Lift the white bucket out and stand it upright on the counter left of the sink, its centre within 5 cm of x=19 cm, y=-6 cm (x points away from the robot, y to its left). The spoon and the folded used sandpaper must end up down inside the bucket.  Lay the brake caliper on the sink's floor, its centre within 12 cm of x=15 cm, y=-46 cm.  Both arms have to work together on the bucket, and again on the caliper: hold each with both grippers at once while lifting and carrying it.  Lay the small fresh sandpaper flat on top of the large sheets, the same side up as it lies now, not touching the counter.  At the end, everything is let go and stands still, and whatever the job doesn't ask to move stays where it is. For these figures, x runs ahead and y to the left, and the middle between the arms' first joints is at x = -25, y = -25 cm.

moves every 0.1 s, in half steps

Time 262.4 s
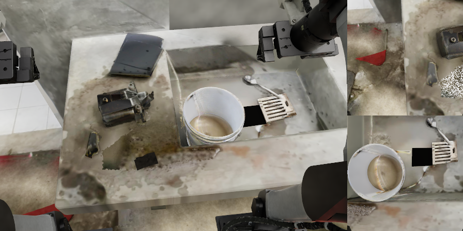C555 R556600361494589546599499514093 L422600344495589545600500510094

R473510492
R445520486502500500500
R450518485
R448510482508506501495
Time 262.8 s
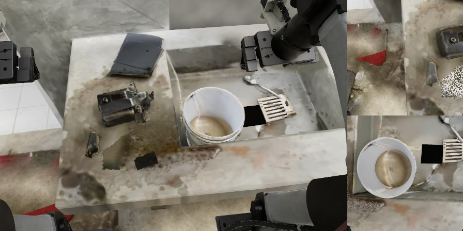C555 R548604359492590544598500518093 L422600344495589545600500510094

R449508487510510501495
R430518482510508501500
R449512489508510501500
R455512492508514501500
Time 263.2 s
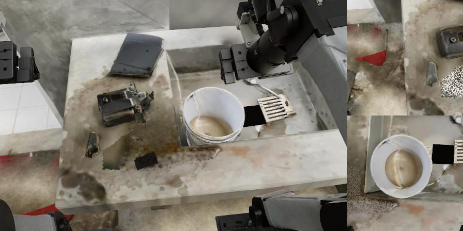C555 R537608355491589545598499520089 L422600344495589545600500510094

R451512493510516501500
R436520485510512501500
R451512489510512501500
R454510493510516501494
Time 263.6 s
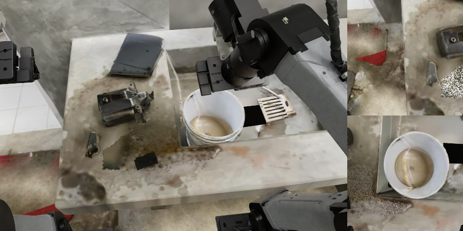C555 R526612352492589546598499520088 L422600344495589545600500510094

R451510493512516502494
R435518489510514501500
R451516493508514501500
R452518497508516501500
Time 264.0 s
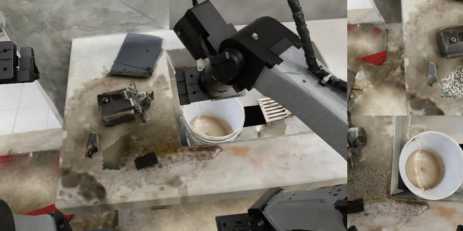C555 R516615349492587548598499519083 L422600344495589545600500510094

R448522497508514501500
R433528490508512501500
R448522495508512501500
R450520497508514501494
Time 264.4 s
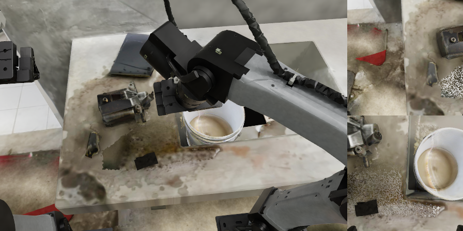C555 R505620346492587549598499518082 L422600344495589545600500510094

R446518496510514501494
R430524492510510499500
R446518496508510499500
R446514498510512501500
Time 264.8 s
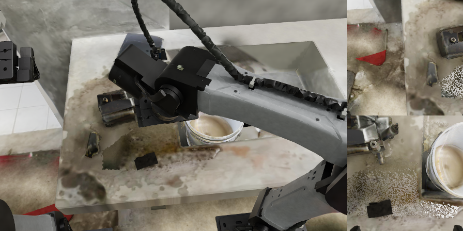C555 R495626343494587550598497518078 L422600344495589545600500510094

R442508498512512504500
R424510493511510506500
R438504497511508506500
R439504499511510506494
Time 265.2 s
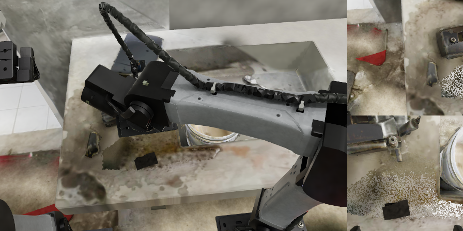C555 R485630340494586551599497517077 L422600344495589545600500510094

R436504499512510504494
R420508493512508504500
R438508495512508504500
R442510496512508504500
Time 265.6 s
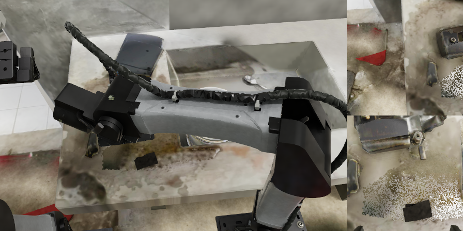C555 R474635337494585552599498516073 L422600344495589545600500510094

R440506497512508504500
R422510495512508504500
R438508495510506501500
R442514496510506499494
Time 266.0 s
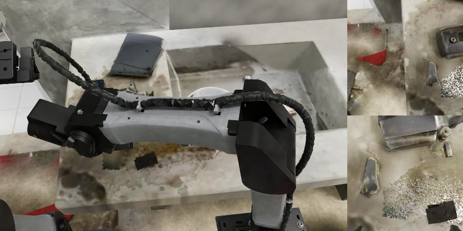C555 R463638334493584554599499515071 L422600344495589545600500510094

R442516496512506500494
R430522494512506500500
R448522495510506499500
R458534500510506499500
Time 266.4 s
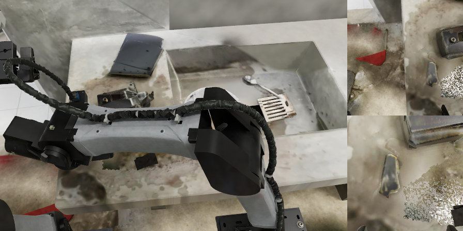C555 R453644332493583555599499515067 L422600344495589545600500510094

R467540507512506500500
R462544511512506502500
R464544509512504502500
R473524508510504501500
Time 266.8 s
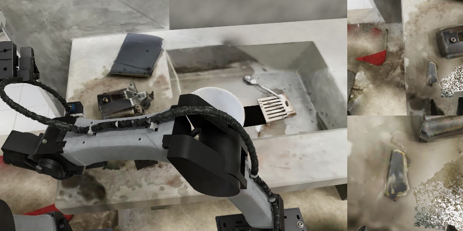C555 R448652332494582556599498514067 L422600344495589545600500510094

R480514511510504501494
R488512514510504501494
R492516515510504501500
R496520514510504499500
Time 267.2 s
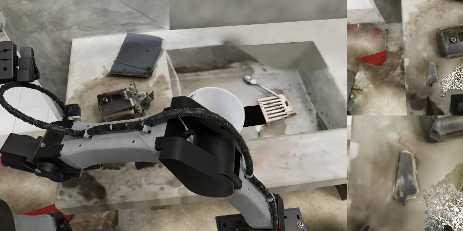C555 R445654332491582557599501513062 L422600344495589545600500510094

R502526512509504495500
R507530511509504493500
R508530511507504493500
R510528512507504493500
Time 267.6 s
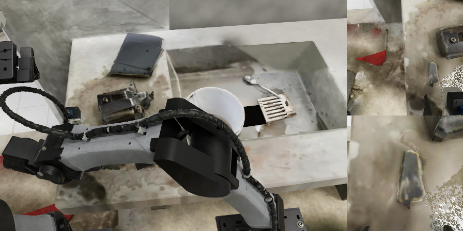C555 R444657333491581558599502513062 L422600344495589545600500510094

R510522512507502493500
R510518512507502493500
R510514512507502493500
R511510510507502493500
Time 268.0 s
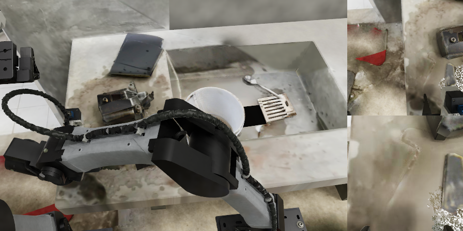C555 R444658333490581558599503513062 L422600344495589545600500510094

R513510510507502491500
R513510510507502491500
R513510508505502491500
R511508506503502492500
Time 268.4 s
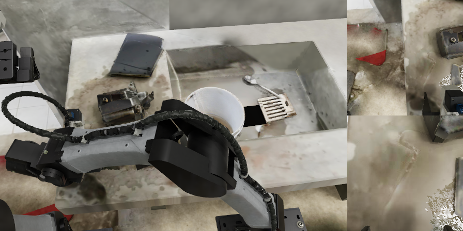C555 R445660334492580560599500513062 L422600344495589545600500510094

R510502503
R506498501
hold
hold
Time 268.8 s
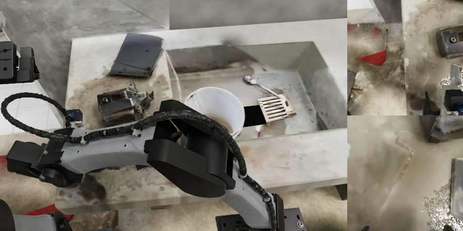C555 R446660334494579561599498512062 L422600344495589545600500510094

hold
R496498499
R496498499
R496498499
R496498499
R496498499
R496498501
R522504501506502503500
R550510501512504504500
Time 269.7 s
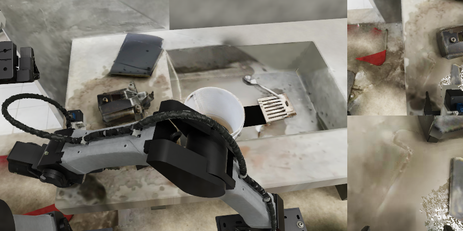C555 R448662334495579561599497512062 L422600344495589545600500510094

R579516501518504503500
R580498505523506509500
R559478508525506520500
R525470510519504521500
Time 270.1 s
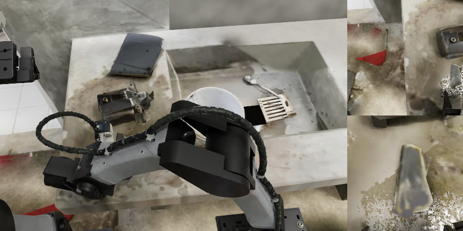C555 R463667334501575567599491510062 L422600344495589545600500510094

R503482519515502520500
R492494527512502518500
R500506530508502511500
R502502529507500509500
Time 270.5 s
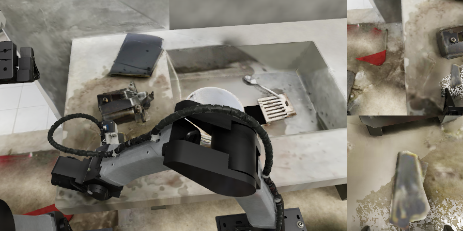C555 R463668336497572570600497508062 L422600344495589545600500510094

R500504528505500507500
R501508522
R499508520
R499512518
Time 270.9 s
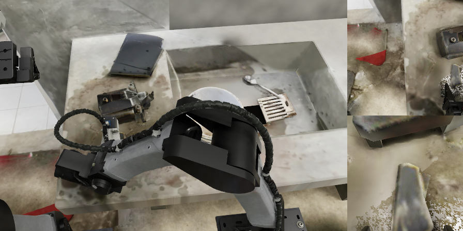C555 R463669340495571571600500508062 L422600344495589545600500510094

R504518515
R504522515
R506520513
R505514509
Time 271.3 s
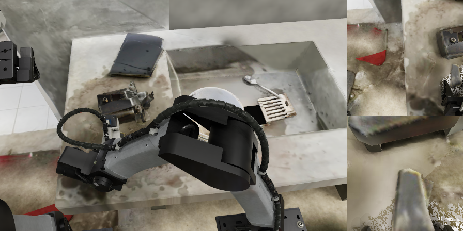C555 R463671342495570571600500508062 L422600344495589545600500510094

R505510505
R506510501
R506510501
R508510501
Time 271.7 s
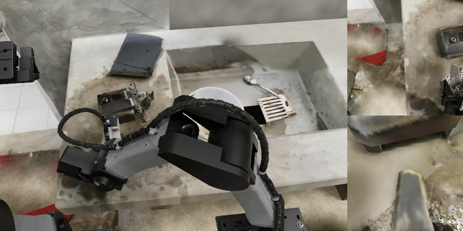C555 R463671342495570571600500508062 L422600344495589545599500510094

R506508501
R506506501
R506506499
R506506499
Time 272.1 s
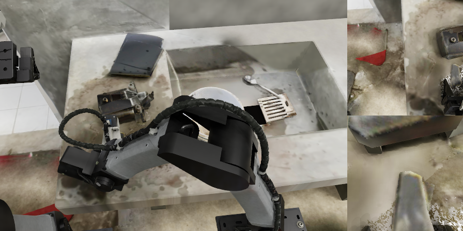C555 R462671342494569572600500508062 L422600344495589545599500510094

R507506497
R507506497
R507506497
R507506497
R505506497
R504506499
R502506498
R502506498
R502504498
R502504498
R502504498
R502504498
R502504498
R502504498
R502504498
R502504498498500498460
R502504498498500498460
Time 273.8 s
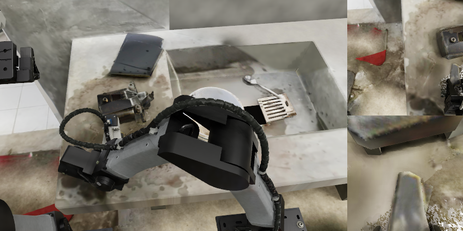C555 R463671343494569572600500508039 L422600344495589545599500510094

R503504496498498498460
R501504494498498498465
R501504494498498498465
R503504496498498498466
R506476487 L517514496500510500500
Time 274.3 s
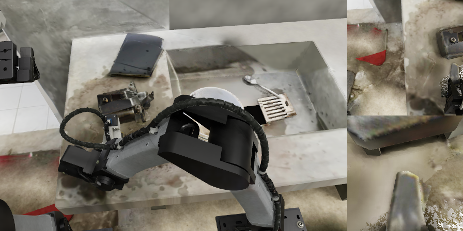C555 R463671343494569572600500508034 L422600344495589545600500510094

R513446480 L536528491502520500500
R513446480 L534526491502520498500
R524430489496500501490 L542520492506524499495
R530412504497500508490 L545518498510528499495
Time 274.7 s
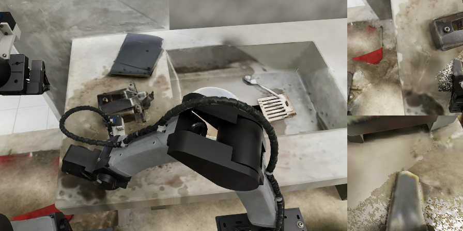C555 R469669340499574567599493509034 L427606342500590543600499501091

R537394511496502512490 L555530496508534499500
R520402515502502514490 L541520498508528499500
R523416521500500512490 L540518500510528499500
R537430525499496510490 L544520500510530499500
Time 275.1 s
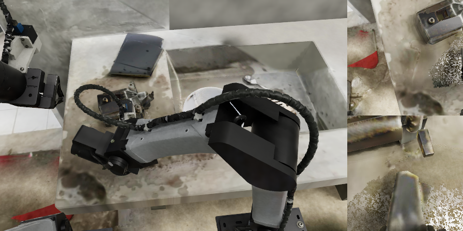C555 R476661342500579562600495507033 L433612340506590543599499488089

R552428534495496509490 L557530494510534497500
R534428531501496510490 L545520498508528497500
R527432536500494512490 L545520498510528497493
R531444537499492510490 L546522501510530497493
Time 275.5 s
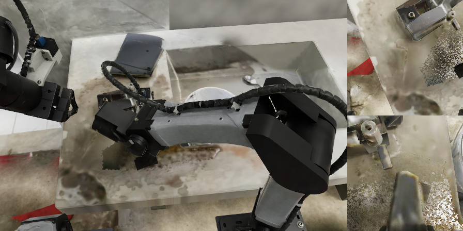C555 R487656346501583555600495506033 L440617338513589543597498474085

R548448545497494510490 L557532494508536497500
R533446541503494510490 L545520496508528497500
R528450542503492510490 L545520498510528497500
R530456545501490508490 L547522499510530497500
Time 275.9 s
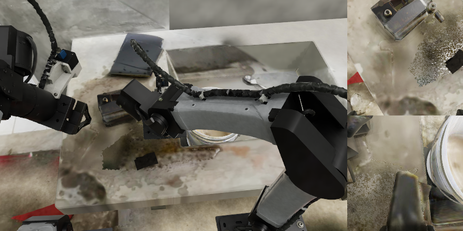C555 R497655351502588548600495506033 L447623337520589541592498461083

R545460555499492508490 L555532494510534497500
R531456549505492509490 L545522496508528497500
R530456547505490509490 L545520498509528495492
R531458549505488509490 L549520499511530495492
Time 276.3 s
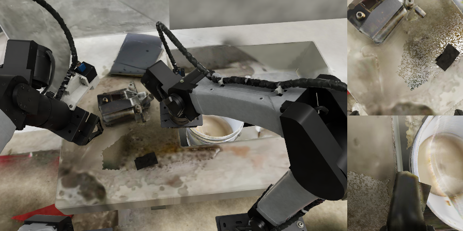C555 R507655357502592540600496505033 L454628335526589539585498448077

R546458559503492508490 L557530494509534495500
R533454553507492509490 L547522495509528495500
R529452553507490507490 L545522496509528495500
R530448559509488507490 L549524499511530495500
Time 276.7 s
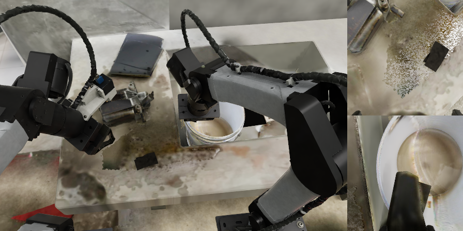C555 R517657361502595532600497505033 L461634333532588535577497437075

R542446571507490507490 L557532494509534495500
R529448565511492506490 L545522496509526495500
R528456561510488503490 L544532500509530493493
R532462557506488503490 L548546501509538493493
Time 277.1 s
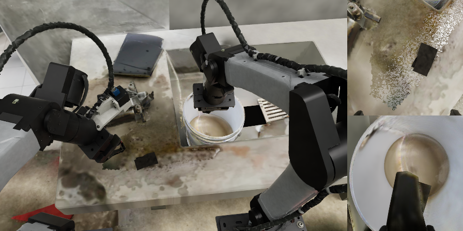C555 R526655366500596527600499505033 L467640331537587532567498426071

R528462557508490501490 L545544498507536493500
R515460551514492502490 L540546502507536493500
R493460537516490500490 L533538509509534493500
R483460534518490501490 L529540508509534493500
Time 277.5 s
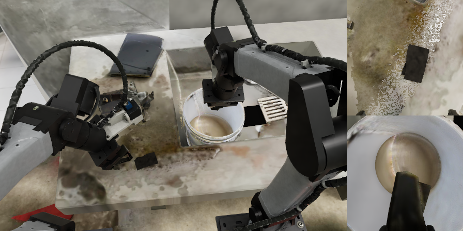C555 R531655368499597522600500505033 L471649331542587525555497417069

R484458538520494501490 L528536504509532493500
R484458540522494501490 L524520503509524493500
R486458542522496501490 L520514505507520493495
R487462536520496501490 L518512505507518493495
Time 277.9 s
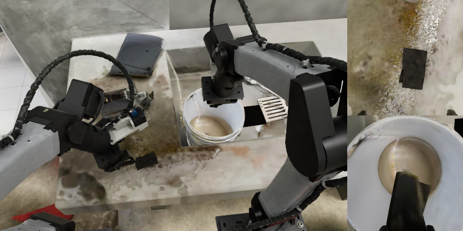C555 R530653371497597525600501507033 L473653331545586523547499412066

R492472527516498498490 L516518502503516494500
R498482516510500497490 L512520498503516494500
R501488508506500499490 L512518500503516494500
R503490507 L512516498503514494500
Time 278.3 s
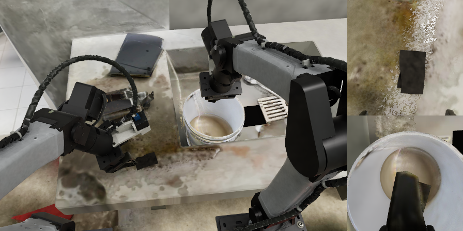C555 R529651373498596529600500509033 L474656331547586521541499409065

R501492504 L512516500501514494500
R502492502 L510510499501510494500
R502496500 L508506499501508494500
L507500497501506494500
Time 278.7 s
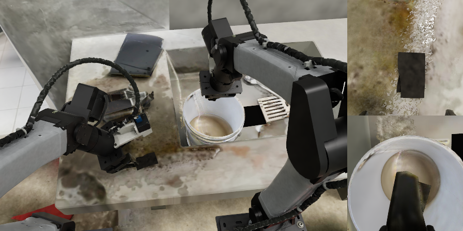C555 R529650373497595531600500509033 L475658332548585520538500408065

L507500497501504496500
L505500497
L505500497
L505500495
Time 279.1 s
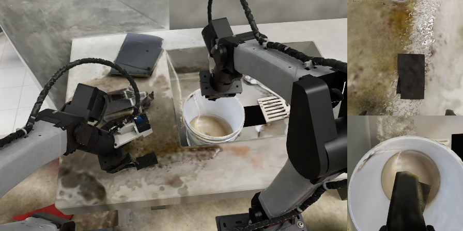C555 R529650373497595531600500509033 L475658332549585520537500407065

L503500496
hold
hold
hold
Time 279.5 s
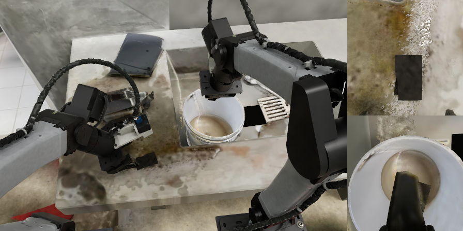C555 R529650373497595531600500509033 L475658331550585519536499407065

hold
R504532499
R510560497
R511562495
R508576497
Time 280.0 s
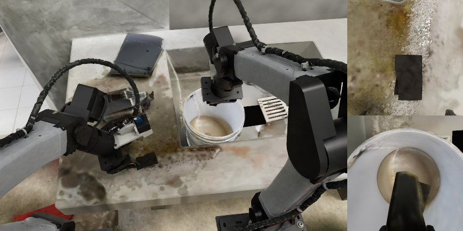C555 R530655373498595531600499509033 L475658331550585519537499407065

R501584504
R499594504
R500606500
R499604504
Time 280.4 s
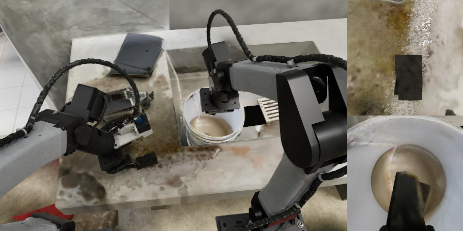C555 R531667372498595530600499509033 L475658331550585519537499407065

R497596506
R497598506
R499600506
R499596504
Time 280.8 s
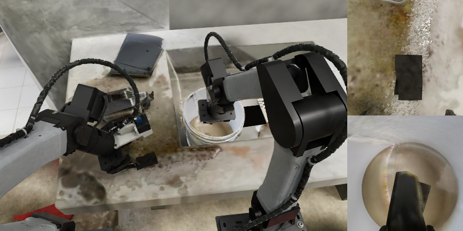C555 R531681373498595530600499509033 L475658331550585519537499407065

R500600500
R500598502
R500576500
R500570498 L506514501
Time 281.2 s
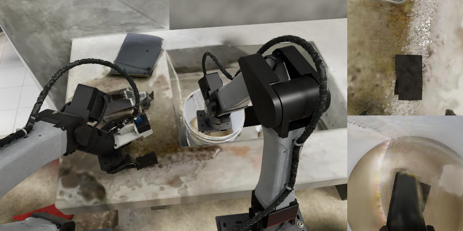C555 R530693373498595530600499509033 L475658331550585519537499407065

R500564498 L514526504
R501554494 L520538505500502500500
R504544486 L521542509
R504526486 L522540513
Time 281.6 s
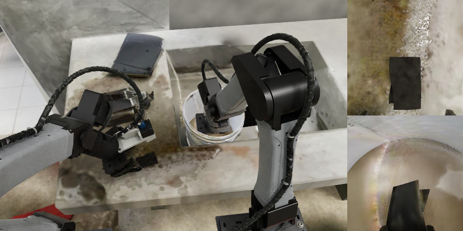C555 R530697374498595532600499509033 L477663331550585517535498406065

R504522486 L522536517
R504522486 L518526517
R504522486 L516522516
R504520484 L514520514
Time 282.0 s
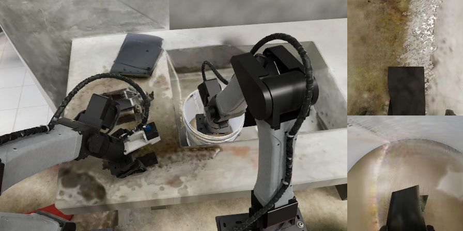C555 R530699374497595533600500509033 L480667332551584518535499406065

R504516484 L512522512
R504510488 L509520507
R501504496 L509518509
L509518507
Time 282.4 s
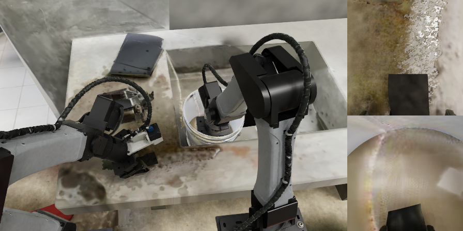C555 R531700373497595531600500509033 L481670333551584518535499406065

L511520508
L509522505
R500500498500500500514 L507516505
R500500498500500500510 L504514503
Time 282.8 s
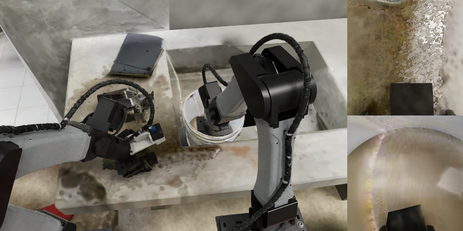C555 R531700373497595531600500509039 L483671334552583519535500406065

R500500498500500500509 L500514498
L499512496
L499512496
L499514496
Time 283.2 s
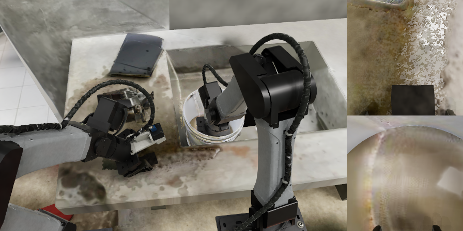C555 R531700372497595531600500509043 L483671335552583520535501406065

L497512495
L497512493
L495512493495500503500
L495512493495500503500
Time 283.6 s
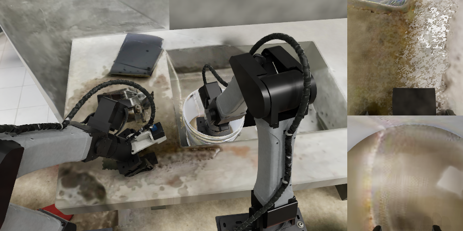C555 R531700372497595531600500509043 L484671335552583520536501407065

L495512491495500503500
L493512491495500505500
L493512491495500505500
L493512491495500505500
L493512491495500505500
L493512491495500503500
L493512491495500503500
L493512491495500503500
L493512491495500505500
L493508491495500505500
L493504491495500505500
L493504491495500505460
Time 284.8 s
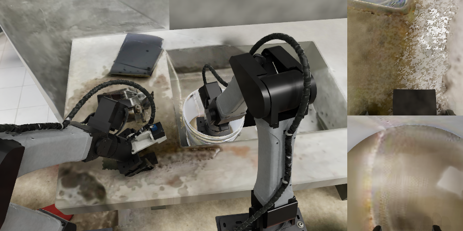C555 R531700372497595531600500509043 L484671335552583520536501407055

L493504489495500505460
L493504491495500503460
L491504491495500503467
L491504491495500503468
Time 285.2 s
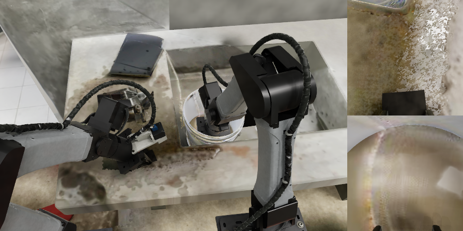C555 R531700372497595531600500509043 L484671335552583520535501406032

L491504491495500505469
L491504491495500503490
R500472502 L493478493
R500446502 L495452493
R500410502 L497408493
R499382506 L505368507
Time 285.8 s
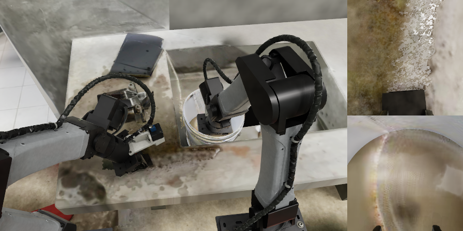C555 R531693372497595531600500509043 L481666332548587515536496407032

R499370504 L508348542509496493490
R500368500 L503354561509490493490
R505386491492500497500 L491406576503484494490
R508404485490500497500 L486450585501480496490
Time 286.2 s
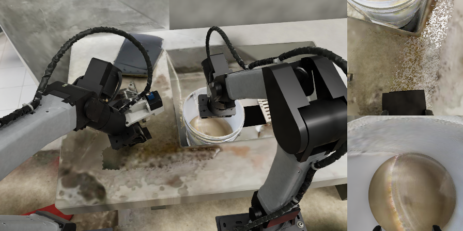C555 R530673375496594535600501509043 L481648341547586520541499409032

R510416483490500497500 L487480591501476496490
R510442483490500497500 L496480572505484495490
R517442494494496497500 L500468585513482492490
R524438503498494500500 L500460601518480490490
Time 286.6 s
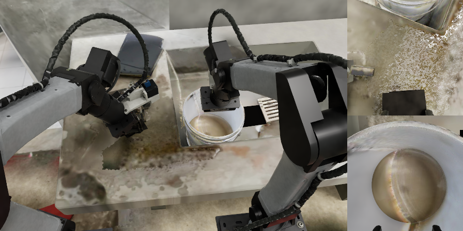C555 R531665374497595531600500509043 L478650349543588519550495413032

R529426510502492500500 L495462619518476490490
R521434511504492501500 L500464601518480490490
R528444518506488501500 L499464603520480491490
R541456524506484501500 L499462607520480491490
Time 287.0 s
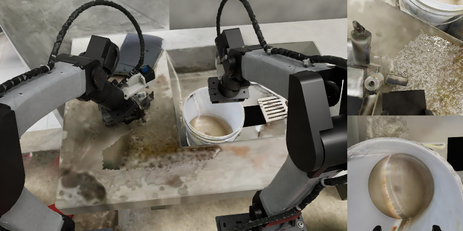C555 R536658376496594532599501511043 L476650359540589523558495419032

R556456532506480503500 L496462627520476491490
R538460528508482503500 L497462607521480491490
R536468533510478503500 L497462605521480491490
R540482534508474503500 L495462606520478491490
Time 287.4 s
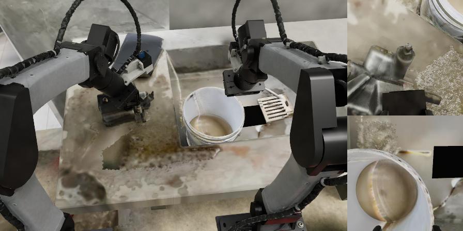C555 R545654380493594535599502516043 L474650371537589527566496425032

R552484544510472503500 L494462626520476491490
R541488538508478503500 L495464604519480493490
R537492538510476503495 L493464602519480493490
R538492542509474505495 L493464604517478492490
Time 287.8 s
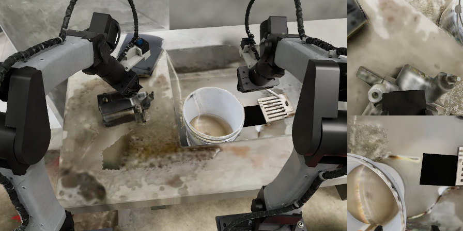C555 R554654384489593536597503524040 L472650383534589532573497432032

R551490554513472506500 L488462624517474492490
R542490544512478504500 L490466600517480492490
R536494542512474504500 L489470593515478494490
R536498544512472504500 L488468595515478494490
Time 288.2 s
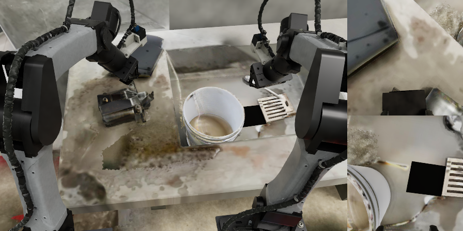C555 R563654390484591538595503531039 L470650395530588536580498440032

R549502551513470506500 L487466617515474494490
R541502538509478505500 L488468595515480494490
R537506536511476506500 L485472591513478494490
R535510537511474506500 L485474591511478493490
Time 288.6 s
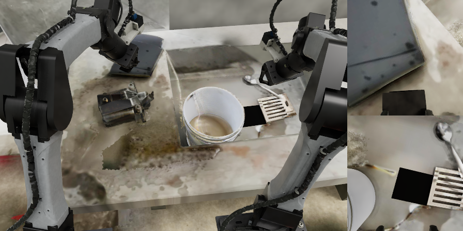C555 R571656395480589540592503539039 L469650407525588540585499448031

R544516547513472508500 L484470613513474494490
R535514535509478505500 L487474589513480494490
R538520534511476506495 L485496575511480493490
R537524536511472508495 L486518569509480495490
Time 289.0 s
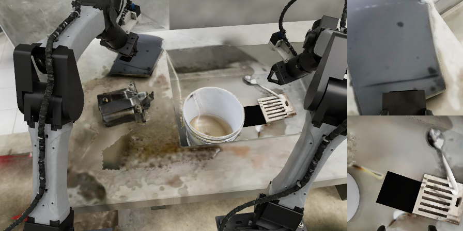C555 R579660400475587542588503547035 L467651417521588542590499456031

R542528542513472508500 L488524581513482496490
R549542537511472510500 L490534567515486494490
R546548531511472510500 L493536548513490494490
R538544532511472510500 L496524540517494494490
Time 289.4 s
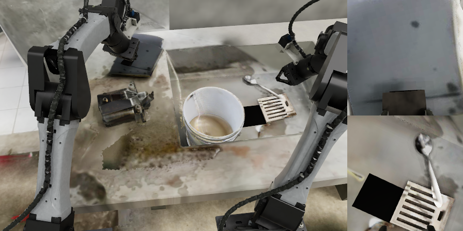C555 R589668407469584544583502556034 L465660422518589541592499462031

R534542531511472510500 L500512542519496493490
R529538526509474509500 L500508540519498495490
R525534524509476509500 L500500540519498495490
R516530514507478511500 L500494540519498495490
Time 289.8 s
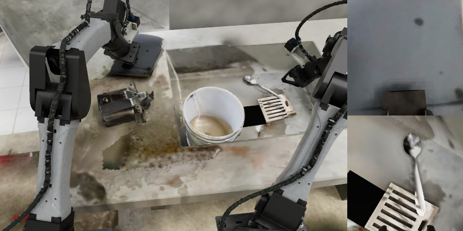C555 R597674412464582545577499564034 L465664422518589542593500462031

R511526510505482511500 L501494538517498494490
R505522505503484510500 L501496536517498494490
R499518504501486510500 L501496535515498494490
R498516502501488510500 L501496533515498494490
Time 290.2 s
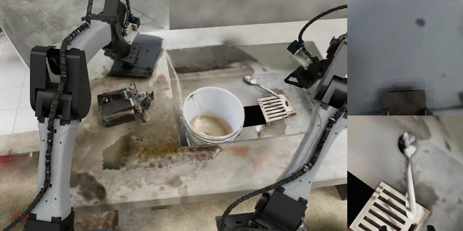C555 R600677414461581544573498569034 L465665423518589543593500462031

R498516500501490510500 L501494533515498494490
R498516498501492510500 L501494533515498494490
R500516500501492510500 L501492535515498494490
R500516500499494510500 L501490535517498494490
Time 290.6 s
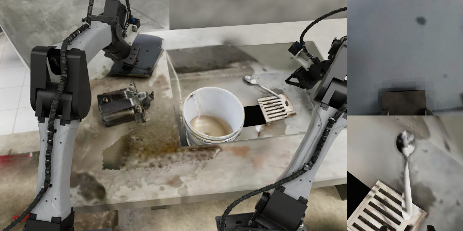C555 R602679415459580544571497571034 L465666423518589543593500462031

R494512499499494510500 L501490535515498494490
R491508495497496510500 L501490533515498494490
R489506494497496510500 L501486533515498494490
R489506494499496510500 L501484535515498494490
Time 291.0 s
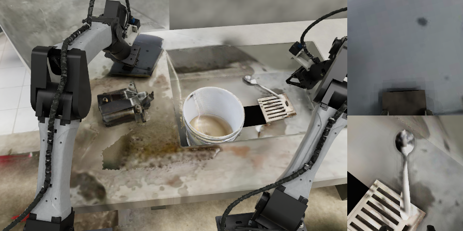C555 R602679416459580544570497571034 L465667423518588544593500463031

R489506494499498510500 L502486531515500494490
R489508494499498510500 L503488525511500493490
R491508495497498510500 L503488519509500495524
R494506497497498506500 L505490509505502497524
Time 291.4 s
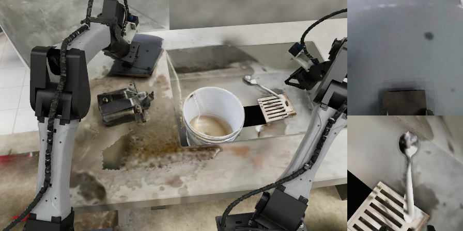C555 R601680415456579543569500572034 L465666426519586548593500464043

R496502497 L505494505502502498521
R498496498 L504496501
R500494500 L502496500
R500496500 L502496500
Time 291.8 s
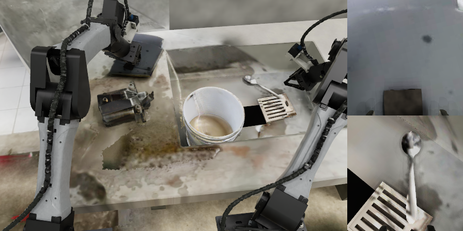C555 R601681415454578542569501572034 L465666427520585549593499463054

R502496500
R502496500
R502496500
R502496500
R502496500
R502496500
R500496502
R502496502
R500496500
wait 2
R502496502
R502496502
R502494502
R494512513508500499495 L500470500
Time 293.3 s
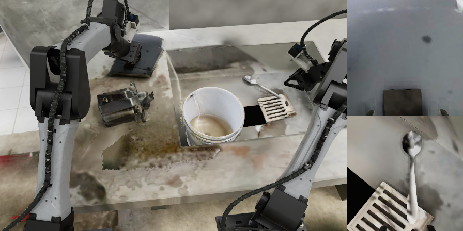C555 R601681415454578542569501572033 L465665427520585548593499463054

R487528522512500500495 L500440500
R478540529516500500500 L491426479502508498505
R476540539520502499500 L484428453505518497505
R474534543520500499500 L481442437501522496500
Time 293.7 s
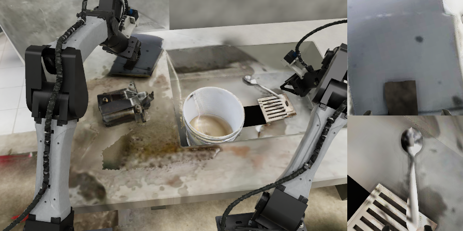C555 R599688416455577545569498572030 L465660423522586546591498459058

R471536548522500499500 L474432430507528495507
R472540553526500502500 L471424431515534492507
R473548547524502503500 L476436430515536492500
R474558539518502505500 L480438430518540490506
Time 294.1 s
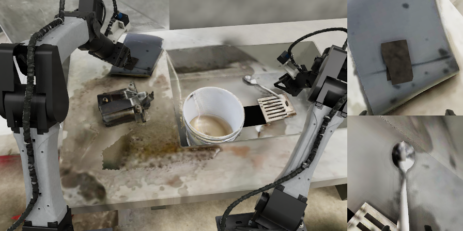C555 R596691422457572554569487571030 L459654412530585543585496448066

R473568531513502506500 L482444431520542491506
R473572522507500505500 L486452429516540490500
R472574514505500507500 L484452425518542490507
R474572512503500507500 L485452421518544488507
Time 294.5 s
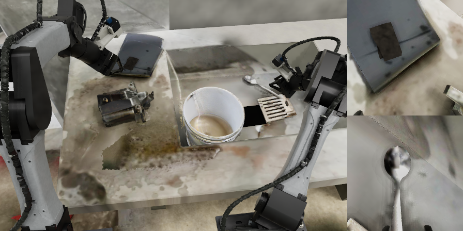C555 R594696426457569559569483570030 L454650402541582541575495434074

R476566511503500507500 L487460419514542490500
R477568507501500506500 L486464413514542490507
R479568505499500508500 L487470407514544490507
R479564505499500506500 L489476406510542489500
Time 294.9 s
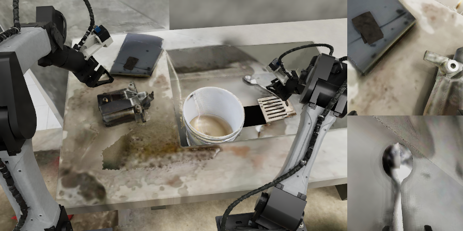C555 R593702427457568560569482570030 L449647391550578536562496422083

R481552503499500506500 L489476408510542487507
R485536506 L492478412510540487507
R487526506 L498480415508536489500
R487526504 L501480423508532489500
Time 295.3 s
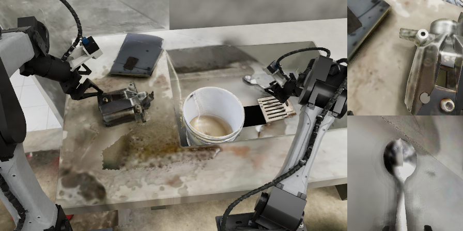C555 R592704427457567560569482570030 L445647381558576530549497413089

R486528502 L508480441507524491500
R486528502497500506500 L508480447505520491500
R488526500497500506500 L507480451503516490500
R490518501 L507480452503514490500
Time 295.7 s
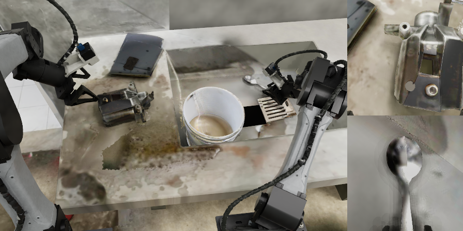C555 R591708427456567559570484570030 L444647376561575527541499409089

R496506501 L505482454503512490500
R501496504 L507482454501512490500
R503494505 L508480459501512490500
R502496502 L508480459501512490500
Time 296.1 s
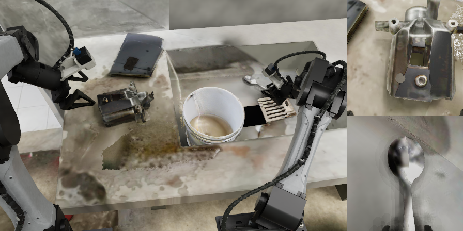C555 R591708427456567560570484570030 L443647373563574524536500407089

L509480463501510490500
L510482469501506490500
L512482473501504490500
L512482475499502492500
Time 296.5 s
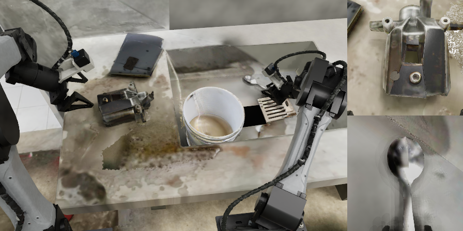C555 R591708427456567560570484570030 L443646372564573523533501406089

L512482475499500492500
L511482477499500492500
L509484481499500492500
L506488489
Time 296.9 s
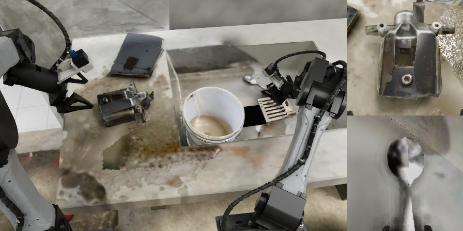C555 R591708427456567560570484570030 L444644369566572523533500406089

L505496495
L503502496
hold
hold
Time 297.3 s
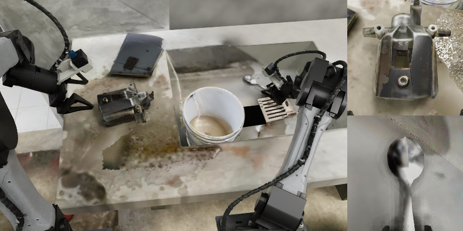C555 R591708427456567560570484570030 L444644369567571523533499406089

hold
hold
R502500498500500500470
R502500498500500500470
R500500498500500500489
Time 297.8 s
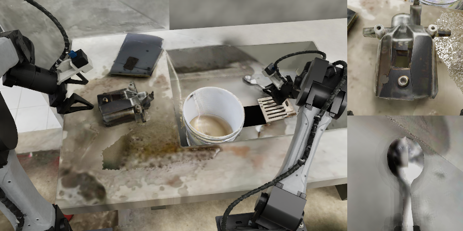C555 R591708427455567560570484570012 L444644369567571523533499406089

R502500498500500500489
R500500498500500500489
R500468498
R499438496498498498490
R490392488494498497490
R486350486493498493490
R478322485492496485490
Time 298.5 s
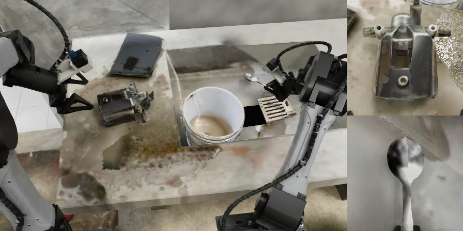C555 R589697425455569556570488571012 L444644369567571523533499406089

R469320477491494480490
R457338462482494481490
R451362447476494482490
R452374437470496482490
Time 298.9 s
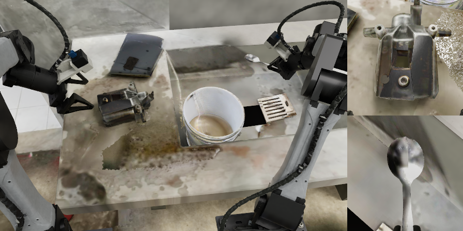C555 R583670422459575552566485573012 L444644369567571523533499406089

R455376433468496481490
R450374426471496480490
R444368425473496478490
R439392419475496480490
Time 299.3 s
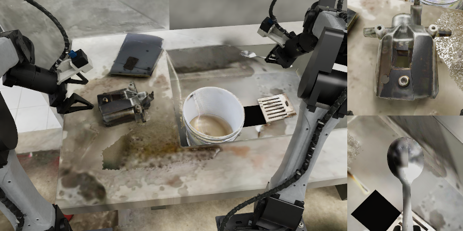C555 R574653413463584540563491577012 L444644369567571523533499406089

R439416421479498481490
R445440421478500483490
R463466434482502485490
R463480436482502487490
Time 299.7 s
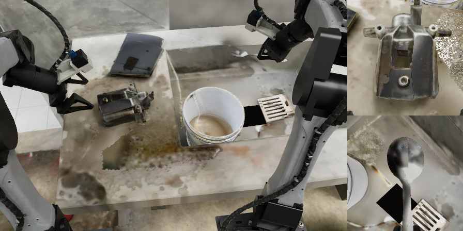C555 R564643405467589532559493580012 L444644369567571523533499406089

R457490431484504488490
R446488424484502486490
R458480439490502486490
R459476446492502487490
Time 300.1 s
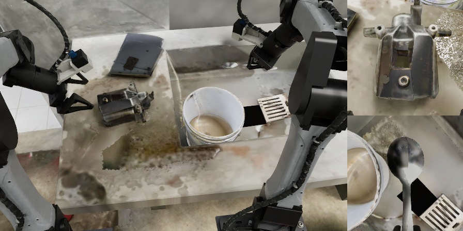C555 R555643395470592524557497582012 L444644369567571523533499406089

R460484444492504487490
R451492430488504486490
R460490444492502487490
R460486444492504487490
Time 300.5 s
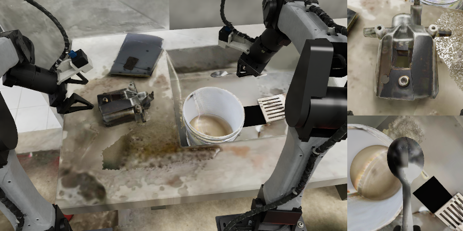C555 R546643387474595519556499583012 L444644369567571523533499406089

R464488444492504487490
R464490440492504487490
R463490446492504487490
R481490461495506489490
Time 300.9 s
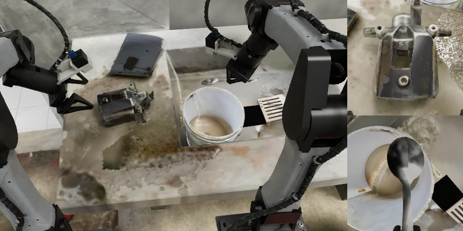C555 R539643380477596514555501583012 L444644369567571523533499406089

R491490466495506489490
R494492469495506489490
R490492470497504492490
R490492470497502492490
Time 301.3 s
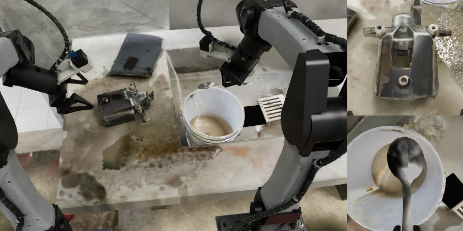C555 R536643377479597512556501583012 L444644369567571523533499406089

R494490473499502492490
R495490475499502492490
R495490475499502492490
R495490475499502492490
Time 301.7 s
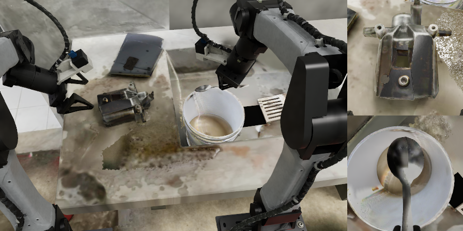C555 R533643375480597511556502583012 L444644369567571523533499406089

R499492478499504492490
R505492482501504494490
R508492487501504494490
R510490489501502494490
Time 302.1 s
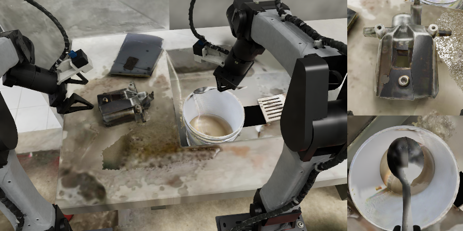C555 R532643373481598510556502583012 L444644369567571523533499406089

R509490491501502494490
R509490491503502494490
R507490493
R505494495
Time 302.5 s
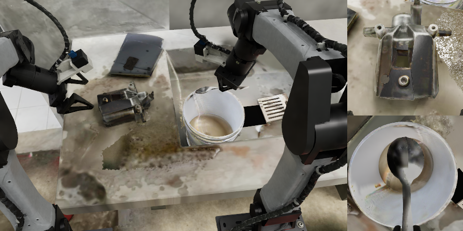C555 R534641372483598512557500582012 L444644369567571523533499406089

R501498496
R500504498
R498504498
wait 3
R496528497
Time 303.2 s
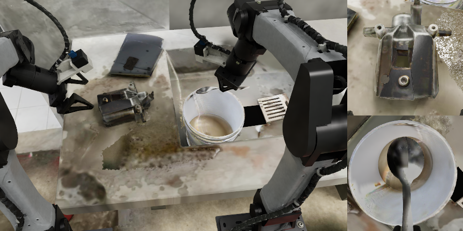C555 R534642372484598511557500582012 L444644369567571523533499406089

R495554493
R495576495
R495578509
R495558523510500501490
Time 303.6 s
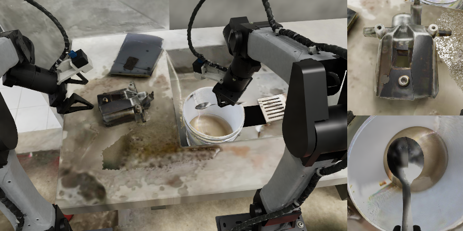C555 R534653367485599506557504582012 L444644369567571523533499406089

R496562528510500501490
R496574528508500501490
R497574522
R497582518
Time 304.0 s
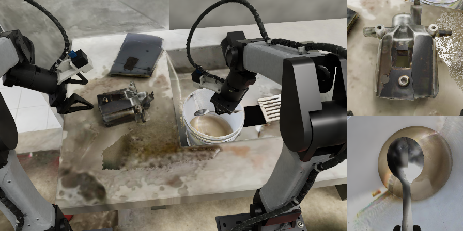C555 R534663368484598508557503582012 L444644369567571523533499406089

R497582522506500501490
R497570522508500501490
R497578520506500501490
R497576522508500501490
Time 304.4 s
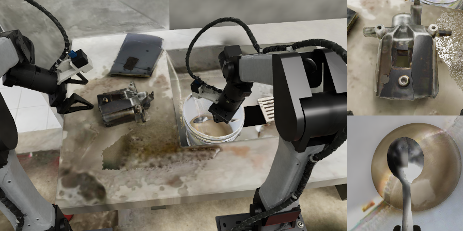C555 R534674368484598508557502582012 L444644369567571523533499406089

R497572520506500501490
R497566518
R497554520
R497546518506500501490
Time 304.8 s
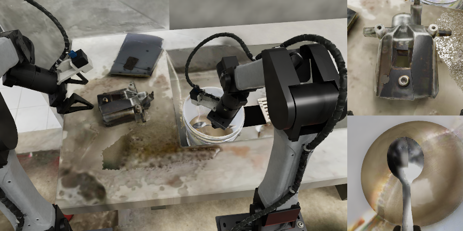C555 R533683369484598509557501582012 L444644369567571523533499406089

R498542512
R499538510
R499534508
R499532508
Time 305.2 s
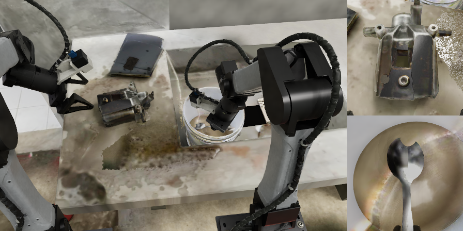C555 R533687370484598511557500582012 L444644369567571523533499406089

R499532504
R499532504
R500530502
R500526502
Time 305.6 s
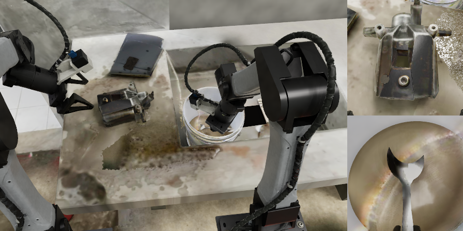C555 R533690370484598511557500582012 L444644369567571523533499406089

R500520500
R500516500
R500516498
R500516498
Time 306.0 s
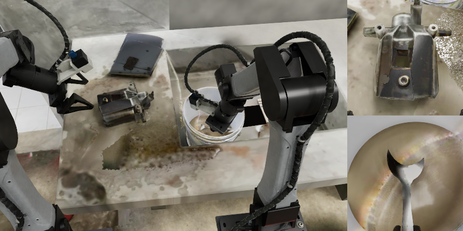C555 R533690370484598512557500582012 L444644369567571523533499406089

R500516498
R500514498
R500508498
R500502500500500500519
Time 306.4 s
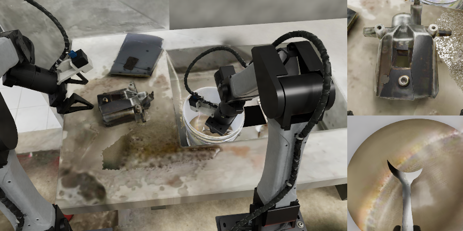C555 R533692370484598511557500582013 L444644369567571523533499406089

R500500502500500500519
R500500500500500500516
hold
hold
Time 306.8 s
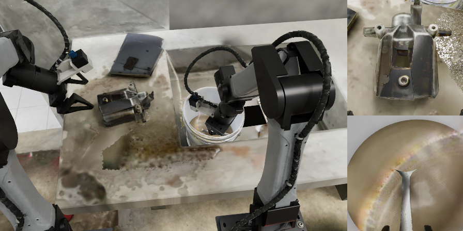C555 R533692370484598511557500582030 L444644369567571523533499406089

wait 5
R500470500
R500440500
R499396504
R498354514
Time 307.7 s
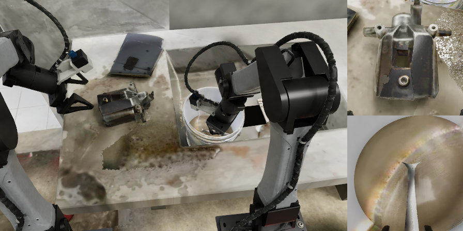C555 R533686369484598509557502582030 L444644369567571523533499406089

R498332516508500503500
R499334504
R492348483500502502500
R482356473499506504500
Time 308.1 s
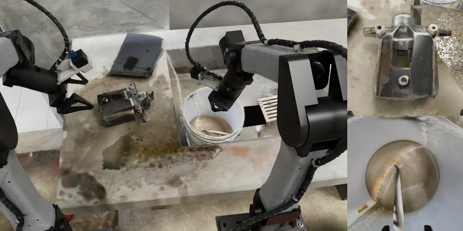C555 R532662373483597515557497582030 L444644369567571523533499406089

R455396463507514511500
R433432462518524519500
R446466470516522516500
R440482479519526521500
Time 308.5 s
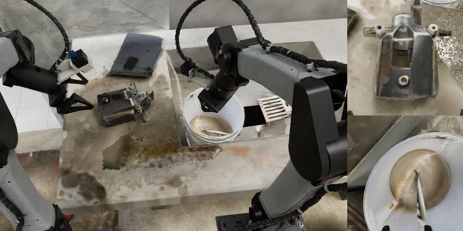C555 R523653366479596520562497578030 L444644369567571523533499406089

R432480498529532524500
R445476504527528520500
R434464509533530523500
R429458516538534528500
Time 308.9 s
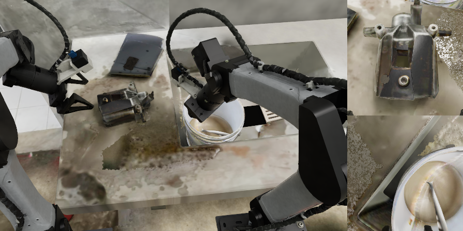C555 R514654362475592530570496571030 L444644369567571523533499406089

R445466514533530523500
R438462511535530525505
R431454518540536528505
R445458516535530523500
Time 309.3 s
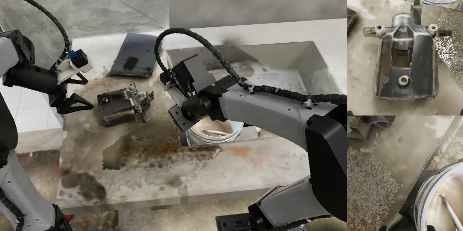C555 R503654358472586542577494563034 L444644369567571523533499406089

R437450515536532527500
R438444521540538530500
R447448519536534527500
R447448515535532527500
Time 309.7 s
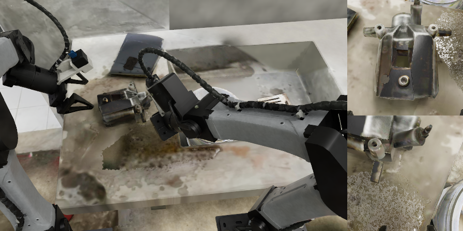C555 R493652355470578555584494555034 L444644369567571523533499406089

R458448522533532527500
R461454521531530525500
R464462515527526522500
R479470519522522517500
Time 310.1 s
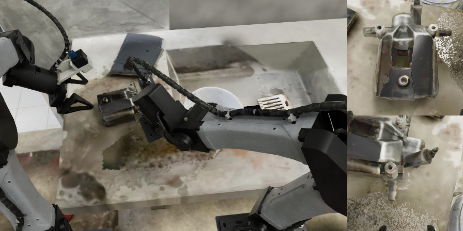C555 R487649355470570565589495546034 L444644369567571523533499406089

R483470520520520515500
R485470518518518515500
R482472514516516512500
R480472513516514512500
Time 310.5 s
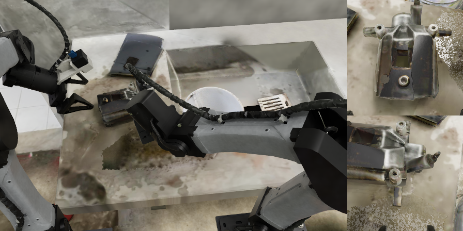C555 R485649355472566569591496541034 L444644369567571523533499406089

R480470513516514512500
R478466515518514515500
R482462516516514514500
R485462518514512514500
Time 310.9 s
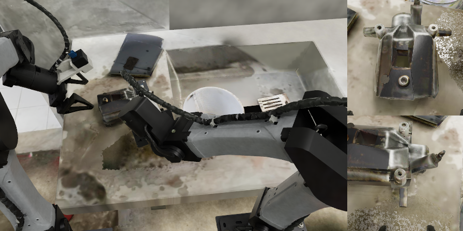C555 R483649354474564572592496538034 L444644369567571523533499406089

R489462521512510512500
R489462521512508512500
R487464520512506512500
R487462518512506512500
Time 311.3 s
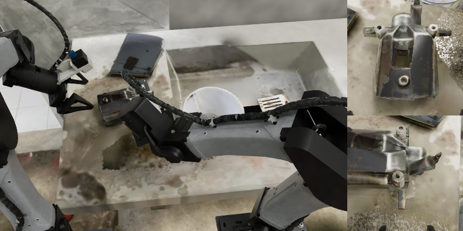C555 R483648355474562574593496536034 L444644369567571523533499406089

R488466516511504510500
R492474511507502507500
R495486505
R500496502
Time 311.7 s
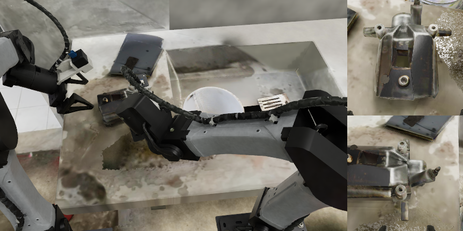C555 R481645356473559576594498534034 L444644369567571523533499406089

hold
hold
hold
R500524502 L513516506
R497550506500502500500 L527530510
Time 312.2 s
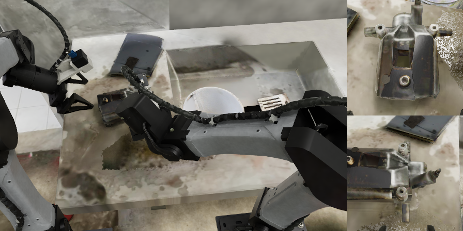C555 R481645357472557577594500534034 L445645369567571523533500406089

R495576509 L535542513
R499596508497502495500 L535542513
R501586508 L524534518
R498560516 L520534519
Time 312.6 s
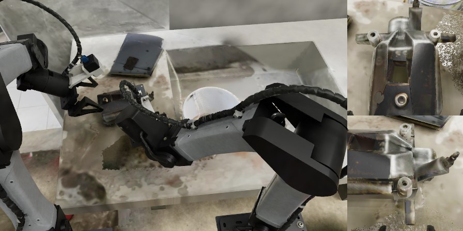C555 R479656358474559577594498534034 L450649370567571523532500405089

R497544520 L518536515
R497540518 L519540511
R501536510 L513534508
R499532506 L511530510
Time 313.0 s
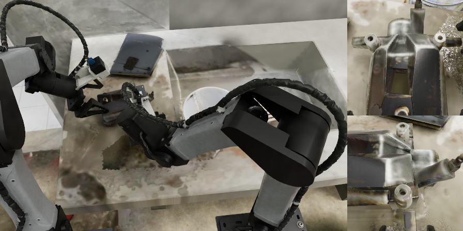C555 R478660362474557578595500532034 L453652371567570523532500405089

R499530506 L509528507
R499532508495498495500 L511528506
R499534510495498495500 L512530504
R496530512494496497500 L512530504
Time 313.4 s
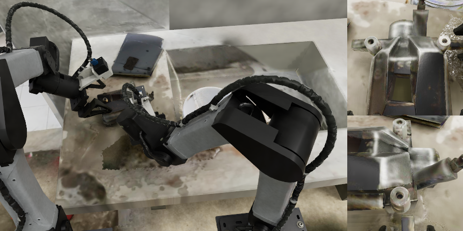C555 R478662363475557578595499531034 L454653372567570523533500405089

R495524509496496497500 L510528503
R493518505496496497500 L506526501
R494516501496494497500 L504522501
R496514497496494497500 L502520500
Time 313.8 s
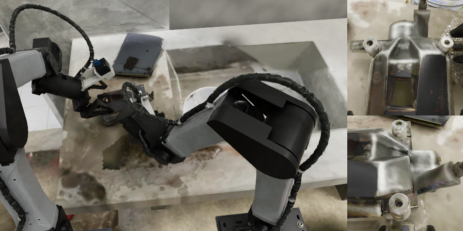C555 R478663365475557578595499531034 L455654373567570524533501406089

R498516498496494497500 L502520498
R499518496496496497500 L502520498
R501518496 L502520498
R503514496 L500516498
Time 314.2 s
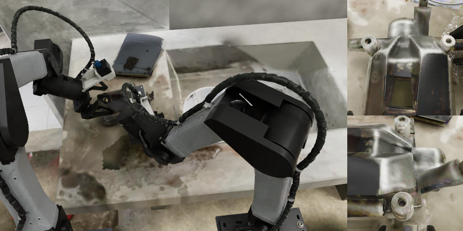C555 R477664364474558577595499532034 L455656373567571523533499406089

R503508496 L500510498
R502504498498500500465 L500502500500500500460
R504504499498500500465 L500500500500500500460
R502502498500500500486 L500498500500502500460
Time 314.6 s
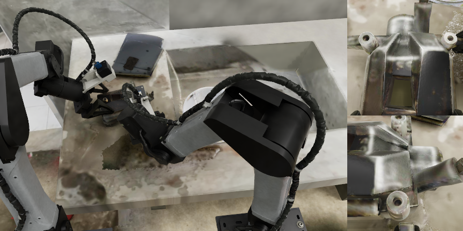C555 R478665365475558578595498532011 L455657373567571523533499406077

R497502495498498502490 L500498500500502500460
R497504495498498502490 L500498500500502500460
R497502495498498502490
R497502495
R499502496
R499502496
R498502498
R498502498
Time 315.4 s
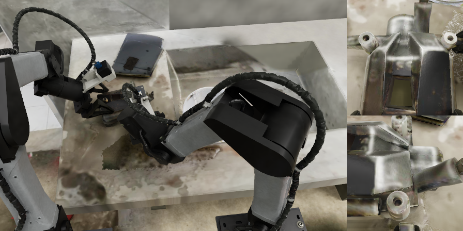C555 R478665365475558578595498532011 L455657373567571522533499406078

R500502498
R499502496
R499502496
R499502496
hold
R501490506504500499490 L501486508506502499490
R502476514510502497490 L502474512510502497490
R503434521517502496490 L504434517517502496490
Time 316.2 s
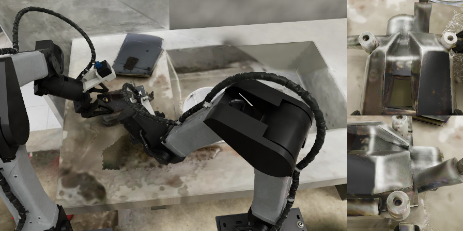C555 R478665365475558577595498532011 L455657373567571522533499406078

R503394523523502495490 L505392521523502495490
R518380513527488496490 L516378498527488496490
R533370507533478495490 L529366480535476493490
R528376516539480495490 L528370488542478492490
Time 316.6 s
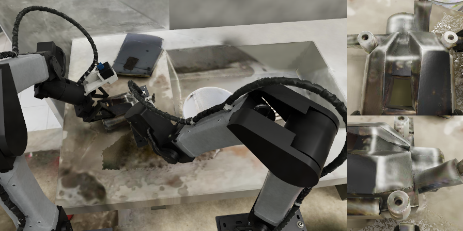C555 R481662359467563571591501542011 L457655366563574521541491409078

R530382518545476498490 L530376488549474493490
R533394525549474499490 L536388489553470493490
R530404529547480499490 L531400498553476493490
R529402526548478501490 L533398497555474496490
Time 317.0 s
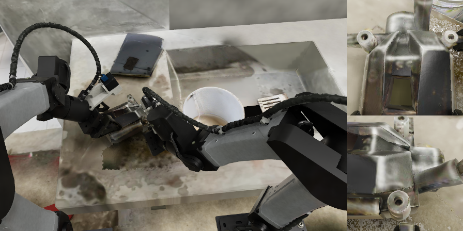C555 R485660353454563563582502558011 L461653355557576531557491418078

R529398536552474503490 L536394501559472496490
R526396542552482503490 L530394514561478497490
R520400543552484505490 L526398518563480499490
R515406551553488508490 L525406526563484501490
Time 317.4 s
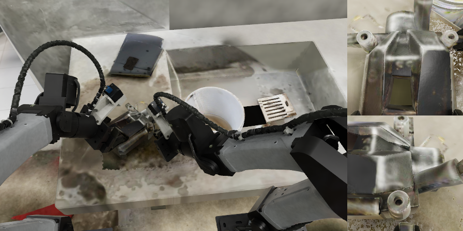C555 R489661348444562554571502571011 L465653346550577540570491429078

R515422553551492507490 L520422533563488501490
R508434558551498509490 L514434544562494503490
R502440569551506509490 L507442562564502503490
R497448574551510509490 L504448569564506505490
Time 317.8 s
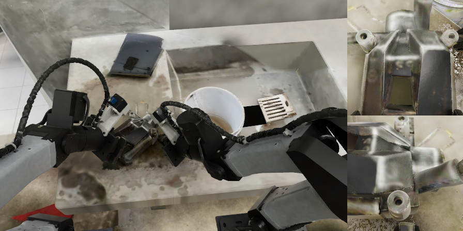C555 R492664347439560552565500576011 L467657343547576546574494433078

R496458558537510509490 L502456555550506503490
R498464540527508506490 L503464539538504501490
R500470526518508503490 L502472527528502500490
R501470524516508502490 L503472525526502500490
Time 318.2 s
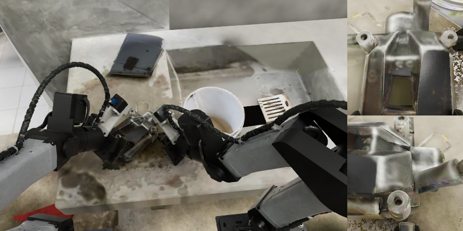C555 R491664348439558554566499576011 L467657344547574549574497433077

R501476520512508502490 L501478520522500499490
R502482516510506501490 L502484516518500499490
R502486512508506501490 L502488512516500498490
R503492510504506501490 L503492508514498498490
R503496507502506500490 L501496504510498497490
R504500503500504500490 L502500502508498497490
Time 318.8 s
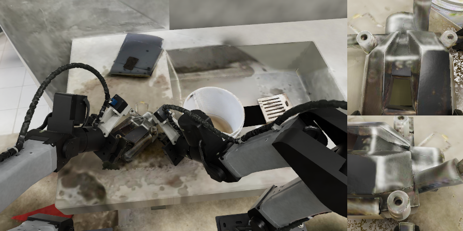C555 R491664348439558554566499575011 L467657344547573549574498433077

R502502500498504498490 L502502500506498499490
L502502500506498499490
L502502500506498499490
L502502500506498499490
L502502500506498499490
R504500503500504498527 L502502500505498497517
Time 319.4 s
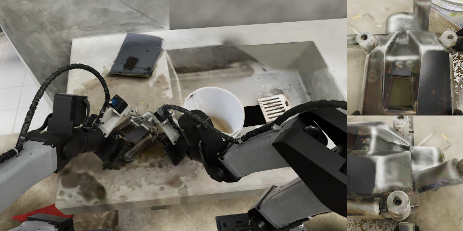C555 R491665348439558554566500575013 L468657344547573550574498433077

R504500503500504498527 L502502500505498497517
R504500503500504498521 L502502500504498499516
R503494508 L499496504
R502490512506504501500 L499488510506496499500
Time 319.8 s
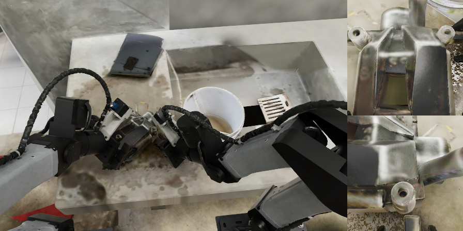C555 R492666347440560552566501575036 L468658343547573550574498432093

R500488512506502501500 L497490508
R501488510506502501500 L497494506
R499490510506502501500 L496498501
R499492508
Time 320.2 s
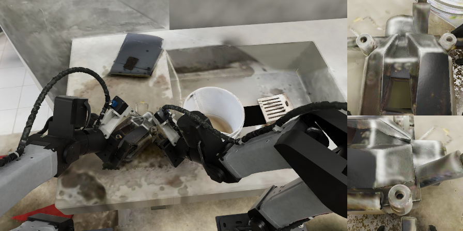C555 R492665347440560554567501574036 L468657344547571552574499433093

R499494506
R497494506
R497494504
R495496503
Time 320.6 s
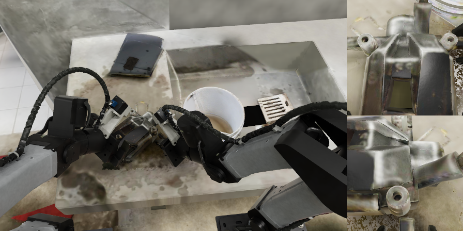C555 R492665347440559554567500574036 L468657344547571552575500433093

R495496503
R498498502
hold
hold
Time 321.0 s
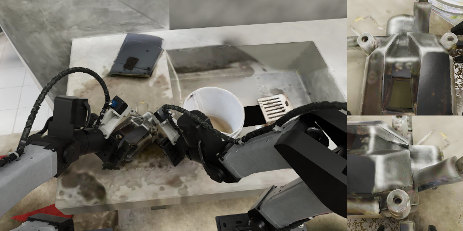C555 R492664348440558555567500574036 L468657344547572552575500433093

hold
hold
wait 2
R503472496 L498482498
R505442495 L497464495
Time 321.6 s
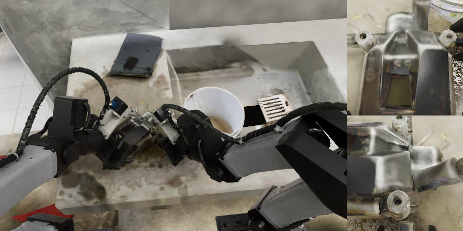C555 R491662348440558555567500574036 L468657343546572551575499433093

R509416491 L500452500
R516414486 L503444508
R525436479489500490500 L505446511500498498500
R526482475484500486500 L505464507
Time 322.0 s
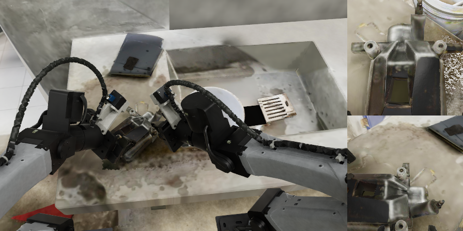C555 R491643349436551558567499574036 L468650343547572552575499434093

R551498485482516485500 L512456512498496500495
R574504494480530487500 L520444519498494500495
R592502507483544492500 L537444538498490500491
R596498518484552498500 L547460551496484499494
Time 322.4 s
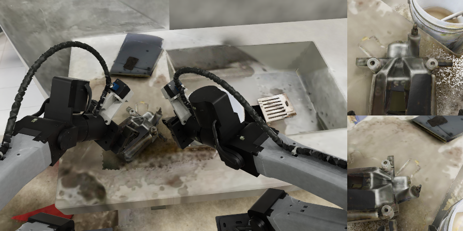C555 R499640349446555563576500565036 L472643346546572552575499434085

R598512520484556498500 L556488559492480501489
R598522522482558497500 L557496567494476501492
R598522522484558500500 L558490577500474498489
R598520522486558500500 L559484585505474497493
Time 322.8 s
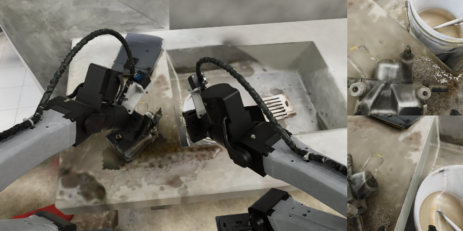C555 R513641354464560572590502543036 L482646352541577548580496439071

R596520520488560502500 L561488585505474497489
R594524520490558503500 L564492586505474497493
R592528519490558503500 L565500582505474497489
R594532518490560501500 L565504580505474497493
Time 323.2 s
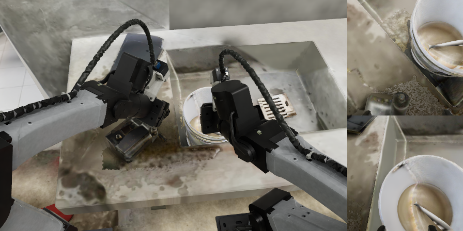C555 R526643359484561577599505516036 L492648362536579550585495447058

R593542515488560500500 L561508579505474497489
R589544513488556500500 L558510575505476497493
R568536506490544501500 L542504561505480495500
R560530505494538501500 L535502549505484497494
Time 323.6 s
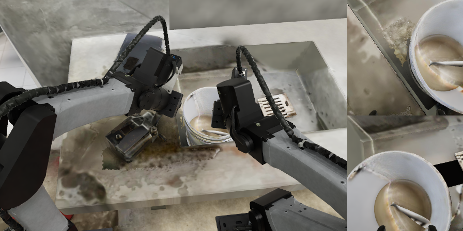C555 R537648362503565576600505492036 L500652369531580552589495455048

R552526503496534501500 L530500545505486497494
R552524505496534501500 L532500543505488497500
R546524503496530501500 L529504536504490499500
R532516501498522500500 L520502529504492499500
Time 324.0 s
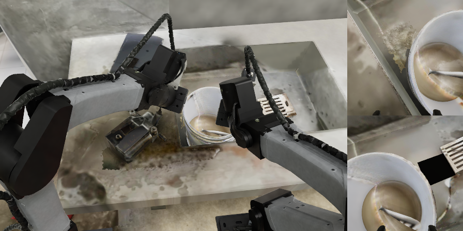C555 R543651363513567573598505478036 L503653373529580553591494458044

R528510500500520500500 L520500527504492499495
R526510500500518500500 L520500529504494499495
R528512500498518500500 L522500529504494499500
R528512500498518500500 L522504527504494499500
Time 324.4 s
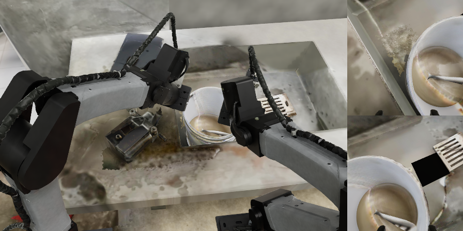C555 R546652364517567572596505473036 L505654375528580553592494460040

R528512500498518500500 L520506527504494499500
R526508502498518500500 L522504527504494499500
R522506501500514500500 L518500527504494499500
R516502500500512500500 L515496522504494499500
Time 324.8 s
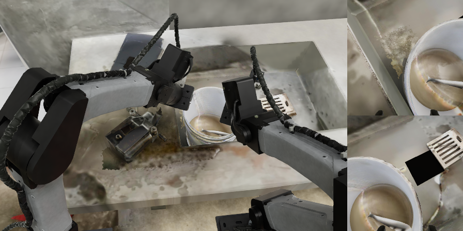C555 R548653364521568570595504468036 L507655376528580553592494462040

R512498500502508500500 L511496520504496499500
R510498497500508500500 L510498516
R510498497500508500500 L510500516
R508500497500508500500 L510500516
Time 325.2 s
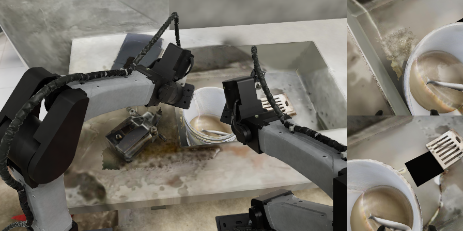C555 R549653365521568570594505466036 L507654377527580554592494462040

R508500497500506500500 L508500513
R507502495 L505498509
R505504497 L503496507
R503504496 L501496504
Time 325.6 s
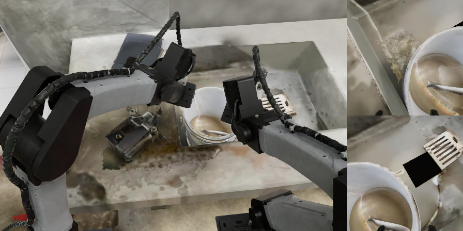C555 R549653365523567570593505464036 L508654378527579555593494463040

R501504496
R501502496
hold
hold
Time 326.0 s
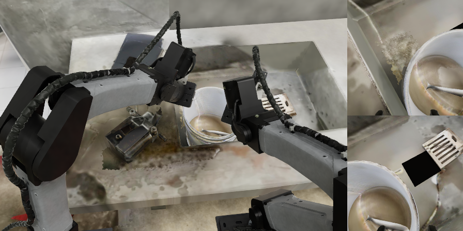C555 R550653364523568570593505464036 L508654379527579555593494463040

hold
hold
R508524515 L508524513
R514546528 L514544526
R512548528 L514544526
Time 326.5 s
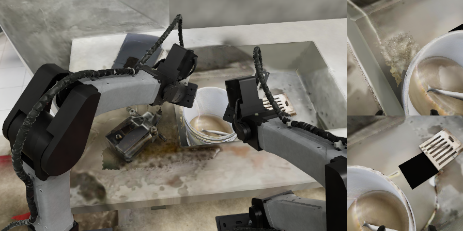C555 R552657366526568568592504461036 L509659380527579555593494463040

R503554523500494500500 L513542524
R496540526504492503500 L511526524
R496540526506492503500 L512520526
R497534520504492503500 L509516521
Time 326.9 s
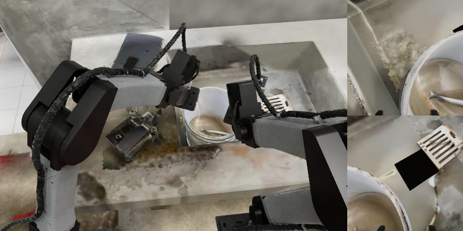C555 R554663369526569567592503461036 L511665383526580554593495463040

R494528515504492503500 L508516515
R492524515504492503500 L506514513
R493526509502492502500 L504512513
R493528505502492502500 L502514512
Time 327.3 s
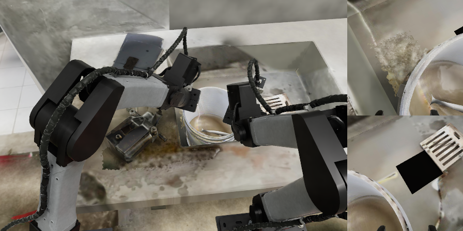C555 R554666371526568569592504461037 L512668384527579555593494463040

R495528503500492502500 L503514510
R495528503500494500500 L503514510
R495526503500494500500 L501514510
R494522501500494500500 L501508510
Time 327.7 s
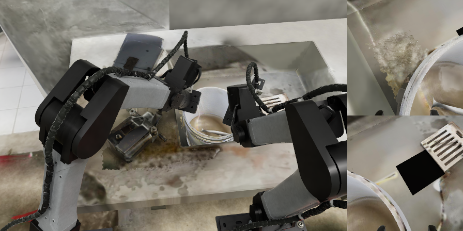C555 R554669372525568569592504462037 L513671385527579555593494463040

R494516499500494502500 L499502508
R494512497500494502500 L499498508
R495512495498494502500 L497496506
R495514493498494500500 L497498506
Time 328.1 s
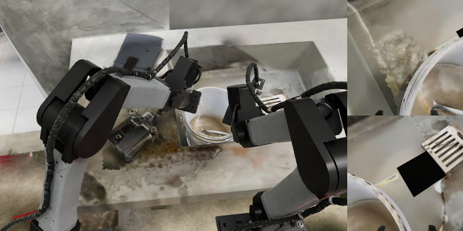C555 R554669373525567570592505462037 L513671385527579555593494463040

R495514493498494500500 L497498506
R495512493498494500500 L497498504
R496508497 L497500504
R496502499500498500463 L498502500500502502461
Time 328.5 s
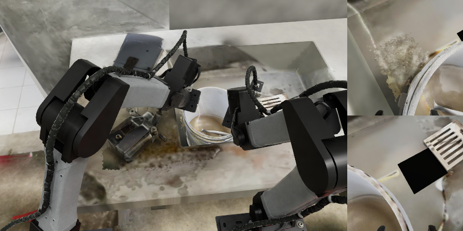C555 R554671372524568570593505464026 L512671386527579555593494463029

R498500500500500500463 L500502498500502502461
R500502498498500500484 L500502498500502500482
R508500499501510504491 L497502493498496500490
R510500497501512504491 L497502492496494499490
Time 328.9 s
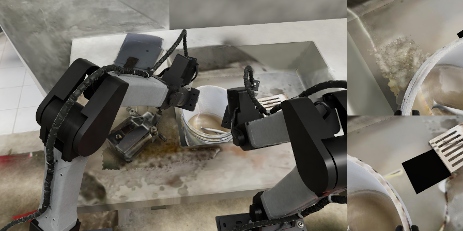C555 R552671372521568570595502470009 L512670387528578556592495460011

R510500497501512504491 L497502492496494499490
R510500497501512504491 L497502492496494499490
R510500497501512504491 L497502492496494499490
R508500497501512504491 L497502492496494499490
R508500497501512504491 L497502492496494499490
R510500497501512504491 L497504492496494499490
R510500497501512504491 L497504493496494499490
R510500497501512504491 L497502493
R508500497501512504491 L499502494
R510500497501512504491 L497502493
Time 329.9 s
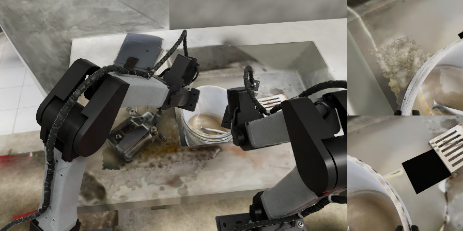C555 R552671372521568570595502470009 L512670387527578556592495462011

R510500497501512504491 L499502494
R510500497501512504491 L499502494
R510500497501512504491 L499502494
R508500497501512504491 L499502494
R508500497501512504491 L499502496
R510500497501512504491 L499502496
R510500497501512504491
R510500497501512504491
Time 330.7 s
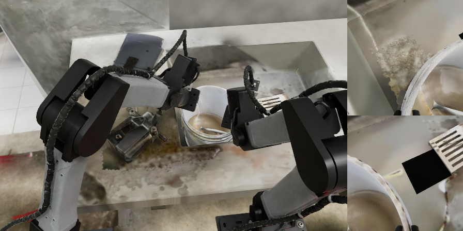C555 R552671372521568570595502470009 L512671387527578556593495463011

R508500497501512504491
R510500497501512504491
R510500497501512504491
R507460511506506503491 L501458508504500499490
R503420523508498499491 L501418520508498499490
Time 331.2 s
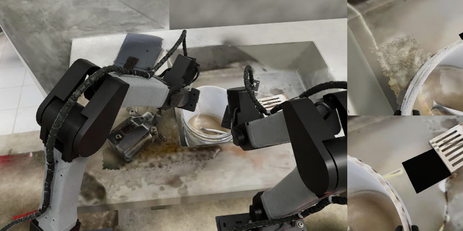C555 R552670372520569569595502470009 L512670386526579555593495464011

R503376533512498498491 L502374527512498498490
R507336548521498495491 L504334541521498497490
R509352550525500493491 L506350543525500495490
R508340554527500494491 L507336548527500496490
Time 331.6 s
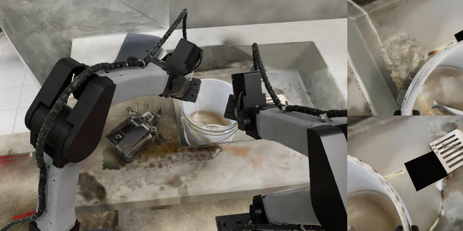C555 R551659372517572567596502472009 L511659386523582552594495467011

R508330554527498494491 L507326548527500494490
R511348550527500494491 L510348546527502494490
R512326554533500493491 L509324548531502492490
R509358548533502495491 L510354544531502492490
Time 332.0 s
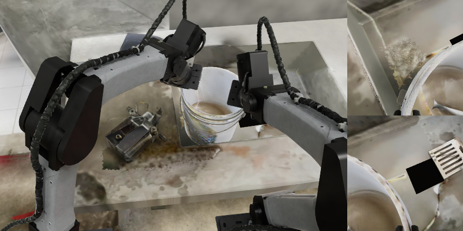C555 R551647374516574566597502474009 L510647387522583551595495469011

R511340550533500495491 L510336544531502494490
R510362546533502495491 L510358542531502492490
R501338553533498495491 L499336546531500492490
R503362551535500493491 L502360545533502493490
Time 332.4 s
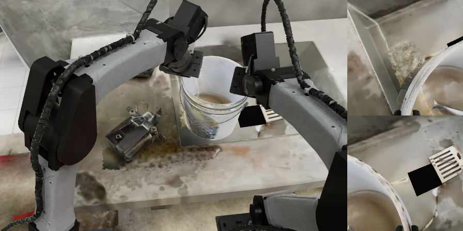C555 R551637375515574566597502476009 L510637387520583552596495471011

R494342556535498493491 L493340548533500493490
R466344568533494495491 L464344553531496492490
R469362562533496495491 L467362550531498492490
R451370572533494497491 L450370555531496494490
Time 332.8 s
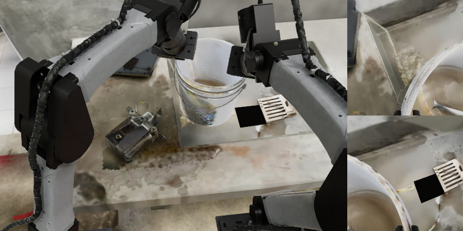C555 R546625380512573567598501481009 L504625390518583554597495476011

R444390567531494496491 L442390552529496496490
R433390573531492496491 L429390557531494496490
R428394577535492497491 L427394558533494497490
R427396574536494499491 L425396558535494497490
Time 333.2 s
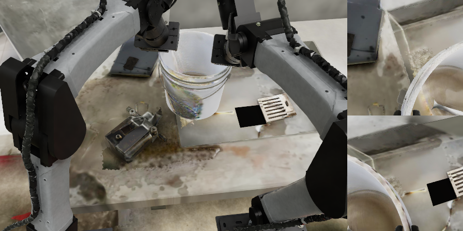C555 R535622386507575566599502488009 L493622392513584552599495484011

R427394574536494499491 L423396558537496497490
R424392576538494499491 L423396560537496497490
R421394576538492499491 L421396557537496497490
R419396571536492499491 L419398555537496497490
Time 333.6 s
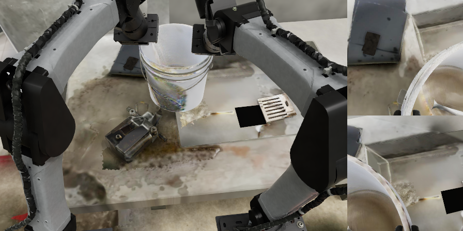C555 R522620392501575566600501496009 L480620396509584553600495492011

R419398569536492501491 L420400553536496499490
R416398565536492501491 L419400547536496499490
R413400560536492503491 L415402542536496501490
R411400556536492503491 L416404538536496501490
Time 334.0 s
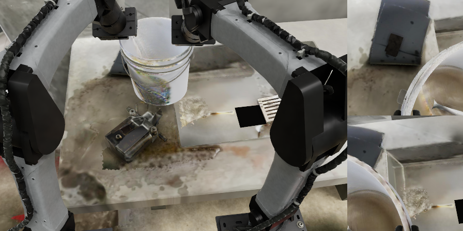C555 R509617397496574567600501504009 L466617397505584554600495500011

R408404551536492503491 L413406532536496501490
R407408545534492503491 L411412528536494503490
R407412543534492505491 L414416524534496503490
R408414539534492505491 L414418522536496505490
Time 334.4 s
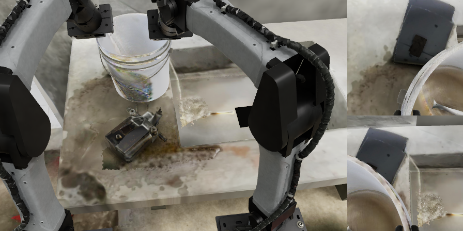C555 R494615400490574566599501513009 L452616396500584555599494509012

R408414535533492507491 L413418518536496505490
R409414531533492507491 L413420514536496505490
R407414529533492507491 L413418514535496507490
R405414527535492509491 L411418512537496507490
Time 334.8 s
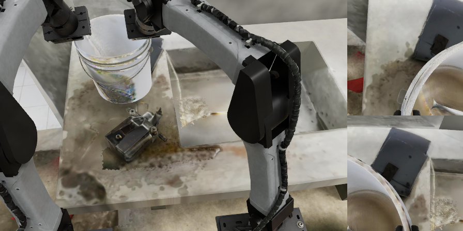C555 R480615400485574565598501522009 L438615392496584554598494518012

R405414527535492509491 L414420510535496509490
R404420523533492511491 L412426508535496509490
R402424522533492511491 L412430506535496511490
R410430521533492511491 L420434507535498511490
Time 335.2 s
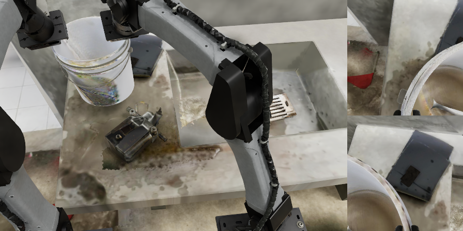C555 R466615399479574564595501530009 L425616387491584554596493526012

R421450517533494513491 L430454506535500511490
R431468514533496513491 L436472507535500513490
R447466519533498513491 L451470515535504513490
R466478523532502517491 L470478526536508515490
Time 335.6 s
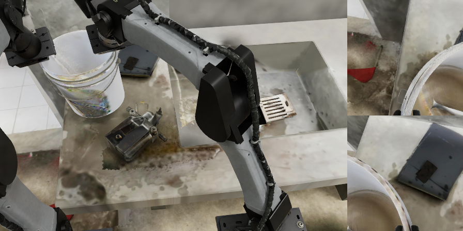C555 R459623395477576561593499536009 L418624381490585552594492532012

R480478527534504517491 L483476536538510518490
R484466528536506519491 L486464538538510518490
R485448532536506517491 L488448541540510518490
R485444536536506517491 L487444547540512518490
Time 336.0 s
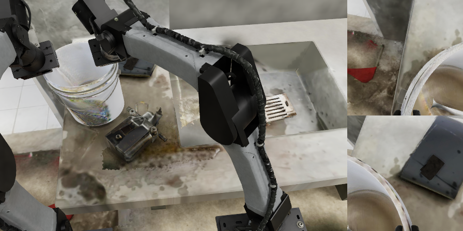C555 R458630394476575562593500536009 L417631380488584552594493533012

R489454535534506515491 L489454547536512517490
R492462531530508514491 L492464545532514517490
R494462529527508512491 L492464543528514514490
R494466525521508509491 L495470538523512511490
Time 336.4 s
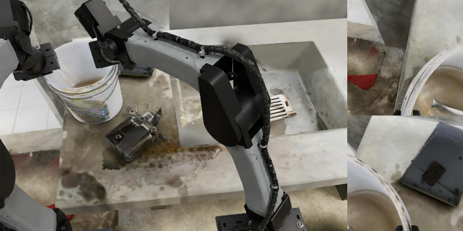C555 R457631395474571566593501537009 L417631381486581557594493533012

R495472520515508508491 L495476532519512511490
R498476516513506508491 L496480528515512508490
R498482514511506506491 L496486526513512508490
R498488512509506505491 L499490522511512508490
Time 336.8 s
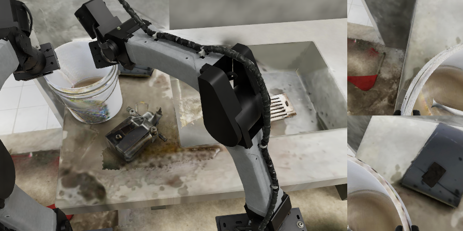C555 R457631395473570566593501537009 L417631381485581557594493533012

R499494510505506505491 L499496520509512507490
R499496508505506505491 L499498518507512507490
R499496508505506505491 L499498518507512507490
R499496508505506505491 L499498518507512507490
R499496508505506505491 L499498518507512507490
R499496508505506505491 L499498518507512507490
R499496508505506505525 L499498518507512507523
R499496508503506505525 L499498518507512507523
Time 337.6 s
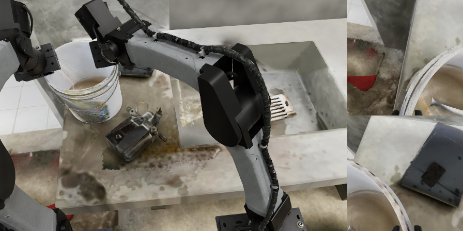C555 R458631396475570567595503532023 L417632380486581557594492534024

R497494508506502503519 L497496518507514507519
R490496501505492497500 L491484523508514511500
R488498496503486494500 L489482521508514513500
R489500494501486492500 L492488515504512513500
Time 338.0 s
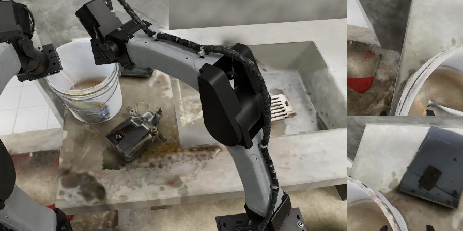C555 R458630397476568570596505528033 L418632382488580559594491532033

R491502493501486492500 L492490511503510510500
R491502493499488494500 L493494507501508508500
R493502495499492496500 L493496505499504506500
R495502495 L495496503
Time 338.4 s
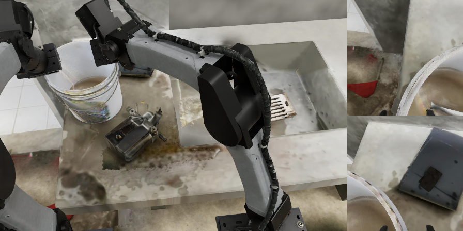C555 R458630397475568569595502532033 L418631383487579561596495527033

R496502497 L496498501
hold
hold
hold
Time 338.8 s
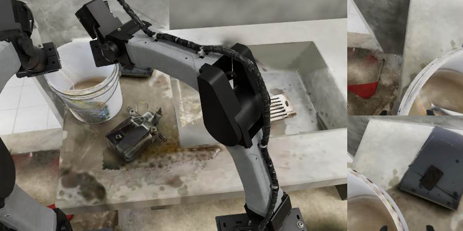C555 R458631396475569568594502533033 L418631383487578561596495527033

hold
R500494500
R500494500
hold
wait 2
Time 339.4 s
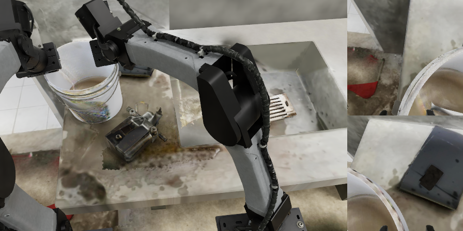C555 R458631396475569568594502533033 L418631383487579561596495527033

R503472490 L502472488
R505448479 L507442479
R518426458502496502500 L523412455502506500500
R531410438502494502500 L540394431504514501500
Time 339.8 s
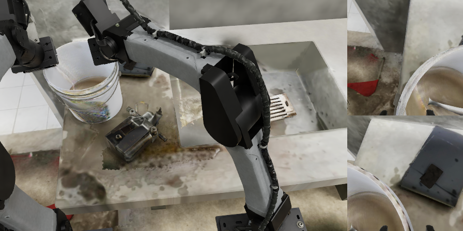C555 R458627394475570567594501534033 L418624381487579560596495527033

R551416423502490502500 L559418413506528501512
R563430416502486500500 L571448413506538501512
R559458424500484498500 L573486426502540500507
R555486427499480496500 L577522430496544499509
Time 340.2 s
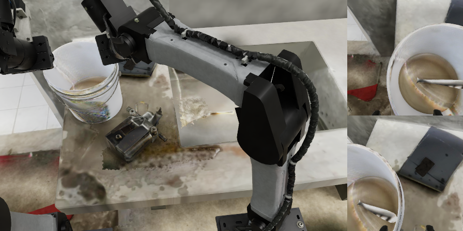C555 R466617383471569567592502539033 L425613369494575566599495515047

R553504427499478496500 L576530434496546499509
R551510428500478498500 L572526437498544500505
R548504432504476501500 L571524439504546501509
R546502436505476505500 L571528441506548501509
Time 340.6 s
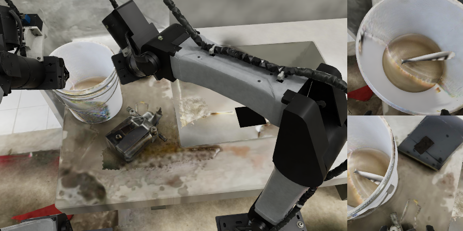C555 R475621372467572561588500547033 L433618360505576564600495497059

R543504441505476505500 L568534445506546501505
R540516443505476505500 L568538451508548501509
R540524445505476505500 L565542455510548499509
R540530449506478503500 L561544456510546499506
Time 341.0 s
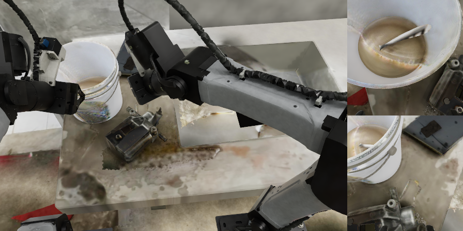C555 R483626361461573556583500556033 L441625351517577562598495478070

R537534451506478503500 L563546456510548499509
R535536451505476505500 L564546459512550500509
R535538452505478505500 L562546460512548500505
R535536454505478505500 L561546458512548500509
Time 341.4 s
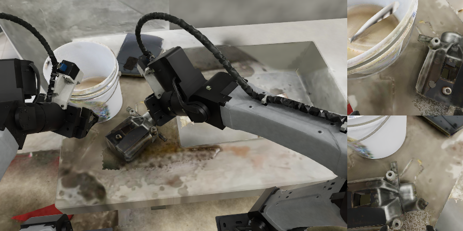C555 R490634353457574552577500564033 L448633344529576558592496460080

R528532460505480505500 L558540462514544498509
R525528463505480505500 L553536465512540498505
R521524469505482505500 L549530471512536498500
R513512480505488505500 L537516481510528497500
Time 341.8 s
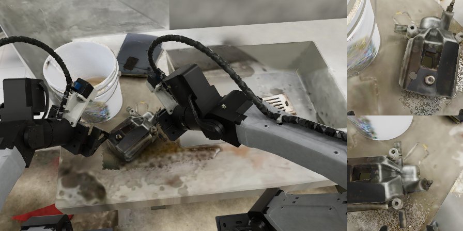C555 R494639348453574548572500569033 L453639339537575555585497447087

R508510483505490505500 L533514484510524497506
R508510485505490505500 L531512484508522497506
R512514484505490505500 L531516482507522497500
R512512484504492503500 L529516480507520497500
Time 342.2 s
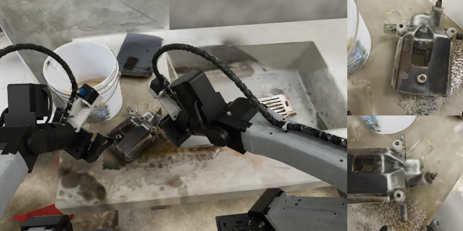C555 R496641345451574547570500572033 L455641338540574554581499441092

R510510485503492505500 L527516482507520497500
R510510485503492505500 L527516482507518495500
R512514486504492503500 L527514482507518495500
R510510487504494503500 L527512484505518495500
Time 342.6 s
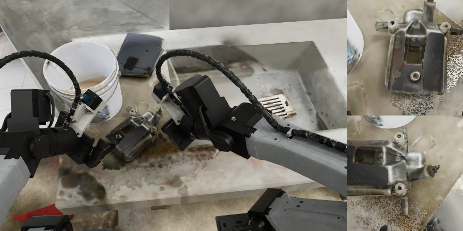C555 R497643344450574546568500573033 L457643336543573553578499438092

R505506491504494503500 L522508487505516497500
R503504494503496505500 L520506491505512497500
R503502494503496505500 L518506490505510497500
R505502497 L518506490503510496500
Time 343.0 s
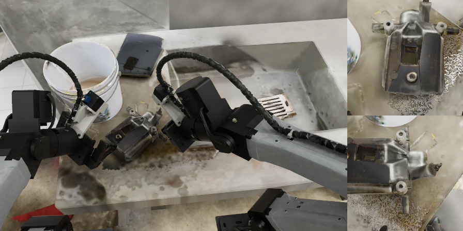C555 R497643343450573546567500574033 L458643336544573553577500436092

R505502497 L516506490503510496500
R505502497 L516506490503510496500
R503500496 L513506492503508496500
L511502495503506496500
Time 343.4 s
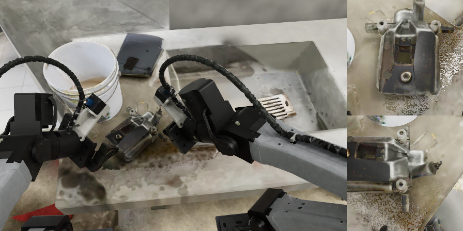C555 R498644343448572546566500575033 L459644335546572551575499434092

L506498499
hold
hold
hold
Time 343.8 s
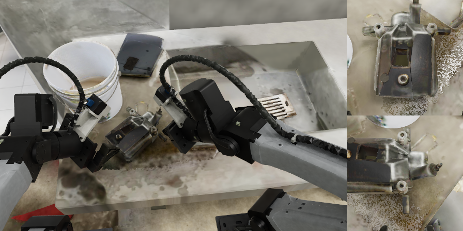C555 R498643343448572546566500575033 L460644335547571552574499433092

hold
R496528501 L508518511
R493554505 L519534523
R487578508 L524542532
R482576512 L515538536500494502500
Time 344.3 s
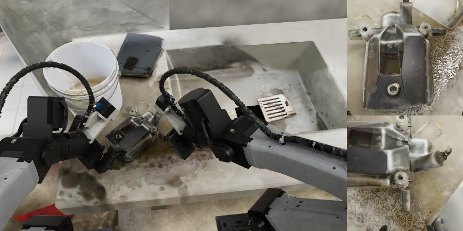C555 R498653342449574544566500575033 L464649336550572548571498430092

R480556515 L507526539502490502500
R475536523507502505500 L505520539504490503500
R472522524507502507500 L505516537506490503500
R473520522505502505500 L504520531504490503500
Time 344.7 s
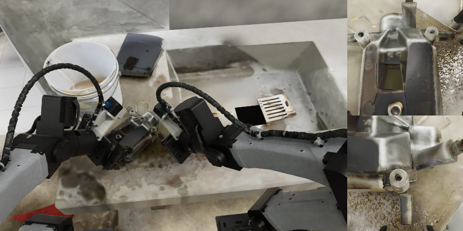C555 R496661344449574544566500575033 L467653340550572549571498430092

R480514515505502505500 L499516524502490502500
R482512512 L497512522502490502500
R484512510 L497512520502490502500
R484514510 L499514518500492502500
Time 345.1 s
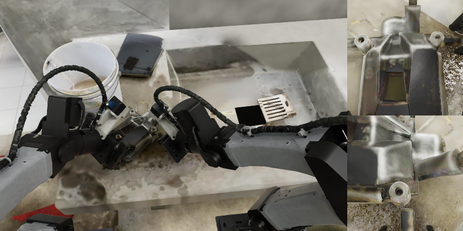C555 R494663346447572546565500576033 L468655342550571550572499430092

R486518510 L498516516498492502500
R486516510 L497516518498492502500
R488514510 L498514516500492502500
R491508509 L496510512500492502500
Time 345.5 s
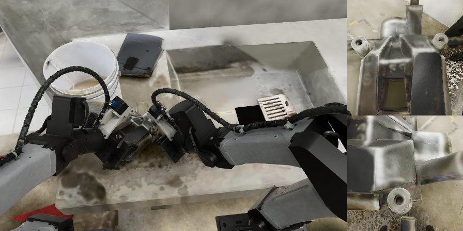C555 R492665347447572545565500576033 L469656343550571550572499430092

R493504507 L493508509500492502500
R493502505 L493506509498492502500
R495502503 L491506507498492502500
R495504503 L491508505497492504500
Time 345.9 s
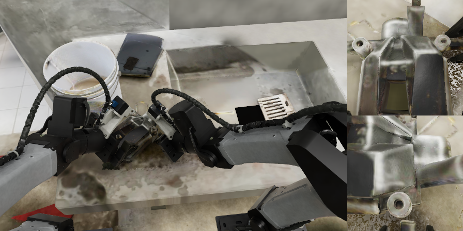C555 R492665347447571546565500576033 L469657344549571551572499431092

R496506501 L493504505498494502500
R497504504 L495504503
R497498504 L498502502
R497494506500502500467 L498500502500498500460
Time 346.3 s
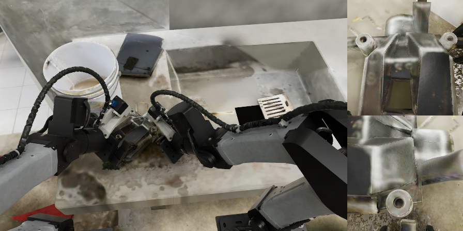C555 R492666347448572546566500575023 L468657344547572551574499433085

R495494505500502500467 L498498502500500500460
R495494503500500500487 L500498500500500500460
R494494501500500502490 L500498500502500500460
R496494501500500502490 L502498500502500500460
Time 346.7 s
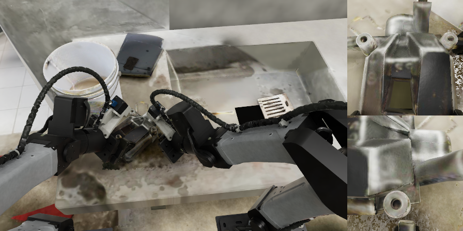C555 R492666347449572546567499574011 L468657344547572551574499433078

R496496501500500502490
R496496501
R496496501
R496496501
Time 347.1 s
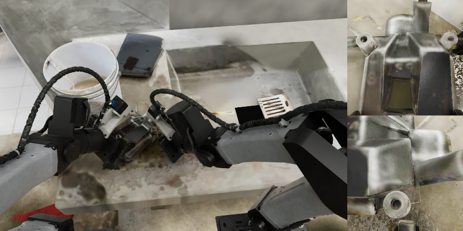C555 R492666347449573546567500574011 L468657344547572551574499433078

R496496501
R496496501
R496496501
R496496501
R496496501
R496496501
R498496502
R498496502
R498496502
R498496502
R496486514508500501490 L498488512508502501490
R497476524514502502490 L497476522514502502490
R502440529522502503490 L503440525522502503490
R505402533528502504490 L508402527528502504490
R530366545532502505490 L531366537532502505490
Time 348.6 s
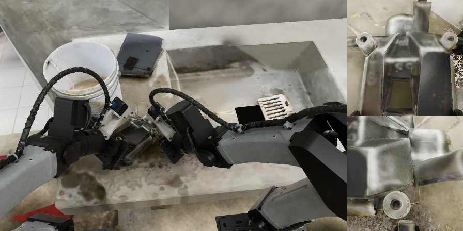C555 R493665345450575543566501575011 L469657342547573549575496434078

R525370552535504507490 L530368547536504505490
R537342578547504511490 L542340573548506507490
R521360582549502511490 L526360572550504505490
R533370592547500509490 L539370582548502505490
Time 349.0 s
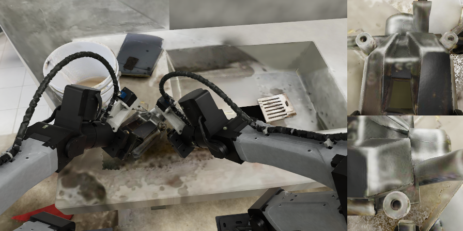C555 R499657346450575544566500575011 L474648343546573550575497434078

R546384602545500508490 L551382592548502505490
R538396590543502508490 L544394585544504504490
R545392597545502508490 L551392592546506503490
R549390606547502509490 L557392597548504503490
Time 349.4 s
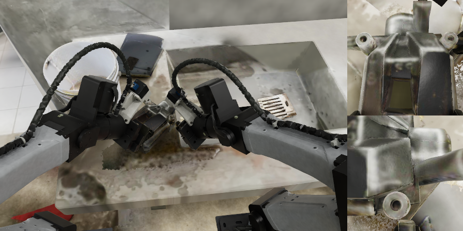C555 R506656351449575542565502576011 L481647347545574550576498435078

R540390601547500509490 L548392592548504501490
R545392609549500507490 L552394600550504501490
R549394612547498509490 L556396601548502501490
R540400603545498508490 L546400591546502503490
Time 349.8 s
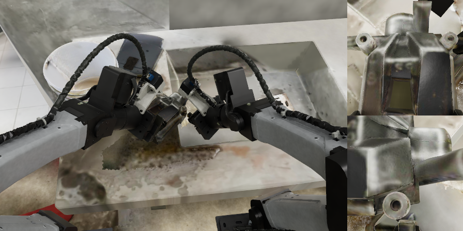C555 R514654357449575543565501576011 L489645353545573551576499435078

R525398591547498509490 L533402581546502503490
R529398595547498509490 L537400582544500500490
R548398606545496508490 L555402595542500502490
R544400603545498508490 L549402592542500502490
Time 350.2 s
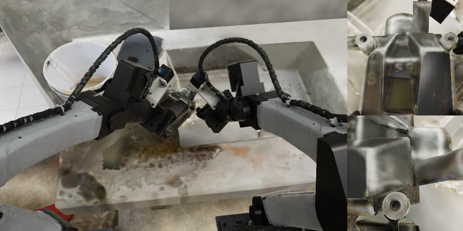C555 R520654362449575542565501576011 L495645358544573552576500435078

R551396606548498507490 L557400595544500500490
R529396591548496507490 L537402578544500500490
R544400599546496507490 L552404586540498500490
R558402605544496506490 L565406594540500500490
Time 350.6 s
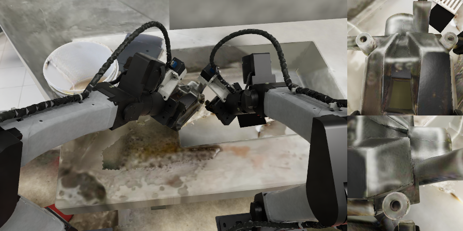C555 R526654367449574543564501576011 L502645363544573553577500436078

R549402598543496508490 L554406587540500500490
R553402598544496506490 L560406587538500499490
R557402599541494508490 L564406586538498499490
R572404607539494508490 L579408594536498499490
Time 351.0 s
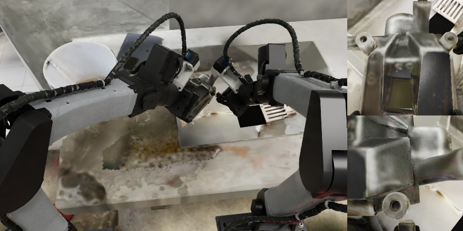C555 R534654374449574543564500577011 L510644370543572554577501437078

R555406593541496508490 L563410582536498499490
R554406587539496508490 L562410578536498499490
R554412587539494508490 L562418576532498501490
R569420599537492509490 L576424588532498501490
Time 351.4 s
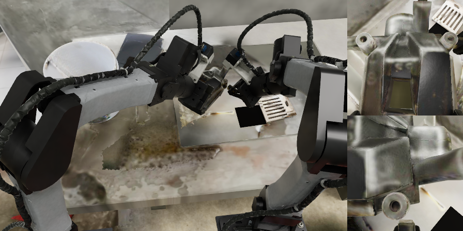C555 R543654381449575543564500577011 L519645377543572555578501437078

R572424601539494508490 L582428591533498499490
R568440592537492507490 L575446581533498499490
R559454585537492509490 L566460574533498499490
R547460579537492509490 L557464569530498500490
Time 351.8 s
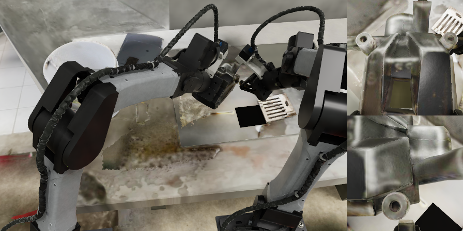C555 R553660389449575542563500578011 L529651384542572555579501438078

R540472574537494509490 L549478566532500501490
R532476573539494510490 L541484564534500501490
R527480577541494510490 L537488566536500499490
R523486576543494510490 L533492565536500499490
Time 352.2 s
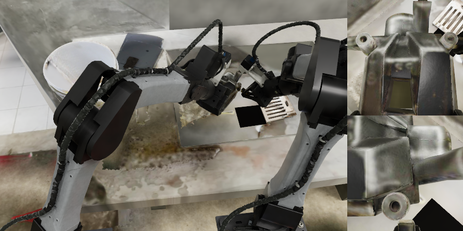C555 R557672392448576539562502578011 L533663387541574553579500439078

R523488576543494510490 L531496565538500499490
R521490576545494510490 L531498565538500499490
R520492576545494510490 L529500565538500499490
R520494576545494510490 L529502565538500499490
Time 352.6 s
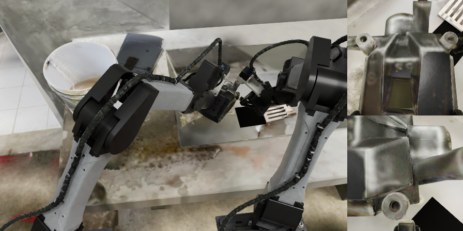C555 R558686393448576539563503578011 L534677389541574553579500439078

R518484575545494510490 L527492564538500499490
R518478575545494510490 L527486564538500499490
R519472577545494510490 L529482567538500499490
R519464577545494510490 L529472567540500500490
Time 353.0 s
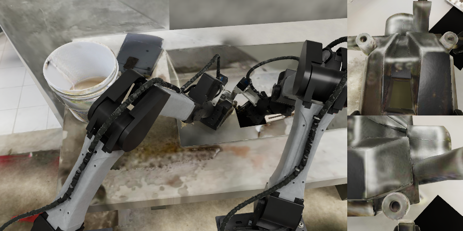C555 R559699394448576539563503578011 L535689389541574553579500439078

R517458577545494510490 L527468564538500499490
R516452571543494510490 L526462560538500499490
R514450569541494510490 L524460558536500499490
R514452557535496509490 L523460548531500498490
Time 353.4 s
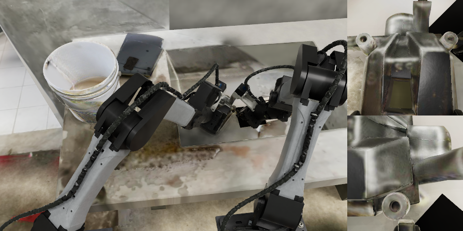C555 R559705395448576540562502578011 L535696390541574554579500439078

R514452544529496510490 L523460540525502497490
R512458532523498509490 L520464529518502499490
R510458530521498509490 L520464529516502498490
R511466524517498508490 L519472523512504498490
R510472518515498510490 L520476519510504497490
R510476514513498510490 L518480515508504497490
R509480509511498510490 L518486513507504497490
R509484505509500509490 L517490510505504497490
R508490501507500509490 L517494507503504496490
R508494497505500509490 L516498502
R508494497505500509490 L516498502501504496490
R508494497505500509490 L516498502
R508494497505500509490 L516498502
R508494497505500509490 L516498504
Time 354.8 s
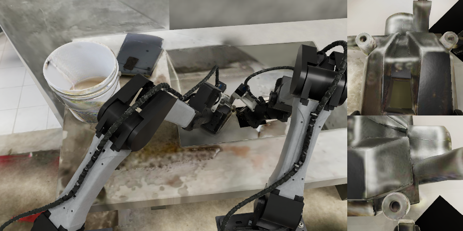C555 R559706395448575541562501579011 L535696390541573555579501439078

R508494497505500509490 L516498504
R507494497503500507527 L514498504501504496516
R505494497501500504527 L514498504501504496516
R501498494498500502521 L510498503500504498515
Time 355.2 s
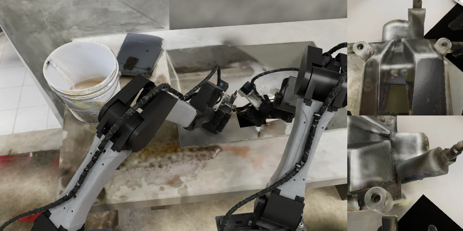C555 R563704398446570546563498578037 L538694391544571555579500438092

R483510479490496501500 L500506500
R483510479490496499500 L486520496495500505500
R487510480490498499500 L481526493495498507500
R487510480490498499500 L483524493495498507500
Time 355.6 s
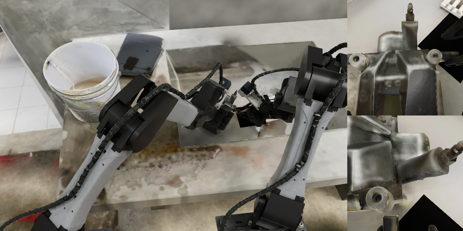C555 R562704397445570545563499578037 L540693391545570555578499437092

R489510480490498499500 L485522492495498507500
R492510483492498499500 L485518494495498505500
R500506488 L489512494
R503504494 L492508497
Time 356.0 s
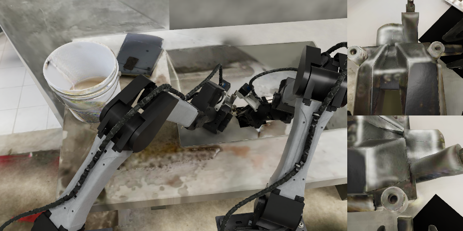C555 R561705395444572542562502578037 L539695391544571554578499437092

R504502499 L492508497
L494506497
L494506497
L496504499
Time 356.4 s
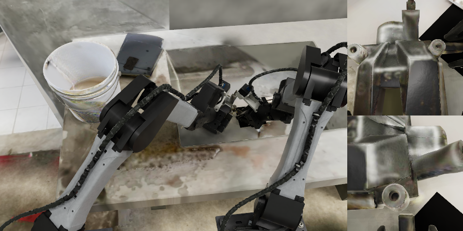C555 R561705395445572542562502578037 L539695390544572554578500437092

L496504499
L498504500
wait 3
R505474497 L495480495
R509450493 L491460491
R516416484 L484432482
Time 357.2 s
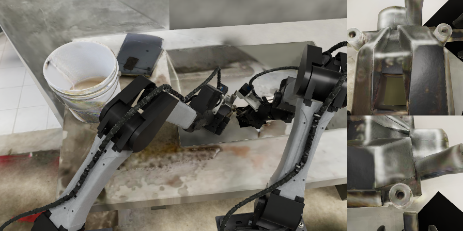C555 R561702394445573541562502579037 L536698388541575552578501438092

R523392479 L486390482
R523382465 L490354482509502491500
R517386450 L494334485514502488500
R511394439495498505500 L491342480514502488500
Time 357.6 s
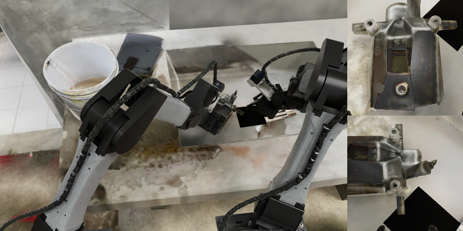C555 R567682392448572545563496578037 L531686382540576551578501438092

R507398434493498507500 L486362472510500489500
R503412440493498507500 L482384469507500491500
R497422447493498509500 L484398471507500493500
R490454460493496509500 L496418483507502493500
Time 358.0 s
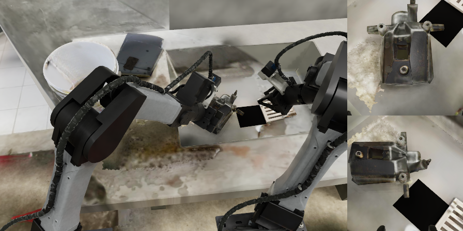C555 R570668385449573545563496578037 L526674377540575552578501438092

R488480472493496509500 L505434495507502493500
R488494486495498509500 L512446502507502493500
R491494493497498508500 L512452504507502493500
R494494499499500506500 L513450506509502491500
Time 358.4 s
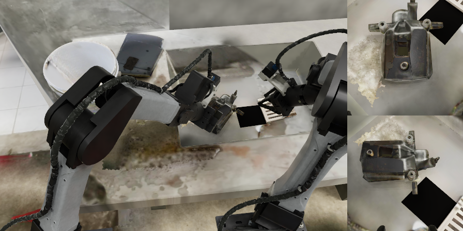C555 R569667382447574542562499578037 L525673376540576551578501438092

R496492499501500506500 L515448506509502491500
R498492502 L515450506509502491500
R497494504 L511460506507500493500
R499496504 L507480505505500495500
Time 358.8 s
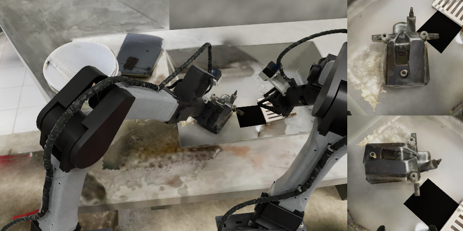C555 R568666382446572542562501578037 L526667377542573554578500438092

R499496504 L506496503
L504502503
hold
hold
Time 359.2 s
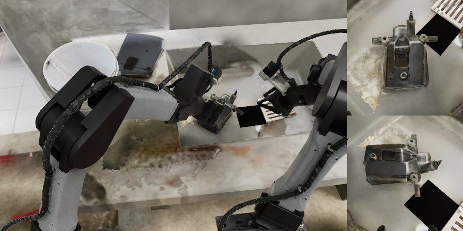C555 R568666382445572543562501578037 L526666377543572554578500438092

L502504500
L500504500
L500506500
L500506498
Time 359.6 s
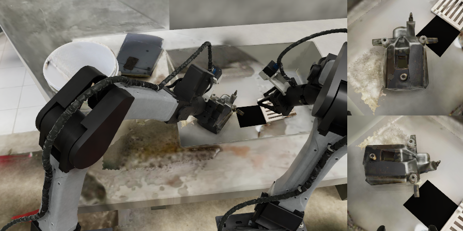C555 R568666382445572543562500578037 L527666378543572555578500438092

L500506498
L498506498
L498506498
L500506498
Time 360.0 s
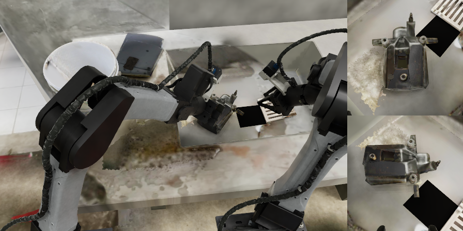C555 R568666382445572543562500578037 L527666378543572555578500438092

L500506498
L498506498
L498506498
L498506498
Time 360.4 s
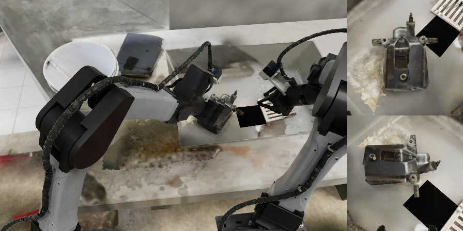C555 R568666382445572543562500578037 L527666378543572555578500438092

L498506498
L498506498
L500504500
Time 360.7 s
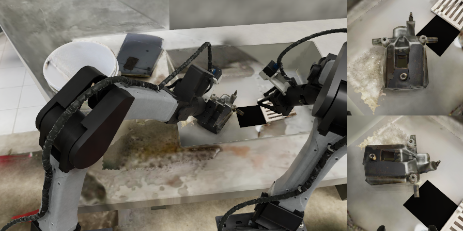C555 R568666382445572543562500578037 L526666378543572555578500438092

done
